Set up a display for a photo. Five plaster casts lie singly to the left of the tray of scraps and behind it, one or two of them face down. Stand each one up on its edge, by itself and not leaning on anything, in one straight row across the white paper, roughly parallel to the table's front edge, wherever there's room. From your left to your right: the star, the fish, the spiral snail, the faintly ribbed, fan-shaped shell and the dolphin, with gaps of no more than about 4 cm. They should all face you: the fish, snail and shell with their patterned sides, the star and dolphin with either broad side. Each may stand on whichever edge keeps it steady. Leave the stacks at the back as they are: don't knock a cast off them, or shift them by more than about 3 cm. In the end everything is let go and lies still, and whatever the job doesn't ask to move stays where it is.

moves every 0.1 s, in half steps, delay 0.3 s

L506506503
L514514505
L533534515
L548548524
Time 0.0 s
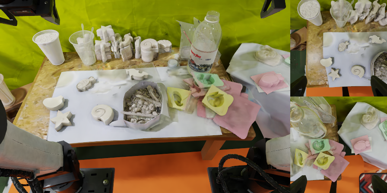C551 R576556351500589545600501498094 L436557351497589545600502502094

L536530521506494501500
L534524523510490501500
L537524529514488501500
L551538530512490501500
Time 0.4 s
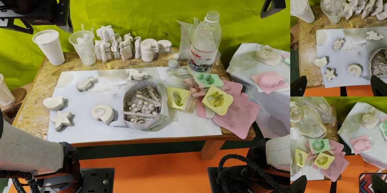C551 R576556351500589545600501498094 L442564352500592540600501498094

L534524527512490501500
L533522531512488501500
L535528535514486501500
L551546536510490501500
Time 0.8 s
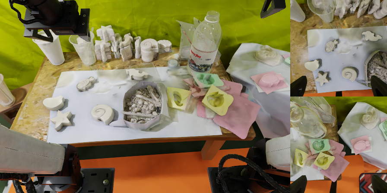C551 R576556351500589545600501498094 L450572355500592540600501498094

L537536529508490499500
L535534535508488499500
L539540539510488501500
L553554540508490501500
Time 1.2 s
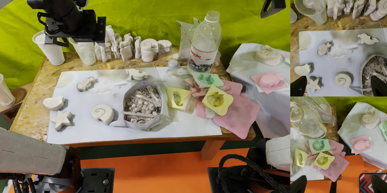C551 R576556351500589545600501498094 L458578357499591541600501500094

L539544531506490501500
L535540535508488499500
L539540539508488499500
L553552540508490499500
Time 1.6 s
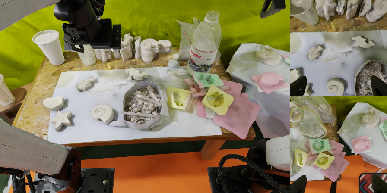C551 R576556351500589545600501498094 L466586361498591542600502501094

L541544531506492501500
L539544531506492501500
L541542535508490499500
L553554538508490499500
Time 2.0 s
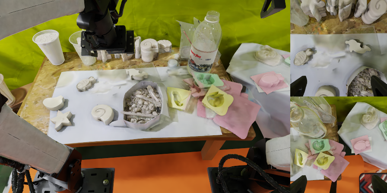C551 R576556351500589545600501498094 L473593364498591542600501503094

L541544529506492500500
L536546527506492501500
L535544529508490501500
L537550529506492501500
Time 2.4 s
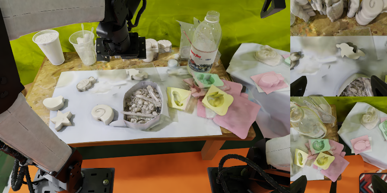C551 R576556351500589545600501498094 L481601368498591542600501504094

L526538522504494502500
L516532519506494501500
L510526519506494501500
L511532517506494501500
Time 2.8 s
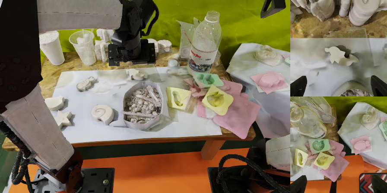C551 R576556351500589545600501498094 L488609371497591542600501505094

L509536511502494502500
L505526508502496502500
L501522508504496504500
L499522506504496504500
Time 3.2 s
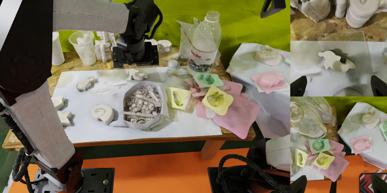C551 R576556351500589545600501498094 L489612373497590543600500506094

L499528506
L498528504
L498526504
L498522504
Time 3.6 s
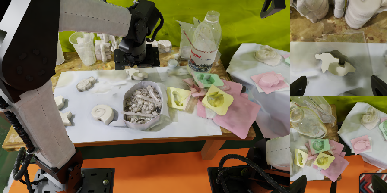C551 R576556351500589545600501498094 L490614374497590544600500507094

L498518504
L496516502
L496514500
L496512500
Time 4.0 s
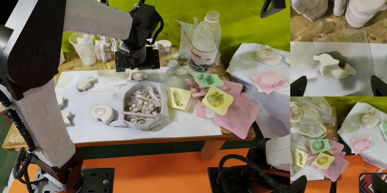C551 R576556351500589545600501498094 L490616374497590544600500507094

L496512500
L496512500
L496512500
L496512500
L496512500
L496510498
L496506498
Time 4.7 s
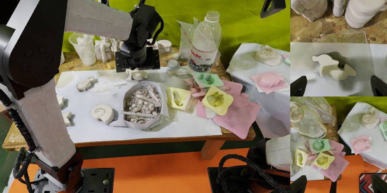C551 R576556351500589545600501498094 L490617375497590544600500507094

hold
hold
hold
L500506502
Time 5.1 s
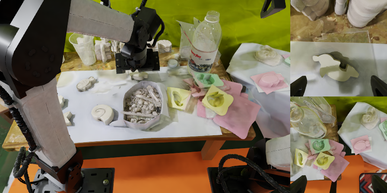C551 R576556351500589545600501498094 L490618374495590544600501508094

L500510504
L499524506500496500500
L499534508
L499538508
L499536510500496498500
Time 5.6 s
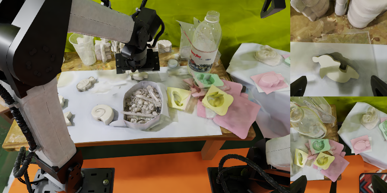C551 R576556351500589545600501498094 L490619375495589544600501508094

L499528510
L499522510
L499516506
L499512506
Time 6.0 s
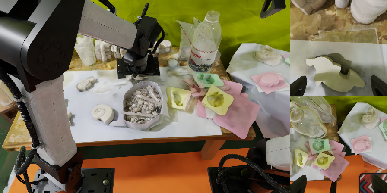C551 R576556351500589545600501498094 L490625375494590543600502509094

L499506506
L497504506
L496502504500498500491
L496502502500498500491
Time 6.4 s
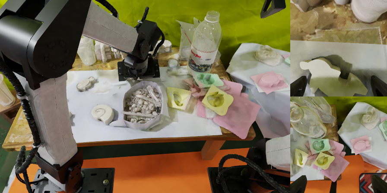C551 R576556351500589545600501498094 L490628375494590544600501510094

L494502502500498500482
L494502502500498500482
L494502500500500500482
L494502500500498500482
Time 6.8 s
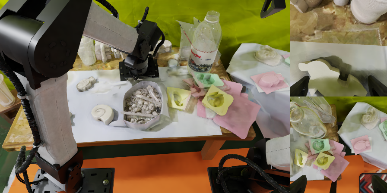C551 R576556351500589545600501498094 L490628376495590544599501510083

L494502500498500500482
L494502500498500500491
L494502500498500500491
R490504501498498502491 L496496500498500500491
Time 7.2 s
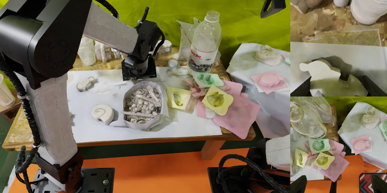C551 R576556351500589545600501498094 L490628376495589545599501510069

R480508502496496504491 L496490500
R454516504491492509482 L496472498
R428526504485486513482 L494454499
R440526501485490513484 L494452500
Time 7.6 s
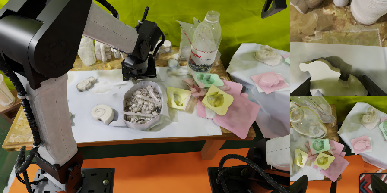C551 R576556351500589545600501498088 L490628376495589545599501510069

R438530497483490515493 L492442497502504498490
R429532494481490518500 L490430497508506495490
R409538493478486520500 L490420495511510493490
R429532492479490518500 L491434493507510493490
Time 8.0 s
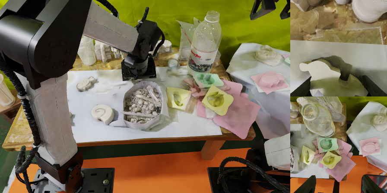C551 R567558353494591541600504505066 L490628375494590543599502510069

R431532492479492518500 L483454483507516493490
R427534490478490520500 L476466476509520491490
R411538491476486522500 L472466472513526487490
R429532490477488518500 L487454493517522485490
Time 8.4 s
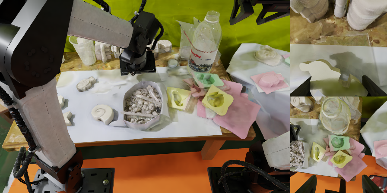C551 R556562355486593535599511512065 L490620375497587548600499508069

R429532492479490518500 L499446506524526480490
R423530494479488518500 L500446504526528480490
R407534496478484522500 L491450493528532480490
R428526498481488518500 L498450500525526482490
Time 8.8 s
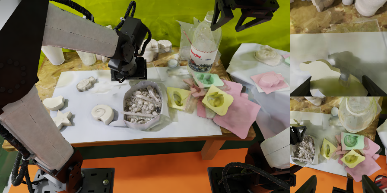C551 R545567355477594525597519518065 L484619369503586550600497499069

R428524500484490519500 L502446504526530480490
R420520503486488519500 L504446504528532480490
R404524504484484523500 L495446492530536477490
R424518504486488519500 L502448498529530482490
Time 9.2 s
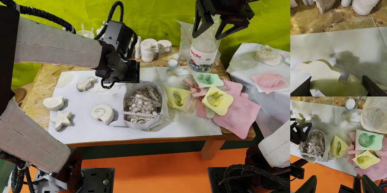C551 R534572355469594514594527522065 L480617366512582555599492490069

R424514508488490521500 L506444500531532481490
R418510509488488521500 L508442497532536479490
R402512508486484525500 L497442492534536477490
R420506509488488521500 L504444498531532481490
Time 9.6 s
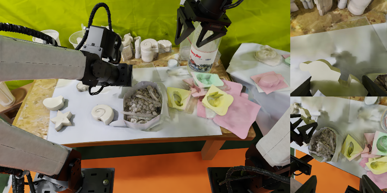C551 R524577355463593504590534526065 L477616363521578559597488481069

R420506507488488521500 L510442495533534481490
R416502507488488523500 L509442491535538481490
R400508506486484525500 L499442484536540479490
R420506503488488521500 L505442492533534483490
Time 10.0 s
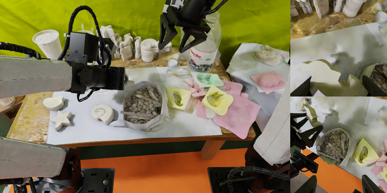C551 R513581356457590494585543529065 L474614361533571562594483469069

R422508502486488521500 L509440491535538483490
R418506503484486523500 L509440485537540483490
R402508506482484526500 L498440478539540481490
R420508499484486521500 L506444481533536485490
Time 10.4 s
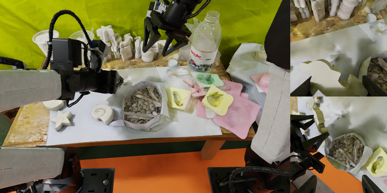C551 R502585357452586486580550532065 L470612358543565563590479461069

R421510494484486521500 L508442479537540485490
R423506494484486521500 L506442473537542483490
R415508497484484521500 L500444470537542483490
R435506491485488517500 L510452473531536485490
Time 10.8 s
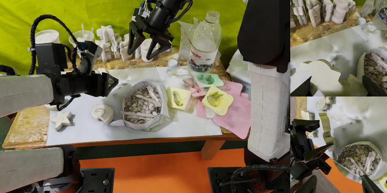C551 R491588358447582477574558533065 L468610356553556564584478450069

R447508484485490515500 L515464469525536486490
R456504484487492513500 L513472469521534484490
R455504488489492513500 L507478469519530484490
R455508488489492511500 L508476471517528485490
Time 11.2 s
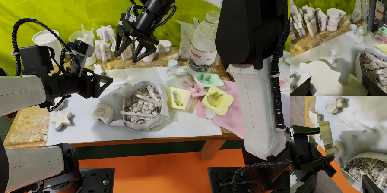C551 R481591359443577470569564534065 L465605355562545564577482439069

R463506489491494511500 L512472475517524487490
R469504491493496511500 L512472479515520487490
R473502490493498509500 L511474483513518487490
R473506488493498509500 L509480485511516487490
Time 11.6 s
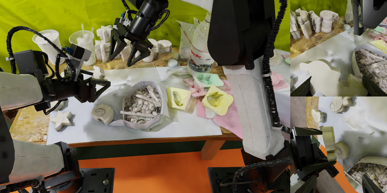C551 R477594358442574466566567534065 L464606353568541561571483432069

R473510484493498507500 L509484485509516487490
R476514482490498505500 L509482487509514487490
R480516482488498503500 L509482487509512487490
R485512483488498503500 L507478489509510487490
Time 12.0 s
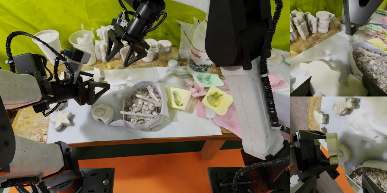C551 R474594358441573467564568536065 L464607351571538559568484428069

R489510485490498503500 L507476491509510489490
R489510487490498503500 L509474491509508489490
R489512485488498503500 L509474491509508489490
R491512485488498503500 L509472491509508489490
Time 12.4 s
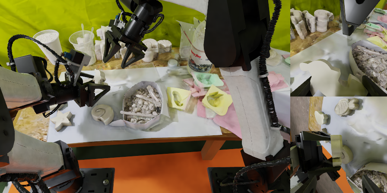C551 R473594357441573467564568536065 L464608351572538558567484427069

R491512485488498503500 L509472491509508489490
R491512485488498503500 L509474491509508487490
R491512485488498503500 L509474491509508487490
R491512485488498503500 L509472491509508489490
R493510487490498501500 L509472491509508489490
R493510489492498501500 L509472491509508489490
R493508489492500501500 L507472491509508489490
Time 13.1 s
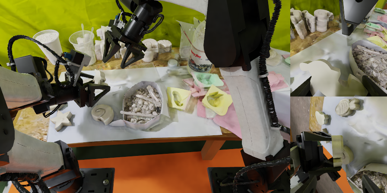C551 R472595357440572466563569536065 L464608351572538558567484427069

R493508489492500501500 L507472491509508489490
R493508489492500501500 L507474491507508489490
R493506491492498503500 L507476491507508489490
R495506490492498503500 L507476493507508491490
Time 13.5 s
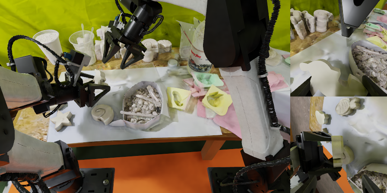C551 R472595357440572466563569535065 L464608351573538558566484427069

R495504490492498503500 L507476493507506491490
R495506490494498500500 L507478493505506492490
R495506490494498500500 L507478493505506492490
R495506490494498500500 L507478493505506492490
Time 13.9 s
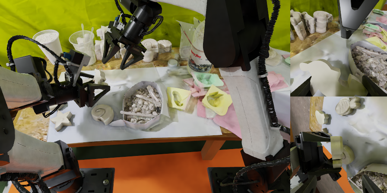C551 R472595357440572465563569535065 L464608351573537558566484427069

R495506490494498500500 L507478493505506492490
R495506490494498500500 L507478493505506492490
R495506490494498500500 L505478494505506492490
R495506492494498500500 L503482494505504494490
R497504492 L502488498504504496490
R500500496 L502492498
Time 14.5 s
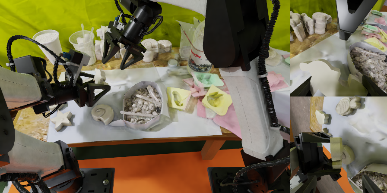C551 R472595357440572465563569535065 L465607350574535557565484426069

R500496498 L502494500
R500496498 L500494500
R500496498 L500496500
R500496498 L500496500
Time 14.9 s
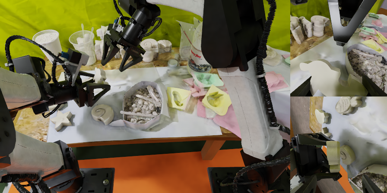C551 R471596356440571464563570534065 L465606350576533556563483425069

R500496498 L500496500
R500496498 L500496500
L498496500
L498496502
L498496502
L498496504
L498496504
R496500496 L498496504
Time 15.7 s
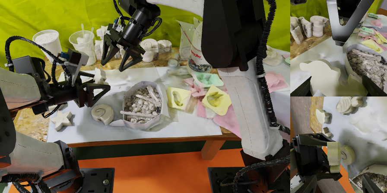C551 R471596356440571463563570534065 L465605350576532556563483424069

R491504493 L498496504
R479512486 L498496504
R468520483 L498496504
R475520488 L498496504
R475520494 L498496502
R480522502502506502500
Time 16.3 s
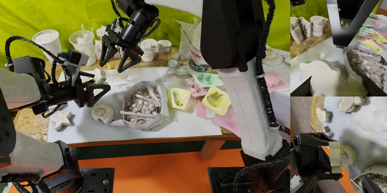C551 R470597354441571462562570534065 L465605350576532556563483424069

R484522503502506502500
R482520499
R482512501504504502500
R482512501504504502500
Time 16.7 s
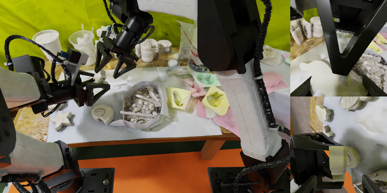C551 R466601351441571461563570533065 L465605350576532556563483424069

R484512501
R486514503
R488514503
R491510507
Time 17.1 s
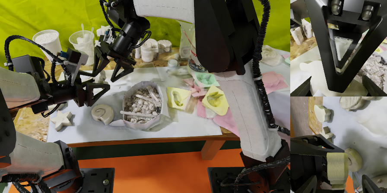C551 R464602350441570461563571533065 L465605350576532556563483424069

R495510506
R497508508
R499508506
R499508506
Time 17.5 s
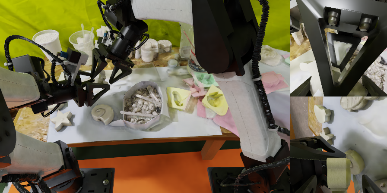C551 R463603350440570461562571533065 L465605350576532556563483424069

R499508506
R499506506
R499506506
R499506506
R499506506
R499506506
R499506506
R499502506
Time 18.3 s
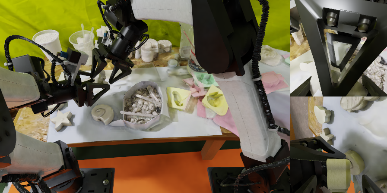C551 R463603350440570461562571533065 L465605350576532556563483424069

R500500504
hold
hold
hold
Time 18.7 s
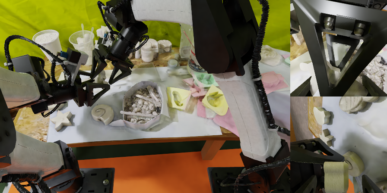C551 R462604350440570462562571532065 L465605350576532556563483424069

hold
hold
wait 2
R500496502
R500496502
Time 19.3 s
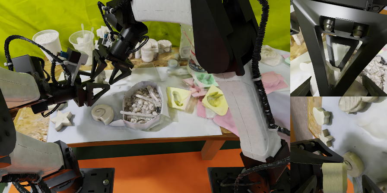C551 R462604350440570462563571532065 L465605350576532556563483424069

R500496502
R500496502500500502491
R500494502500500502491
R500494500500500502482
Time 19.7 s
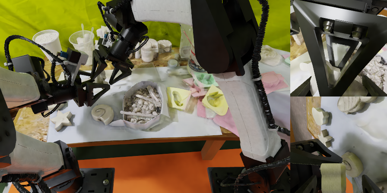C551 R462605350440571462563570533065 L465605350576532556563483424069

R500494500500500502482
R500496500500500502482
R500496500500500502482
R500494500500500502482
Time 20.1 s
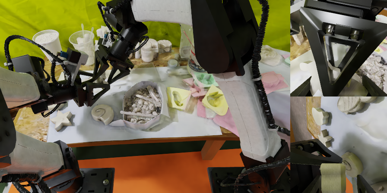C551 R462605350440571463563570533047 L465605350576532556563483424069

R500494502500500502482
R504496504502502500485
R504496504502502498485
R506496503502502498491
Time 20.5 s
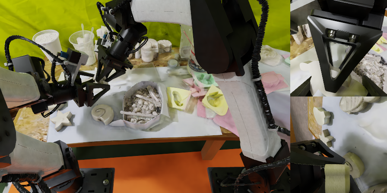C551 R462605350440570462562571533022 L465605350576533556563483424069

R506496505502502500491
R506496505502502500491
R506496505
R506496505 L500498502502500500518
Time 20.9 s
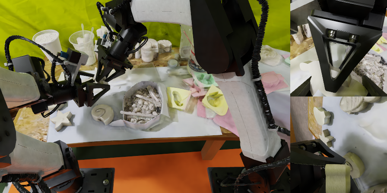C551 R462605350440570462562571533022 L465605350576533556563483424069

R506496505 L500498502502500500518
R504496504 L500500502502500500513
R500488502
R498486502
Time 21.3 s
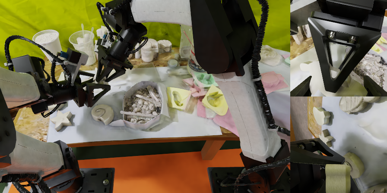C551 R462605350440571462563571533022 L465605350576532556563483424079

R498486500 L498504502
R498486500 L494504497
R498486500 L489502493
R502486504504498502490 L476496482
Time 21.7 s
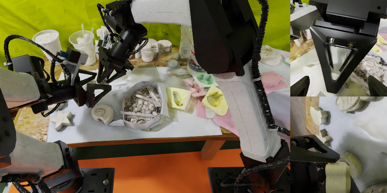C551 R462606350441571462564570533022 L465604350577531556562484423086

R507486507506496501490 L467494471494498500500
R521488514516490501490 L465494463488494499500
R536488521524486498490 L470502456480492498500
R555490530534478495490 L483512465472486496508
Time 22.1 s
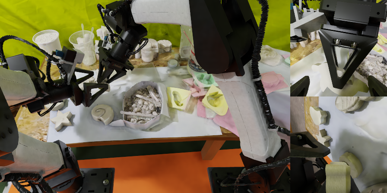C551 R462606350441572462564570533022 L461602350575531559564488424086

R569488534540474493490 L490516477466478499508
R579488534543468488490 L494520495462468503505
R583490531543466486490 L490528505456458506500
R585494529541462483490 L489542513452452506500
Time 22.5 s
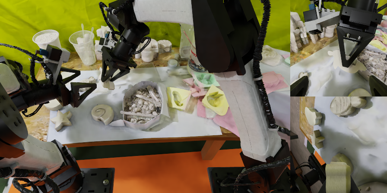C551 R466607353444576467562565544022 L454600348570533563570488429092

R587498527539460481490 L484548521450446506500
R589500527536458479490 L474548526452442508500
R589496527534456477490 L468548527457438510500
R591494527532456475490 L464546527459436511500
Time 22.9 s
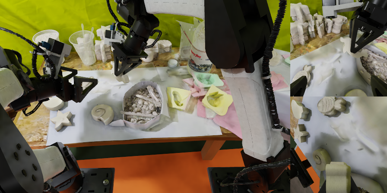C551 R476607360452585477558550565022 L454599350559544568580483442094

R588494525530454473490 L460540527461436515500
R589490527528452474490 L456534530463436517500
R587486529528452474490 L451522536468434521500
R587484531526450472490 L449518538468434521500
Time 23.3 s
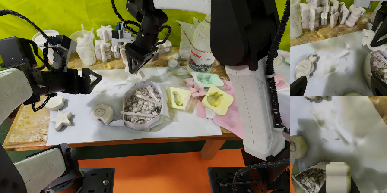C551 R488610365465592485549532581022 L453603353542559569590476465094

R585482533524450472490 L449520534466434521500
R583480535520448470490 L448524526466434521500
R583482535518448470490 L450526520464434523500
R581490529511452469490 L451526514464434523500
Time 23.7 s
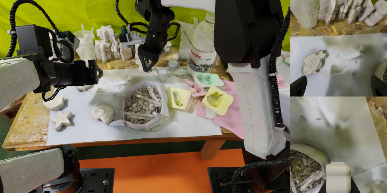C551 R499612370479597490533516593022 L451605358523571566597478490094

R578506522505456469490 L453524512464436523500
R563518515502464472490 L452528508466440523500
R551528510498470476490 L454530502468444523500
R534536503495478482490 L457538496474456522500
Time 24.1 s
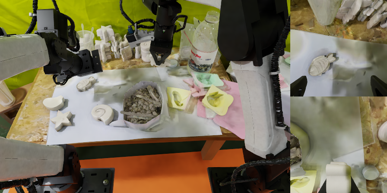C551 R509610376491600499513503599022 L448607364504582557597484516094

R526542498493486487490 L463538489480466520500
R522546496491492489490 L469536487484474519500
R518544497491494491490 L475528488489482517500
R514536501493496493490 L479524492491486517500
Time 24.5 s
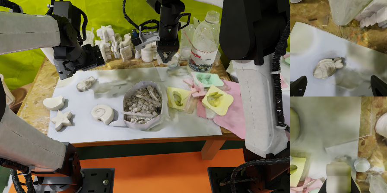C551 R514610378498600502501498600022 L445611368490588546592491537094

R514536501493496493490 L479522494493490517500
R514536499491498493490 L481524494495492516500
R514534497491498493490 L482522496497492516500
R514532497491498493490 L482522498497492514500
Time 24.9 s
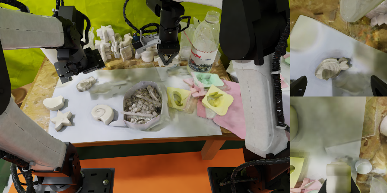C551 R515613377499600502499498600022 L444614367486590541590494543094

R516532497491498493490 L482522496497492514500
R516532497491498493490 L481522492495492514500
R516530497491498493490 L483518491497492514500
R516530497491498493490 L483518491497492514500
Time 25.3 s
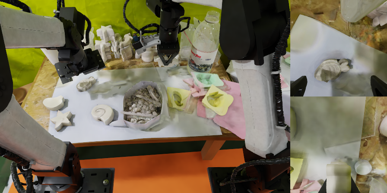C551 R515613378499600502499498600022 L444615367486590541590495543094

R514528497491498493490 L483518491497494514500
R516528497491498493490 L483518489495494514500
R516530497491498493490 L483518487495494514500
R514528497491498493490 L483518487495494514500
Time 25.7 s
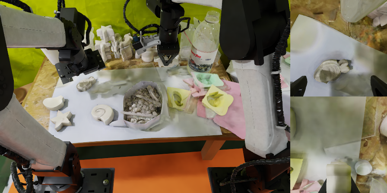C551 R515613378499600502499498600022 L444615368486590541590494544094

R514528497491498493490 L483518487495494514500
R516528497491498493490 L483520487495494514500
R516528497491498493490 L483518487495494514500
R516528497491498493490 L483518487495494514500
R516528497491498493490 L485518489495494514500
R514528495491498493490 L485518489495494512500
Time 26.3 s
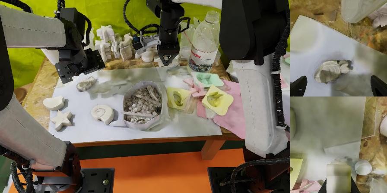C551 R515613378499600502499498600022 L443616368485590541590495544094

R514526495491498493490 L487518489495494512500
R510520495492498495490 L487516489497494512500
R505512494494498497490 L487514489497494512500
R505510494494498497490 L487514489497494512500
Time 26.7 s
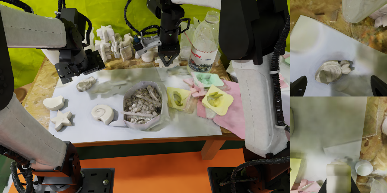C551 R516615378501600501499499600022 L443616368484590541590496544094

R505508494 L487514489497494510500
R505508494 L487514489497494510500
R506514496 L485520489497494510500
R506520496 L481526488495494510500
R508532497 L477542488495494510500
R508542499 L471556488495492510500
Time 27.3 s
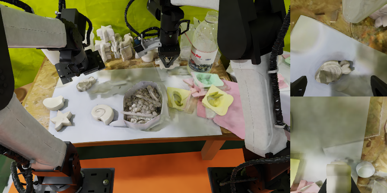C551 R516616378501600500498500600022 L443616368484590541590496544094

R506548501 L471562488497494510500
R502550504 L467558491499492510500
R500544506 L472546496501494510500
R499538506 L476540500501496510500
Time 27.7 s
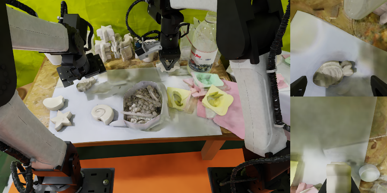C551 R517620377502600498498502600022 L443621367484590540589497545094

R499528506 L480532498501496510500
R500524504 L479528494499496510500
R500518502 L481520492499496510500
R500518502 L481520490497496510500
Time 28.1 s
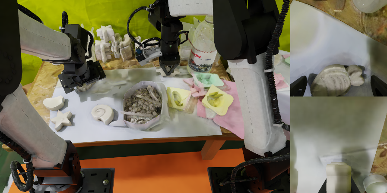C551 R517626377503600497498503600022 L441627367483590540589497546094

R502516500500500500528 L481520486495496510491
R502516500500500500528 L481520484493496511491
R502514500500500500519 L480520482493496511482
R502508502 L482520481493496511482
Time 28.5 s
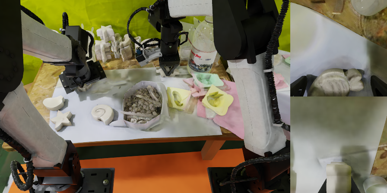C551 R517626378502600498498502600026 L441628368483589542589496546092

R502508502 L482518481493496511482
R502508500 L482518481493496511482
R502508500 L482518481493496511491
R502508498 L482518481493496511491
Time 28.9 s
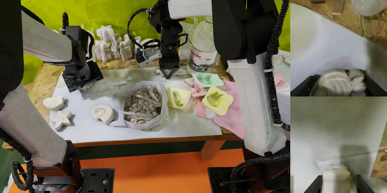C551 R517627378502600498498502600048 L441628368483589542589496546073

R502500498 L482514481493496511491
R502492498 L482508481493496509490
R502472498 L484492481493498509490
R502450498 L484476479493498507490
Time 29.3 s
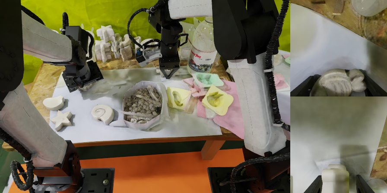C551 R517627378502600499498501600048 L441628369482589542589496546072

R496426496498502502500 L480456476497504508490
R492408495496504504500 L475438470501510508490
R478412482491512513516 L469426470511522507490
R467422471488520519516 L471428466516532505490
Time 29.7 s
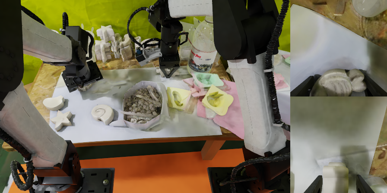C551 R517625378502600499498501600048 L440627368481589541589497546072

R448440456478528528509 L482446457516542503490
R432444451475534536500 L495456458518550501490
R418442453473538542500 L507458467520554500490
R412446453470538545500 L516454477526556500490
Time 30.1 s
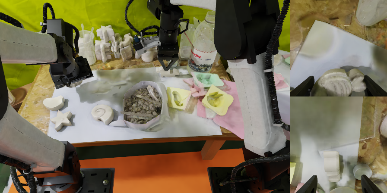C551 R515616379498600498502502600063 L434617364481585549592498540072

R406444452468538545500 L527452484528558500490
R402442452466536545500 L533452485530560500490
R402444452461536543500 L539452487532560499490
R402444452457534544500 L543452486534560499490
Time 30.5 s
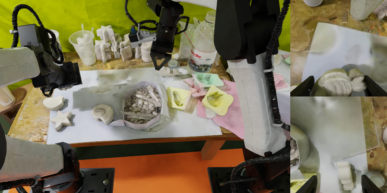C551 R507612376481598490518514597064 L432613358492581558598495520072

R402446452453534542500 L551454486534562499490
R402452452451532540500 L557454485534562497490
R402458450447530539500 L565456485534562497490
R402458452445528539500 L571460482534560497490
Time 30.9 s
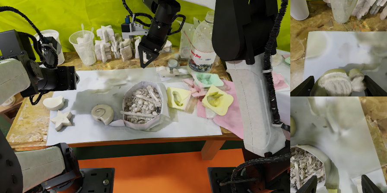C551 R495606372462591482530530590064 L434608355506573568600495496072

R400454458445526539500 L581466481532560495490
R399450464445524539500 L585468481530558496490
R399450466447522537500 L579476485528550496490
R405450468451518534500 L569482488526542496490
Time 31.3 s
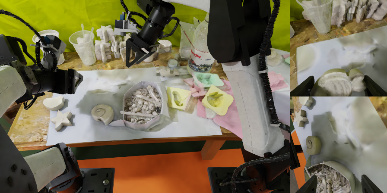C551 R484603366446579470537554576064 L440603354524563574596498471072

R424456474462512529500 L555484491522532496490
R434462479470508525500 L540482499520524496490
R440470483478506522500 L530480503520520498490
R443474485480506520500 L528484504518516499490
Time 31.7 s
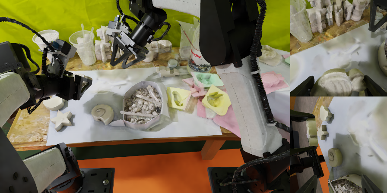C551 R474600361435564460537573557064 L448604352539557572588499453072

R451478486483502517500 L526486502516516499490
R458486483487500515500 L522486502512514497490
R464492483489500513500 L518484502512512497490
R464496483491500513500 L518486502512510497490
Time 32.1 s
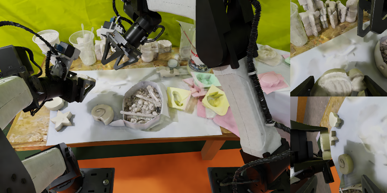C551 R468598360430557458536579549064 L450605352542555572586501449072

R466496481491498511500 L518486501510510497490
R470488482493498513500 L518486501510510497490
R471484484493498513500 L518484501510510495490
R473488484493498513500 L518484501510510495490
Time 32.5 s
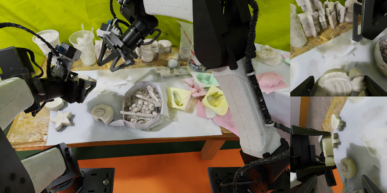C551 R465599359428556458535581547064 L451605352543554573586502448072

R475486484493498511500 L518484501508510495490
R479484484493496511500 L518484501508510495490
R481482484493496511500 L518484501508510495490
R481482486495496510500 L518484501508510495490
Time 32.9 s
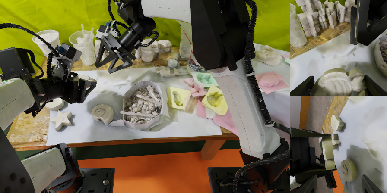C551 R463600359428555458535581546064 L451605352543554573585502448072

R481482486495496510500 L518484501508510495490
R483482485493496511500 L518484501508510495490
R483482485493496511500 L516486501508508497490
R483482485495496510500 L510488501506506500490
R483482485495496510500 L506492501506504500490
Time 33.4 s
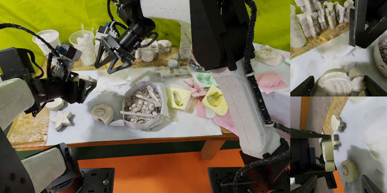C551 R463600358428555458535581546064 L451605352544553573585502447072

R483482485493496511500 L502494500
R483482485493496511500 L502494500
R483482485495496510500
R483482485495496510500
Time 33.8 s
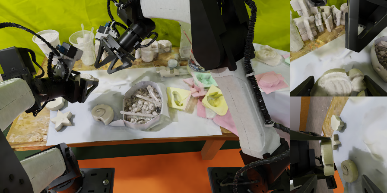C551 R463600358428555458535581546064 L453604352547551572583502445072

R483482485493496511500
R478484482493496511500
R474486480493496511500
R461494471493496509500
R453502464493494509500
R449506460491494509500
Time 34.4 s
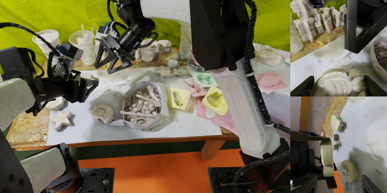C551 R463600358428555458535581546064 L453604352547550572583502444072

R447508464493494509500
R451510470493498509500
R456514474493498507500
R460516475493500507500
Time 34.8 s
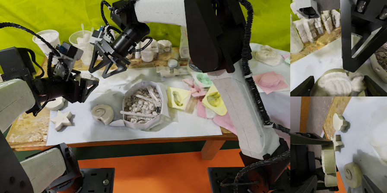C551 R458602354429555456534582546064 L453603352547550573583503444072

R458510479495498506500
R464508481495498506500
R469504485497498506500
R475502490497498506500
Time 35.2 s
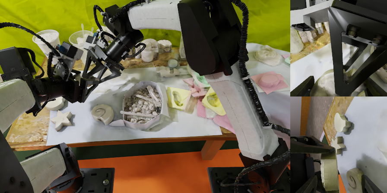C551 R453605351429554455534583545064 L453603352547550573583503444072

R481502492497498506500
R485504491497498506491
R485502491497498506491
R487502489496498504482
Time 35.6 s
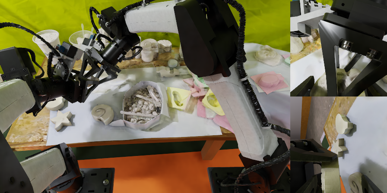C551 R451605350429553455534583545064 L453603352547550573583503444072

R485500489496498504482
R487500489496498504482
R487500491496498504482
R490502495498498504482 L498496502
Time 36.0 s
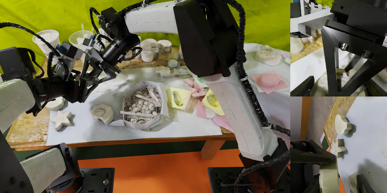C551 R451606350428553455533583545046 L453603352547550573583502444072

R492504497498500502482 L498494504
R492508499500500500485 L500492504
R492508499500502500491 L500492504
R492508499498502498491 L498492504
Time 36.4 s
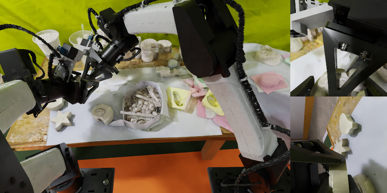C551 R450605348428551453530584545023 L453604352547550572583502444072

R492508499498502498491 L498492504
R494508499 L500492504
R494508499 L500492504502502500523
R494508499 L500492504502500500523
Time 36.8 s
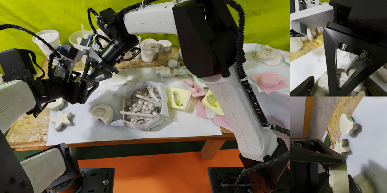C551 R450605348428551453530584545022 L453604352547551572583502445072

R492508497 L498492504502500500516
R492504495 L498494504
R492502497 L498496504
R492500499 L498496504
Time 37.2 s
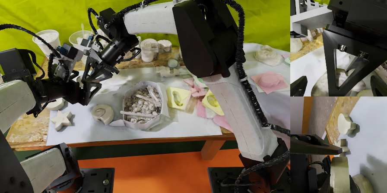C551 R450605349428552454532583545021 L453604352547550572583502444094

R492500497 L496494498
R492500497 L491490493
R492500501502498504490 L484484479
R492500505504496506490 L477478466
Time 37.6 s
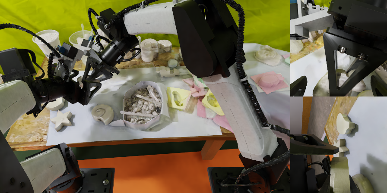C551 R450606349428553454533583544021 L453604352547550573583503444094

R489502513514492505490 L480480453488502501500
R488500519525488508490 L490480447482504505500
R485496531537484509490 L507496443471508510500
R487488535545482510490 L523516440461508513500
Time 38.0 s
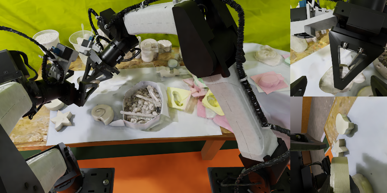C551 R450607349429554455533583545021 L449601349545548575584506446094

R487488539551480510490 L531536441449506518500
R489492541551478508490 L535548443444506525500
R492496543553478506490 L532550445440502529500
R492500545553478506490 L522550448438496531500
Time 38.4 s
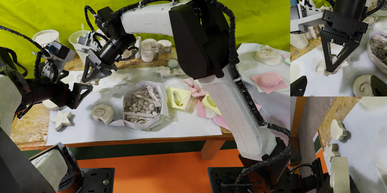C551 R448608354430559460529575560021 L450598344545556570581508442094

R494500543553478506490 L512550453444492531500
R492498547555478505490 L504550457448488530500
R492496549555478507490 L495554466456486526500
R490492551557478507490 L490552475464484521500
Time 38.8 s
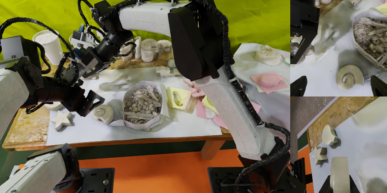C551 R447608360432566469521558579021 L459604338542574552574505433094

R487490555557478509490 L485550483473484516500
R481486562561478513490 L485548489481486512500
R479488562559480513490 L487542491487488511500
R479490562557480513490 L488536495489490509500
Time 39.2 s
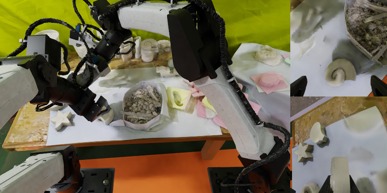C551 R448611365435573478512539591021 L462611335535585539573502432094

R482500552545484512490 L488524497491492509500
R485508541535488511490 L488520497493492507500
R487514531525492510490 L487518493493492507500
R490518523519494506490 L487518491491494507500
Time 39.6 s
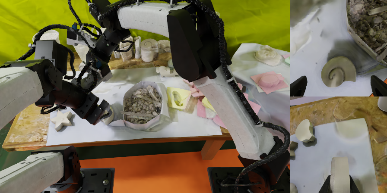C551 R446611371434575491502514599021 L462615334532587537575501434094

R488512519515496507490 L487516491491494507500
R487510517511496507490 L487516491491494507500
R489510515509496507490 L489516491491494507500
R491510513507498507490 L489516491491494507500
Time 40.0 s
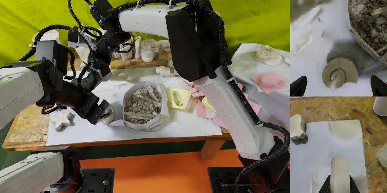C551 R446614373434575494499507600021 L462615335532587538575501434094

R491510511507498507490 L487516491491494507500
R491506511507498507490 L487516491491494507500
R489496513507498507490 L489516491491494507500
R489492513507498507490 L489516491491494507500
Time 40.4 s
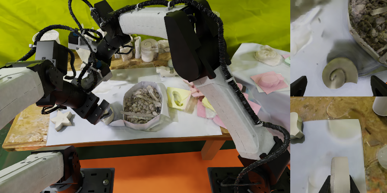C551 R446616374434575495499506600021 L462615335532587538575501434094

R489492513507498507490 L487516491491494507500
R489492513507498507490 L489516491491494507500
R489492513507498507490 L487516491491494507500
R489492513507498507490 L487516491491494507500
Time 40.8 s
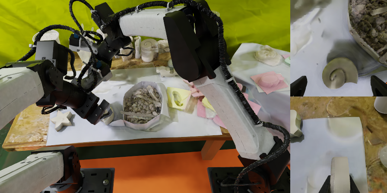C551 R446617374434575495499506600021 L462615335532587538575501434094

R489492513507498507490 L489516491491494507500
R491492511506498505490 L489516491491494507500
R493494509504498506490 L487516491491494507500
R494492504 L487516491491494507500
R496492504 L489516491491494507500
R496492502 L489516491491494507500
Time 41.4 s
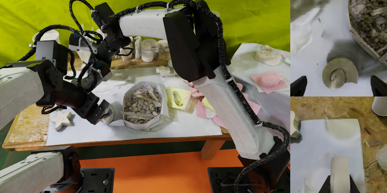C551 R445617375433574496498504600021 L462615335532587538575501434094

R498494500 L487516491491494507500
R498494500 L487516491491494507500
R498494500 L489516491491494507500
R498494498 L489516491491494507500
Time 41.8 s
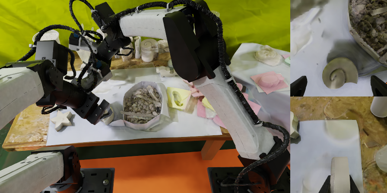C551 R445617375432573497498503600021 L462615335532587538575501434094

R498494498 L487516491491494507500
R498494498 L487516491491494507500
R498494498 L489516491491494507500
R498494498 L489516489491494507500
R498494498 L489516491491494507500
R498494498 L489516491491494507500
R498500498 L489522491491492507500
R500506498 L489528493491492507500
R500522498 L492544495491490507500
R504538496 L492556497491490507500
R504542496 L492562499491488507500
R502544498 L490558503493488507500
R498538500 L490548505497490508500
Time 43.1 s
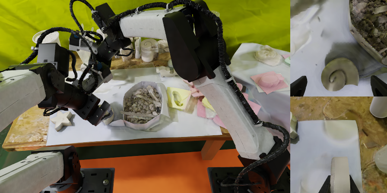C551 R445618376432573497498502600021 L462618335532587538575501434094

R498536498 L488542505497492508500
R500528496 L488532503497492508500
R500522496 L488528501497492508500
R501520494 L488522499495492506500
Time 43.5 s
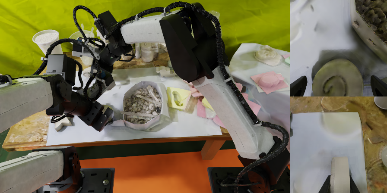C551 R446625376432573497498502600021 L463626335531588536577499436094

R503520492 L488518495493494507500
R503520492496498496528 L487516493493494507491
R505520492496498496528 L487514493493494507491
R505520492494500497519 L487514493493494507482
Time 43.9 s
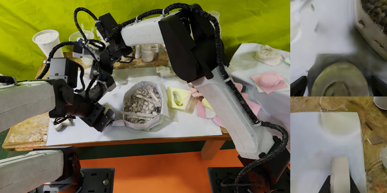C551 R445625376431572498498500600021 L463628336531587538577500436094

R505516492 L487516491493494507482
R503514492 L487516491493494507482
R503514492 L487516491491494507482
R503512492 L487516491491494507482
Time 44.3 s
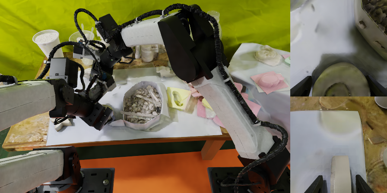C551 R445626376431572498498500600048 L463628336531587538577501436075

R503512492 L487516491491494507491
R503512492 L487516491491494507491
R505506492 L487516491491494507491
R505500492 L487514491493494507490
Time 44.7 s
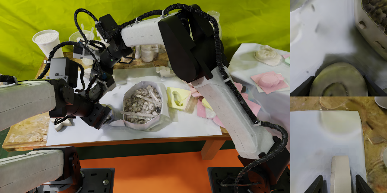C551 R445626376431572498498500600048 L463628336531587538577501436070

R507480491 L487510491493494507490
R511460491 L489504491491494507490
R517430489494500499517 L487490493493494507490
R519400488496500498517 L486476495494494504490
R515392491500500502509 L486474495496494504490
R519362484496500504500 L485454507504494500490
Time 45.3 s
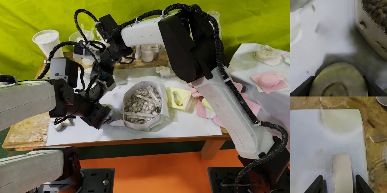C551 R446626376432573497498502600051 L463628336531587538577501436070

R524342478493502507500 L479440518511492493490
R518360480495502506500 L483448515509494493490
R524368472484506505500 L488442521519500486490
R529380463470510504500 L490438527524502480490
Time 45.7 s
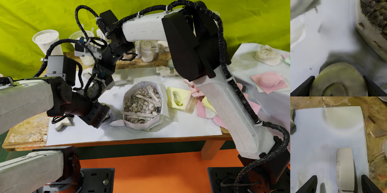C551 R449622374434575495499506600064 L461625336530587540578501438070

R535392457456514502500 L483424538534500475490
R537394457448518502500 L486414547540504473490
R536398455446520502500 L489406555546506472490
R534408451442520501500 L487402561552506474490
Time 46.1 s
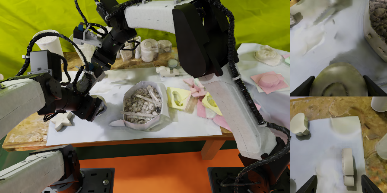C551 R451611373434574491501513599064 L457618339533580549582502442070

R534416447440520499500 L491414557548506476490
R532416447440520499500 L492430551543506480490
R532430447438520499500 L497454538533508485490
R534440447436520499500 L498476528523506490490
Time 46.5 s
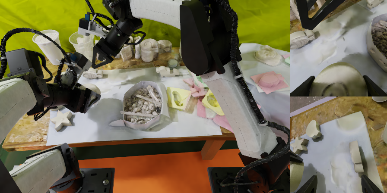C551 R456604371433571481511536593064 L454610345541566563583501445070

R534446449436520499500 L501490516515504493490
R532452447434518499500 L503500508507502493490
R529460443436518497500 L502498504503500494490
R527468442438516497500 L500496504503500494490
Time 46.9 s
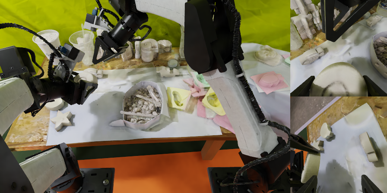C551 R459599367430565470520558579064 L453604351546553571582505443070

R515472445448514496500 L500498502501500494490
R506462449460510499500
R499452460472508502500
R493446464484504505500
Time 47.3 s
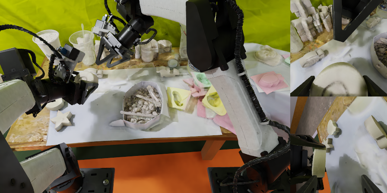C551 R462602364428557460528576559064 L453604351547551572582506443070

R489444469491502507500
R486442473497502508500
R484444473499500508500
R484446471499500508500
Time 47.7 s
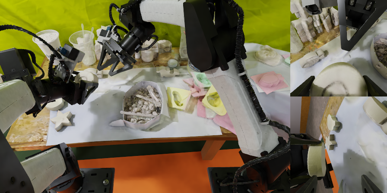C551 R463605360428554455534583545064 L453604351547551572582505443070

R484446471499498508500
R488446473499498508500
R492442475499498508500
R494444476499498508500
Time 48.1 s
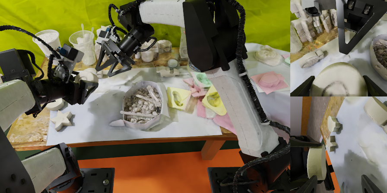C551 R462605360428553456534583544064 L453604351548550572582504443070

R496444476499498506500
R496442476499498506500
R496442476499498506500
R496442476499498506500
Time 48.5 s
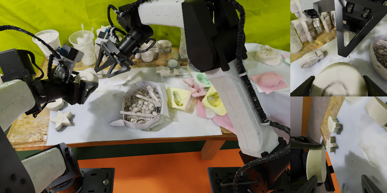C551 R461606360427553456534583544064 L453604351548550572582504443070

R496442476500498506500
R496442476500498506500
R496446478499498506500
R498456480
R499466482
R499466482
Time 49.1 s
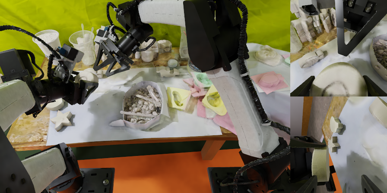C551 R461603359427552456533583545064 L453604351548550572582504443070

R499468482
R499466482
R499466482
R501468482
R499466482
R499468482
R499466482
R499466482
R494466480
R490466477
R477464468500500504500
R467462461
R460462459
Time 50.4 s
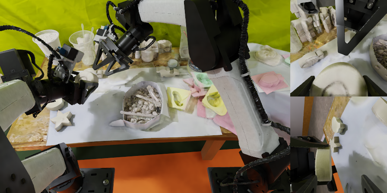C551 R461603359427552456533584544064 L453604351548550572582504443070

R457462465504502506500
R459472467502500506500 L502496502
R466480475
R471484484504504504500
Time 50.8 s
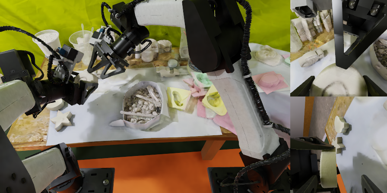C551 R456602354426551455532584543064 L453605351548550572582503443070

R475488486504504502500
R479484488
R481478492506502501500
R488478495506502501500
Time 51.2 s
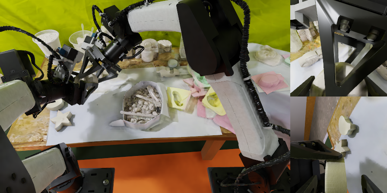C551 R451604350426550455532585542064 L453605351548550572582503443070

R494480499506502501500
R498480498506502500491
R498480496506502500491
R500482496506502500482
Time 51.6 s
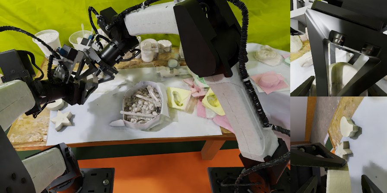C551 R449604349426549455531585542064 L453605351548550572582503443070

R500482496506502500482
R500480496506500500482
R500478496506500500482
R500478498506500500482
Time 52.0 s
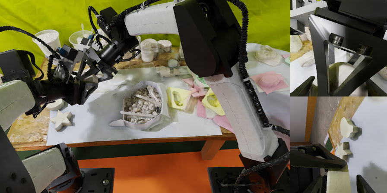C551 R448604349425549455531585542046 L453605351548550572582503443070

R500478498506500500482
R500480498508502497484
R500480498506502498491
R500480498506502498491
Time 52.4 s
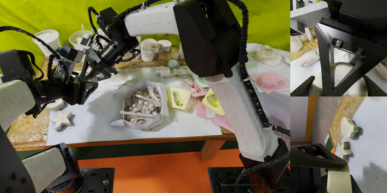C551 R448604349425548455530586542025 L453605351548550572582503443070

R500480498506502498491
R500480498506502498490
R500480498506502498490 L500498500502500502518
R500482498506502498490 L500498500502500502518
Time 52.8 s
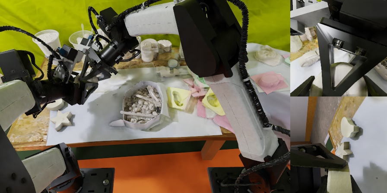C551 R448604349425548455530586542025 L453605351548550572582503443070

R500482498 L500498500500500500513
R502480496
R502482496
R502484496
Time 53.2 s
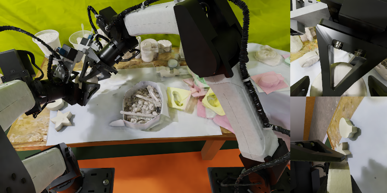C551 R448604349426551457532584544025 L453604351548550572582503443086

R502484496 L496496496
R501482494 L493492491
R504484498502496502490 L486484477
R504484502506496501490 L479482462
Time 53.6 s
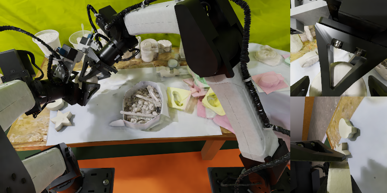C551 R448604350426552457533583544024 L453604351548550572582503443087

R511486511514490501490 L472484452492498499508
R514484521524486500490 L475488446484496497508
R523492532534480499490 L474498454476488498500
R531512536538476493490 L481510461468484497500
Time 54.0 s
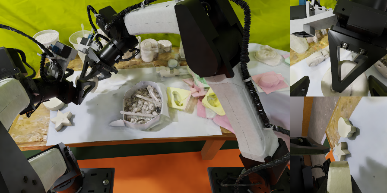C551 R449604350427553458533582546024 L449600349546549575583506445090

R540534543539474489490 L481524469459476495500
R544552549539474485490 L472534478452468496500
R548564546539474481490 L466538483448460496500
R550564544538474479490 L463540485446456496500
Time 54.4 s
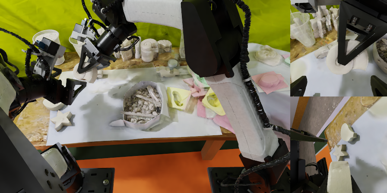C551 R449596353428559463527572564024 L444597346541553574586504450094

R548558544541472481490 L463544485443456495500
R544554547541472483490 L459544485444454497500
R544554549541472483490 L458544483444454497500
R544556551541472483490 L458542481444452499500
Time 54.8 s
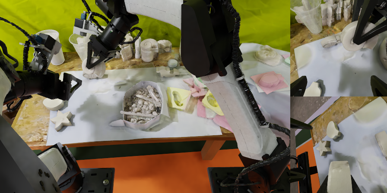C551 R454599360436571471522554581024 L439598347529565570593497464094

R544556551543472482490 L458542479444452501500
R543554553543472482490 L458540477444452501500
R540554551541474485490 L458540475444452501500
R536554551539476487490 L456538474444452503500
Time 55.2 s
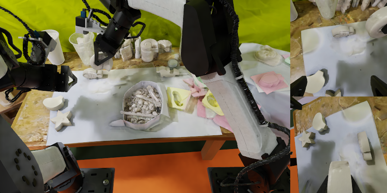C551 R460601367444581483512529595024 L433601348516580558599490486094

R530556544531480489490 L458538473444454503500
R521544540530484496490 L459536471444454503500
R511534533522488500490 L459536467442456503500
R508528527516492503490 L461534465442456505500
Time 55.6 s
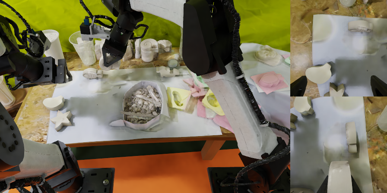C551 R465609372452587491503512599024 L427604350506590543599489508094

R502510526514496505490 L467538463446460504500
R502504522510498505490 L473540460448464504500
R504498520508498505490 L478546456456472504500
R503492518508498505490 L484546457462480503500
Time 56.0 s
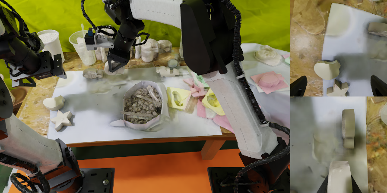C551 R466615373455589493499507600024 L422606351501596528596492526094

R505492516506498503490 L491542459468486505500
R505492514504498504490 L495538460474490504500
R507490513 L497536462478494504500
R507490513 L499538464478496502500
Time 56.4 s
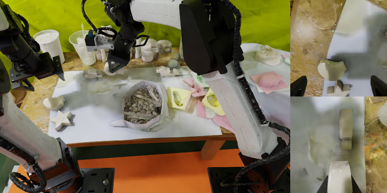C551 R466616374454589495498505600024 L419610351498599517592495538094

R505490514 L499542462478498502500
R505490512 L499544462478498502500
R505490512 L499544464480498504500
R505490512 L499540464480498504500
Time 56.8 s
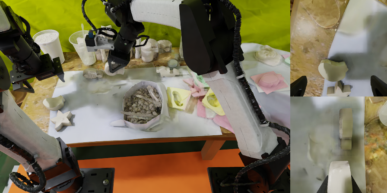C551 R466616374454589495498505600024 L418611350498599514591496541094

R505490512 L499538464480498504500
R505490512 L499536466480498504500
R505490512 L499534466480498504500
R505490512 L499534464480498504500
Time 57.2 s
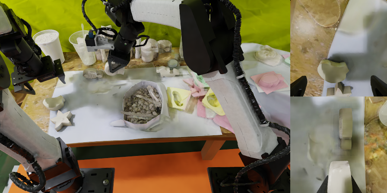C551 R466616374454589495498505600024 L419613350498599514591496541094

R505490512 L499534464480498504500
R505490512 L499534464480500504500
R501490508 L501534464480500502500
R498490504 L501534464480500502500
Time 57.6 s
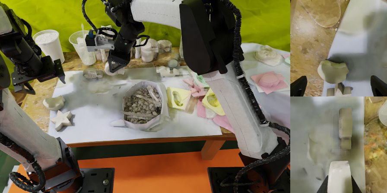C551 R467616375454589495498504600024 L418613350498599514591496541094

R494490500 L501534464480500502500
R494490500 L501534464480500502500
R494490500 L501534464480500504500
R494490500 L499528468482500503500
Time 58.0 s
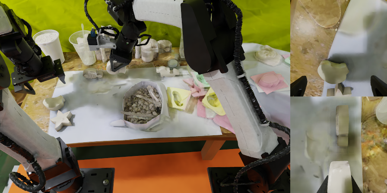C551 R468616376454589496498504600024 L418613350498599514591496541094

R494490500 L500514478488500503500
R494490500 L499506484492500503500
R494492500 L501506486492500501500
R494492500 L501506486494500500500
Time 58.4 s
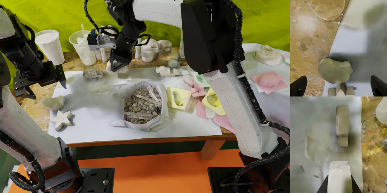C551 R468616376454589496498504600024 L418616348497600508591499542094

R496494500 L501506486494500500500
R496494498 L501506486494500500500
R496496498 L501506486494500500500
R496496498 L501506486494500500500
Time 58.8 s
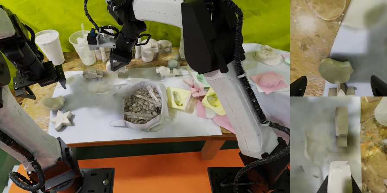C551 R467616376454588496498503600024 L418616348497600508591499542094

R496496498 L501506486494500500500
R496496498 L501504488
R498496498 L499502492
R496496498 L499502492
R496496498 L501502492
R498496498 L501502492
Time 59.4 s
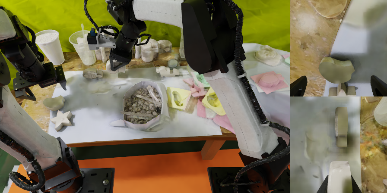C551 R467615376453588496498503600024 L418617347497600507591500542094

R496496498 L501502494
R496496498 L500500494
R498496498 L500500494
R496496498 L500500494
R496496498 L500500494
R496496498 L500500494
R498496498 L500500496
R498496498
R498496498
R498496498
R498496498
R498498498
R496498498
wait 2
R498506498 L502506496
R498512498 L502512496
R502528498 L501526494
R504544496 L501542490
R507554493 L500548494
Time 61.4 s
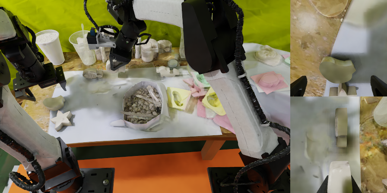C551 R467615376453588497498502600024 L418617346497600507591500542094

R506556498 L494546504
R504548500 L489536515508500505500
R502548500 L488532519510500505500
R504546498 L488524519510500505500
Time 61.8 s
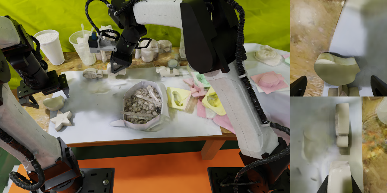C551 R467620376453588497498502600024 L420624342499600501591500542094

R506542498 L489520517508500505500
R506538496 L489512517508500505500
R508536495496500496490 L491508515508500503500
R509536493494500497528 L493504513508500503491
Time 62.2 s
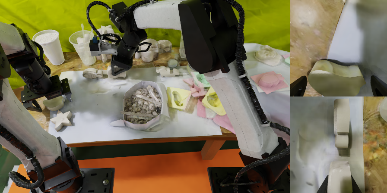C551 R467622376452588498497501600024 L420628343499600502591501542094

R509536491494500495528 L493504511506500503491
R509536491494500495519 L495504508506500503482
R511536491494502495500 L495504510506500503482
R511536491494502495500 L495504510506500501482
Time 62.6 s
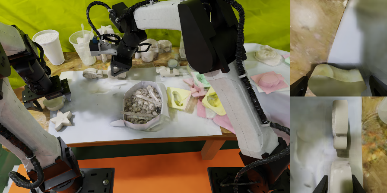C551 R466622377451587499497499600041 L419628343498600503591501542088

R511536491492502495500 L495504510506500501482
R511534491492502495500 L495502510506500501482
R511534491492502495500 L495504510506500501482
R511534491494502495500 L495504510506500501491
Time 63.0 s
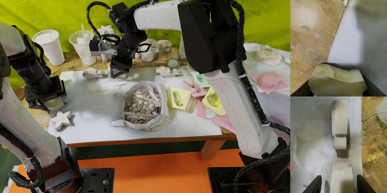C551 R466622377451587499497499600051 L419628343498600503591501542065

R511534491494502495500 L495502510506500501491
R511528491492502495500 L495504510506500501491
R513520491491502493500 L495502510506500501490
R515500491491502493500 L495502510506500501490
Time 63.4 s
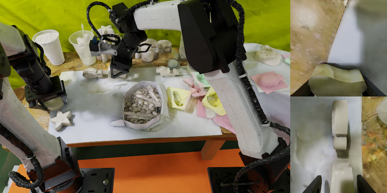C551 R466622377450587499497499600051 L419628343498600503591501542064

R515480491492502495500 L495504510506500501490
R517456489496500494500 L495504510506500501490
R521436488498498496500 L495502510506500501490
R523430482506492500514 L495502510506500501490
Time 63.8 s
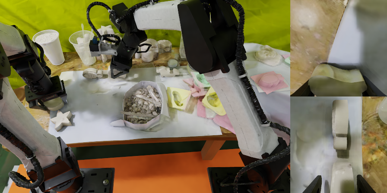C551 R466622377451587499497499600051 L419628343498600503591501542064

R524436478512486501514 L495502510506500501490
R524456470520480504507 L495498510506500501490
R523480462524474504500 L495492510506500501490
R515500463531472505500 L497474510506498501490
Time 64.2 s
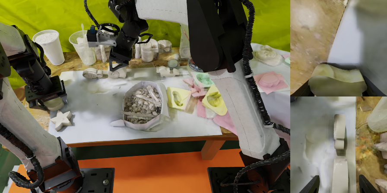C551 R467610377448586502495494600060 L419628343498600503591501542064

R502500470537470509500 L501456512506496501490
R492498473541470513500 L513432517508486497490
R486492473545468514500 L528410518508478495490
R479492468547468516500 L548398518507466489490
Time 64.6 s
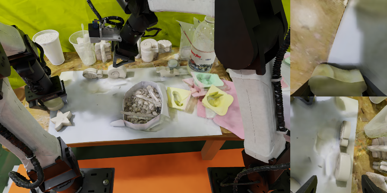C551 R472602370444582508483478596064 L419628343498600502591501542064

R479494466547468516500 L565400513505456486490
R480502480535478511500 L556428503503464486490
R480502480537480511500 L564436497499458482490
R482504473539478513500 L572436494496452478490
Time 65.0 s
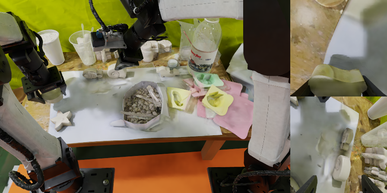C551 R472599365437576515472460587064 L422619346498600503586500550064

R488508457543476512500 L582426495498446478490
R488500455549476514500 L586424495498442478490
R488496457552476518500 L585430485494440478490
R489496459554478518500 L585438481492438477490
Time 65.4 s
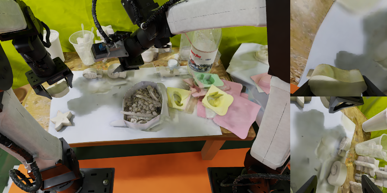C551 R471597360430568521466443575064 L431613345504600500575497566064

R491500459554480518500 L574454478490444479490
R490502457556482517500 L566464478492450481490
R490506457556484519500 L549476484495462486490
R491506459558486519500 L537486487499472488490
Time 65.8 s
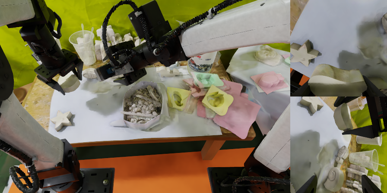C551 R471597349421556525462423551064 L443606344512599497554496584064

R489508465556490519500 L527492488501482490490
R488506473552494520500 L521496488501488492490
R487500489542500517500 L517494493503494494490
R482502501531502513500 L516490499505496494490
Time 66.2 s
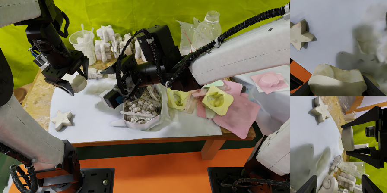C551 R470599340414545525463412530064 L448605342516599496542497591064

R481514508525506510500 L516488501505498494490
R482532505516506505500 L516488501507498493490
R487548507508508497500 L516488501507498493490
R489548511504508496500 L516488501505498494490
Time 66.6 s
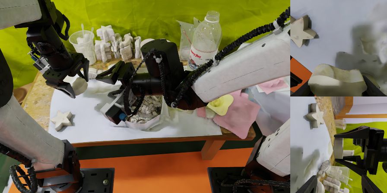C551 R468596336409530527471405509064 L448606341517598495539498592064

R487544515501510494500 L516488501506498496490
R487544515500510494500 L516488501508498495490
R485538515500510496500 L516488501508498495490
R485532517500510496500 L514488501508498495490
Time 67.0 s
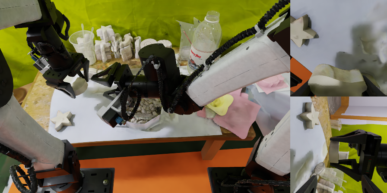C551 R465597335408526527474404504064 L448606341517598495539498592064

R488528519500510498500 L514488501508500495490
R489524517500508498500 L514488501508500495490
R491526517500508498500 L514488501508500495490
R491526517500508496500 L514488501508500495490
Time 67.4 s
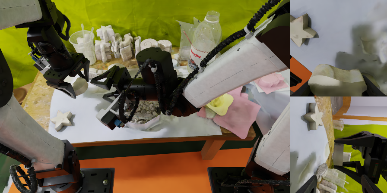C551 R464599335408528528472404504064 L448606341517598495538498592064

R491526515500508496500 L514488501508500495490
R491526515498508496500 L512488503508498495490
R493530515498508496500 L508492503504498496490
R493530515498508496500 L504498502
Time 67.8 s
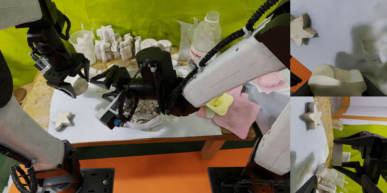C551 R464599336408527528473404503064 L449606341517598495539498592064

R493530515498508496500
R493530515498508496500
R493530515498508496500
R495526512498508496500
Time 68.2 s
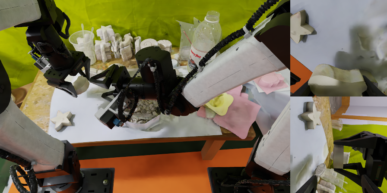C551 R464598336408527528473404503064 L450605341518598498538495592064

R499514508500506498500
R498500504
R498498504
hold
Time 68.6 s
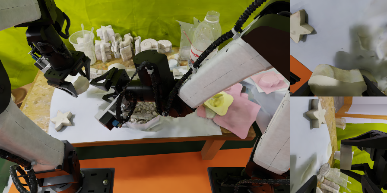C551 R463602337409529529471404504064 L450605341519598498538495592064

hold
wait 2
R492502501
R486504501498500500500
R472506504496496500500
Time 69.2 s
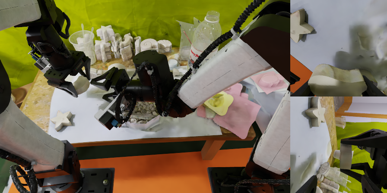C551 R463602337409529531471404504064 L450605341519598498538495592064

R462508507496494500500
R458510507494494500500
R458516501494492499500
R464518499494494499500
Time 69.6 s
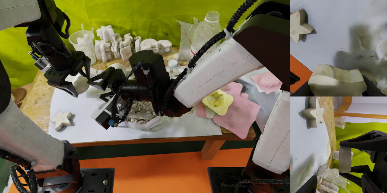C551 R460602338409528530471404503064 L450605341519598498538495592064

R466520499494496499500
R470520500492496499500
R472518502494498499500
R480514502494498499500
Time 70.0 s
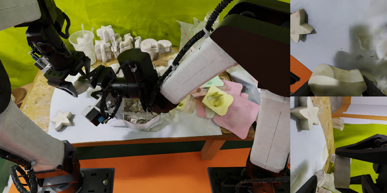C551 R453603340408527529472404502064 L450605341519598498538495592064

R486514499494498499500
R494514497494498497500
R498514496494498497500
R500512494494498497491
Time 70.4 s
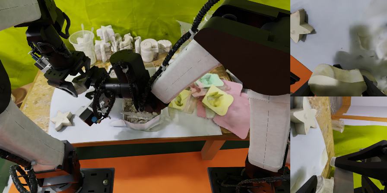C551 R449604341408527527473404502064 L450605341519598498538495592064

R500514494494498497491
R500514494494500497482
R500514494494500497482
R501514494494500497482
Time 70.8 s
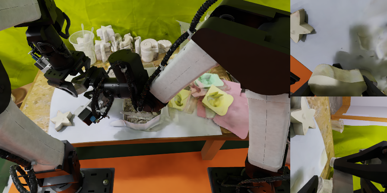C551 R448604342408527527473404502058 L450605341519598498538495592064

R502514498494500497482
R504514498494500497482
R504514498494500497482
R504518498494500495485
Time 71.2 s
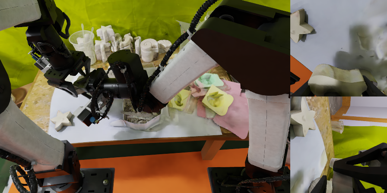C551 R447604341407527527473404502033 L450605341519598498538495592064

R504518498494500495491
R504518498494500495491
R504518498494500495491
R504518498494500495490
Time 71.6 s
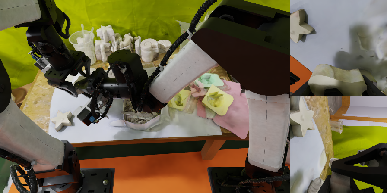C551 R447604341407526527473404502023 L450605341519598498538495592064

R504518498494500495490 L500500500500500500518
R504518498494500495490 L500500500500500500518
R504516498494500497490 L500500500500500500513
R502506500
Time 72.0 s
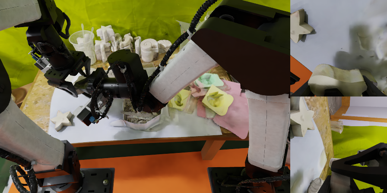C551 R447604341407527527473404503023 L450605341519598498538495592069

hold
R502494500
R502492500 L498492500
R502492502 L498486500
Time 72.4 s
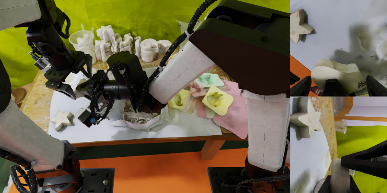C551 R448607341408530526471405506023 L450605341519598498538495592081

R508492503500502500490 L494468500
R514492505498504498490 L492450501
R533490509490510495490 L488440495500508502500
R547482514483514493490 L485440485496514502500
R570474522477522490490 L482458473492526505513
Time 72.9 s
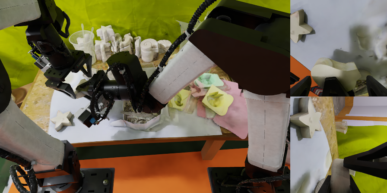C551 R448608341409531526469405507023 L450602343519598500538493592081

R587464531471528488490 L481470469491536509513
R593468532467532487490 L479490468489546511507
R593480530462532483490 L477500468489552513500
R591496527460532479490 L473504470489556515500
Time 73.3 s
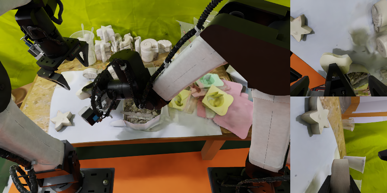C551 R453608342412539528465408518023 L449596344519598501543491590091

R587502527458532477490 L471504470491558515500
R577494530460532479490 L471506470489560515500
R569478534462532481490 L471508468489562515500
R563472537464532483490 L471510466485562515500
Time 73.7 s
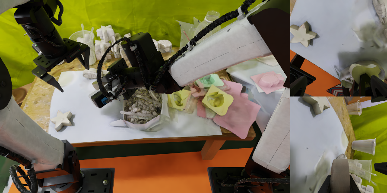C551 R465607347421552533461417540023 L447596341515599496562494578094

R563474533464532483490 L473512464483562515500
R565480531462532481490 L475516460481564514500
R565488529460532479490 L474518458479564514500
R563498529458532479490 L476518458479564512500
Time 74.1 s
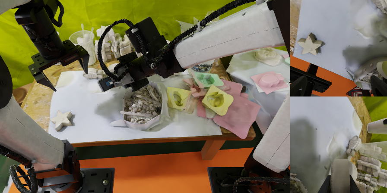C551 R475607355435569533462433564023 L443597341507599493582498557094

R560514527456530476490 L477516460479564512500
R560528521452530474490 L477514462477564512500
R560528519452530472490 L477514464477564510500
R556524519452530474490 L477514462475564510500
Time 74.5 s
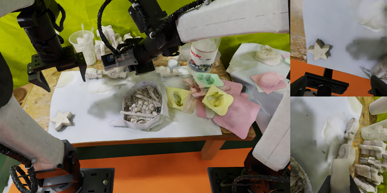C551 R482603362445578530469448580023 L440599338500599488594504533094

R552520522454530474490 L477516460475564510500
R548522520452532474490 L477514462475564508500
R546526518450532474490 L477514464475564508500
R541530513452528474490 L477512468475564508500
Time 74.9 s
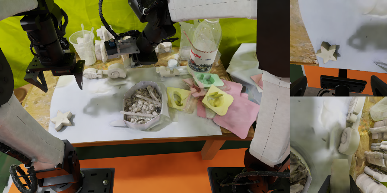C551 R486605369457588522477466591023 L438601337494599484599508509094

R539532507454526476490 L477512468472564506500
R536538495460522477490 L477512470472564506500
R533540487466516481490 L475512470472564506500
R532540477473510486490 L475512470472564506500
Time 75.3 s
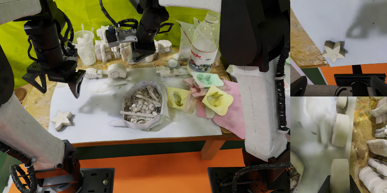C551 R488607377467594511489485598023 L436603335487597480598509482094

R528538478481506490490 L476512472472564504500
R524528480485504493490 L478516476474558504500
R523526482487502493490 L478520480476554504500
R523526482489502493490 L483528483480542506500
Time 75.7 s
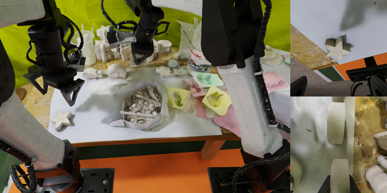C551 R489612379474596502496496600023 L434605332480595475589507456094

R523526482489502493490 L485530487484532505500
R523524482489500493490 L487528491488524505500
R521520482490500495490 L488522495492518505500
R521520484490500495490 L490520495495514506500
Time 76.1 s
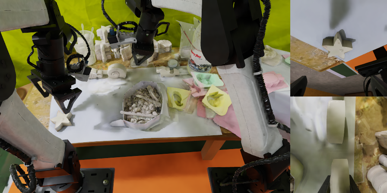C551 R490613379474597502497497600023 L432608330475593472578502438094

R521520482490500495490 L489520493495510506500
R521520482490500495490 L491518491493510507500
R521520484490500495490 L491516493492510505500
R521520484490500495490 L491512493492508505500
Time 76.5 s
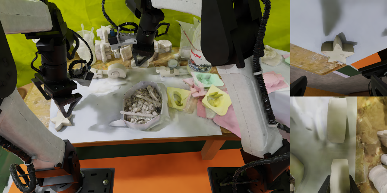C551 R490614379475597501497498600023 L431612330474592472575501434094

R521518484490500495490 L493508491492508505500
R521518484490500495490 L493506489492508505500
R521518484490500495490 L493504487492508505500
R521518484490500495490 L493502487492508505500
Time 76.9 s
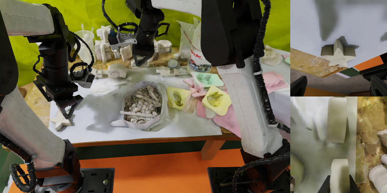C551 R490614379475597501497498600023 L431614331474592472575501433094

R519518484490500495490 L493502489492508505500
R517518485492500497490 L493502489493508507500
R513516485492498497490 L493502487493508507500
R509512485494498497490 L493500487492508505500
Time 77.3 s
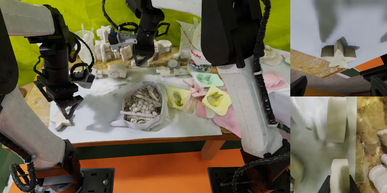C551 R490614379475597501498498600023 L431614331474592472574501433094

R505504490 L493500487492508505500
R505504490 L493500487492508505500
R505504490 L493500489492506505500
R505504490 L493500489492506505500
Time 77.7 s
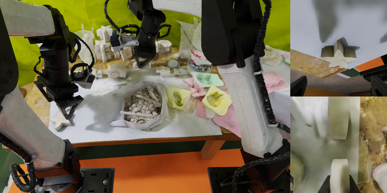C551 R492616378476597499498500600023 L431615331474592473574501433094

R505504492 L493500489492506505500
R505502492 L493500489492506505500
R503502494 L493500489492506505500
R503500494 L493500489492506505500
R503500494 L495500488494506504500
R503500494 L497500490494504502500
R503500494 L499498492
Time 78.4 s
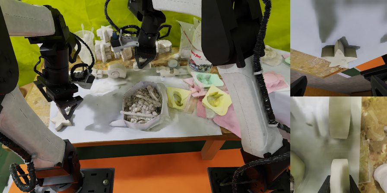C551 R492616378476597499498501600023 L431615331472592472574502432094

R503500494 L500498494
R504500496 L500498494
L500498494
L500498494
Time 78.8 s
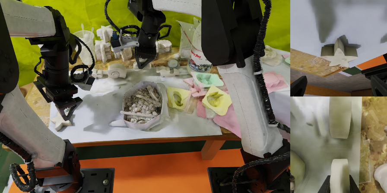C551 R492616377476597499498501600023 L430615330471591471573502432094

L500498494
L501498494
L501498494
L501498494
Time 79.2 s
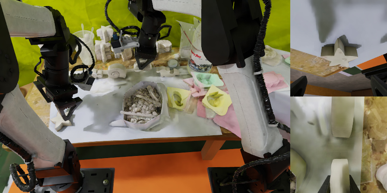C551 R492616377477597498498502600023 L430615330471591471573502431094

L500498494
L500498494
R496504500 L499504492
R492508499 L499512492
R488522497 L499528490
R484534497 L497544492500502500500
R482542499 L496552500
R478542506 L495552510508502501500
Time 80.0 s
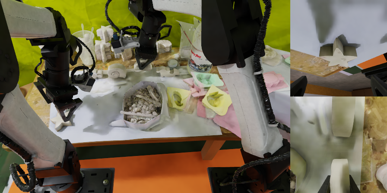C551 R493617377477597497498503600023 L431616328471590469572500431094

R479540510504500504490 L494546519510500501500
R479538510504500506490 L494542521510500501500
R479530510506500505490 L496532518510500501500
R481524508506500505490 L495524516510498501500
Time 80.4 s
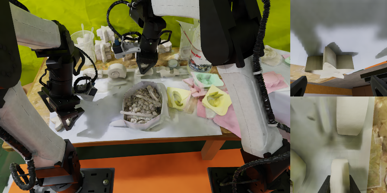C551 R494621375479598495498505600023 L431623326470590467571498430094

R481518508504502504490 L495514514508498501500
R482518505 L495508514508498499500
R482518505504500504528 L495506512506498500491
R484518505504500502528 L497504510506498500491
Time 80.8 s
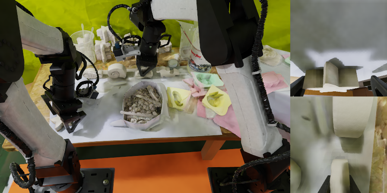C551 R493624376478597495498504600023 L430627327470590468571499429094

R484516503502502502519 L497504510506498500482
R482514505 L497504508506498500482
R482514505 L497504508506498500482
R482512505 L499504508504498500482
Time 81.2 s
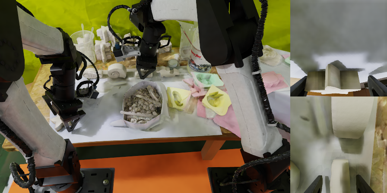C551 R493624376478597496498504600049 L430627327470590469571499429082

R482510505 L499504508504498500482
R482510505 L499504508504498500482
R482510505 L497504506504498500491
R482508505 L497504506504498500491
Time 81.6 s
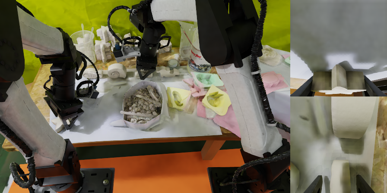C551 R493625376478597495498504600049 L430628327470590469570499429065

R482502505 L497498506504498500491
R484496505 L497492506
R485476507 L497476510508496499490
R483458507504500504500 L497462514510494497490
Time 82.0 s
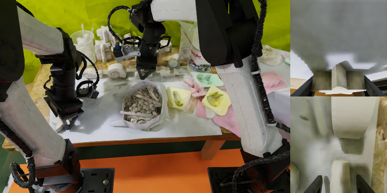C551 R493625376478597495498504600049 L430628327470590469570499429065

R487428507504500504540 L496452524519490492490
R490410503504502504540 L495442535527486490490
R494424497502502502527 L497450530525486488490
R501420488500500502507 L501460532527484486490
R507406483 L503468536531482481490
R507398485 L503470540534482479490
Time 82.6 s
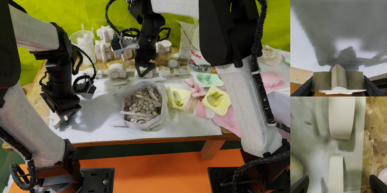C551 R492617377477597497498503600089 L429623330471592475572504431065

R514388481504500504500 L500468552540482479490
R524384472 L501468562545482480490
R531380467506500503500 L500468570549482480490
R539380463508500505500 L499464582556480479490
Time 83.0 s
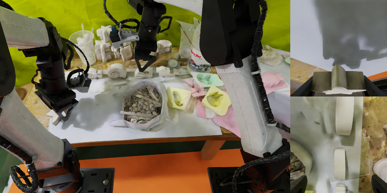C551 R493609376478597495498504600093 L428621331478595480577504437065

R545388458509500507500 L495460591562476477490
R543418458508500505500 L494458597566474476490
R537454459 L494456599568472474490
R520482472 L496456599570472474490
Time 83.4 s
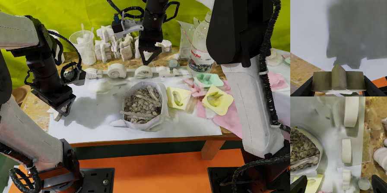C551 R498598372479598495498505600093 L428620335487599491583505444065

R505490488504498504500 L496454597570470472490
R498484502509498507500 L498456593570470472490
R495476506511500509500 L496452595570472472490
R493472509513500509500 L494448597572472474490
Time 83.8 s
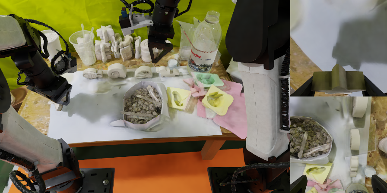C551 R504593366480598493498507600093 L427617343497599512589508456065

R491470509513500509500 L492442601574472474490
R491468509513500509500 L490438601576472474490
R491468509513500509500 L487432603576472476490
R491468509513500509500 L485426604578472475490
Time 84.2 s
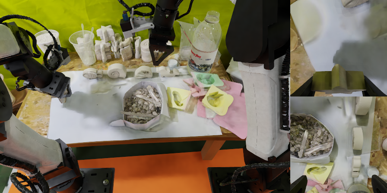C551 R504595366480598492498508600093 L427616350505594533595505470065

R491468509513500509500 L483418604578472477490
R491468509513500509500 L481412604580472477490
R491468509513500509500 L479404604583472479490
R491470507513500509500 L476402600581474479490
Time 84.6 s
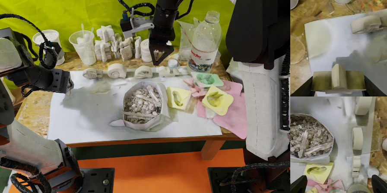C551 R504595366480598492498508600093 L427616358509584553599498485065

R492476505509500507500 L478404594579476481490
R494490500 L481410580565484487490
R496502500 L486424567557490489490
R496504500 L487430561554492494490
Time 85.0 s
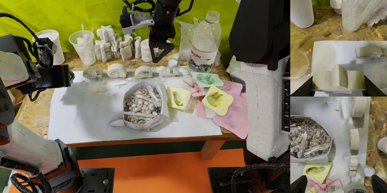C551 R504591366478597496498503600093 L426614366507569572600490500065

R496504500 L492438551548496496490
R496504500 L496444543540500499490
R496504500 L497440540538502503490
R496504500 L497444536534504503490
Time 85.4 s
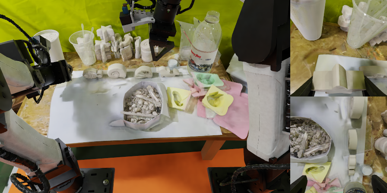C551 R504590367477597497498502600093 L423614372503557582598483508065

R496504500 L501450532532506503490
R496504500 L500452528530506503490
R496504500 L500452528528506504490
R498504500 L502448528528506504490
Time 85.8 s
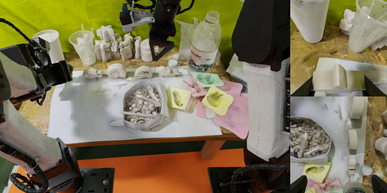C551 R504590366477597497498502600093 L423614373502554584598482509065

R498504500 L502444528528506504490
R500504500 L502444526528506504490
R500504500 L502446526526506502490
R500506500 L502446526526506502490
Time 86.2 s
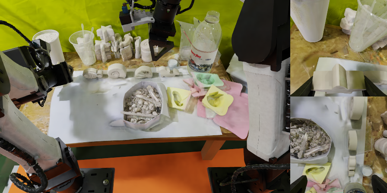C551 R503590367476597497498502600093 L423615373502553585598482509065

R500504500 L502446526526506502490
R500506500 L502446526526506502490
R500504498 L502446526526506504490
R500504498 L502446526526506504490
R500506498 L502446526526506504490
R500506498 L502446524526506504490
R500506498 L502446524526506502490
R500506498 L504450522524506502490
R500504498 L502454520522506502490
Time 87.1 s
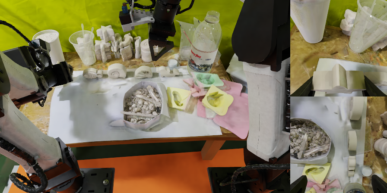C551 R503590367476597498498502600093 L422615374502552585598482509065

R500504498 L502454520520506504490
R500504498 L500454520520504504490
R500504498 L500456520520504504490
R500504498 L500456520520504504490
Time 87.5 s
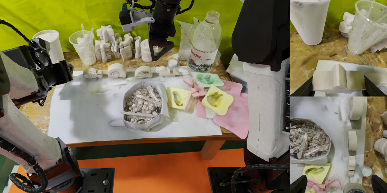C551 R503590367476597497498502600093 L423614374503551586598481508065

L500456520520504504490
L500456520520504504490
L500456520520504504490
L499458518520504504490
L499462516516504505490
L499470512512502503490
L499476510510502503490
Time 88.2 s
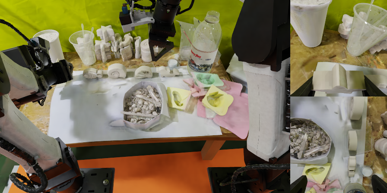C551 R503590367476597497498502600093 L423613375503549587598481507065

L497476508510500503490
L497476508510500503490
L497478508510500503490
L497480508508502503490
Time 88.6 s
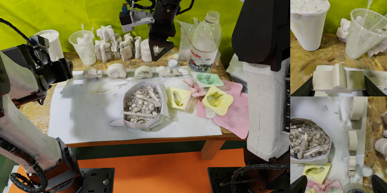C551 R503591367476597497498502600093 L423611376504547588598481505065

L497480508508502503490
L497482506508500503490
L497482506508500503490
L497482506508500503490
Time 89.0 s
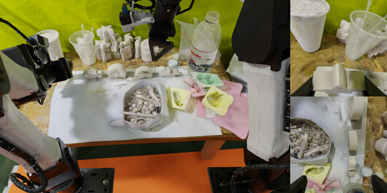C551 R503591367476597497498502600093 L423611376504546589598481505065

L497482506506500503490
L497482506506500503490
L497484506506500503490
L497484506506500503490
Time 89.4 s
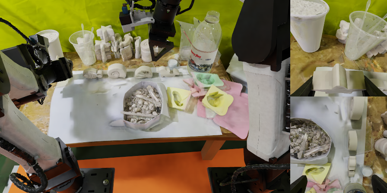C551 R503591367476597497498502600093 L423610376504545589598481505065

L497484506506500503490
L497484506506500503490
L497484506506500503490
L497490506506500503490
L496498504506500503490
L496518502
L496542498
L498554494
L498548496
L494532500
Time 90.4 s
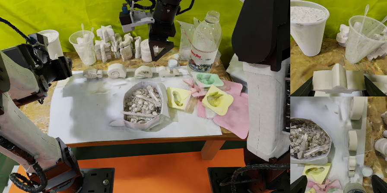C551 R503591367476597497498502600093 L423611377504543590598482504065

L492524503506500503490
L494518500506500503490
L496512500
L496506498
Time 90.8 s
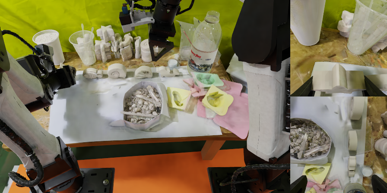C551 R503591367476597497498502600093 L423619376505545589598481504065

L496504498
L496504496500500502515
L498508494498500500515
L498510494498498500511
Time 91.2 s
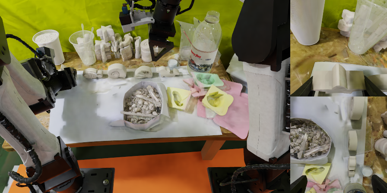C551 R503591367476597497498502600093 L423621377504542590598482504065

L498510494
L496510494
L495512492
L497508488
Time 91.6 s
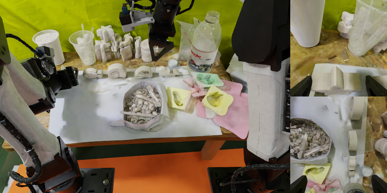C551 R503591367476597497498502600093 L423620377504541591598483503079

L497504484
L496488474
L495470466
L494444454496500498515
L493436442492500499515
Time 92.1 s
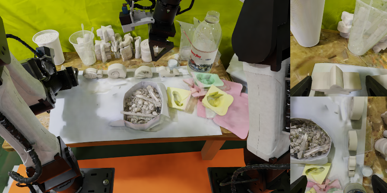C551 R503591367476597497498502600093 L423620377504541591598483503079

L496434432488500495508
L504438425481500494500
L506450429479502490500
L505452437477502490500
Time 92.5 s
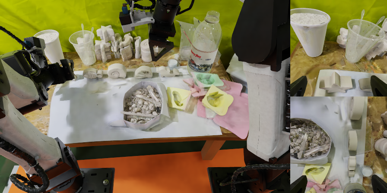C551 R503591367476597497498502600093 L422605373503535594599485503094

L502470452479502490500
L505486459481502492500
L505512469481502492500
L502518478485500493500
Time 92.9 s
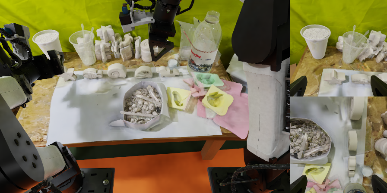C551 R503591367476597497498502600093 L422591364502535594599486503094

L499510486490500497500
L495502490494500499500
L495498490
L493496493
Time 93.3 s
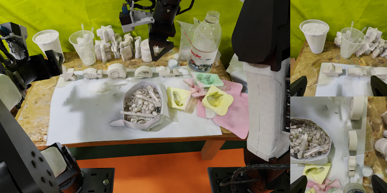C551 R503591367476597497498502600093 L423591361504540591598482503094

L493496493
L493496493
L493496493
L493496493
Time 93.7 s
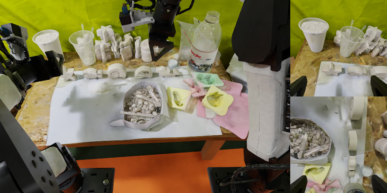C551 R503591367476597497498502600093 L423592360505541591598482503094

L493496493
L493496493
L494494495
L496492498
L498494500
L500496500
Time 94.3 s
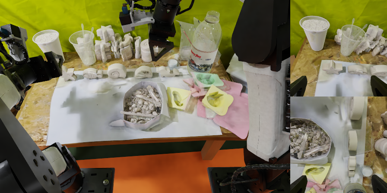C551 R503591367476597497498502600093 L423592359505542590598482504094

L500496500
L498494500
L498494500
L498494502
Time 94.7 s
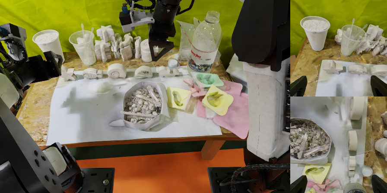C551 R503591367476597497498502600093 L423592359505543590598482504094

L498494502
L498494502
L498494502
L498494502
L498494500
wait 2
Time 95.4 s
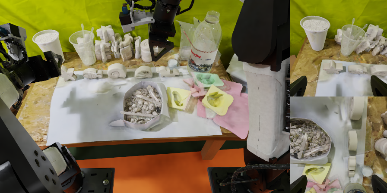C551 R503591367476597497498502600093 L423592359505543590598482503094

hold
hold
hold
hold
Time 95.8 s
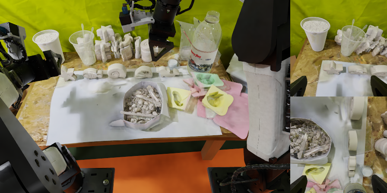C551 R503591367476597497498502600093 L422591359505543590598482503094

hold
hold
hold
hold
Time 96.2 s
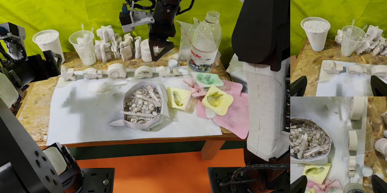C551 R503591367476597497498502600093 L422591359505543590598482504094

hold
hold
hold
hold
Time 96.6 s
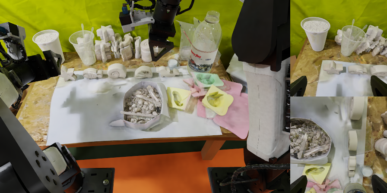C551 R503591367476597497498502600093 L422591359505543590598482503094

done
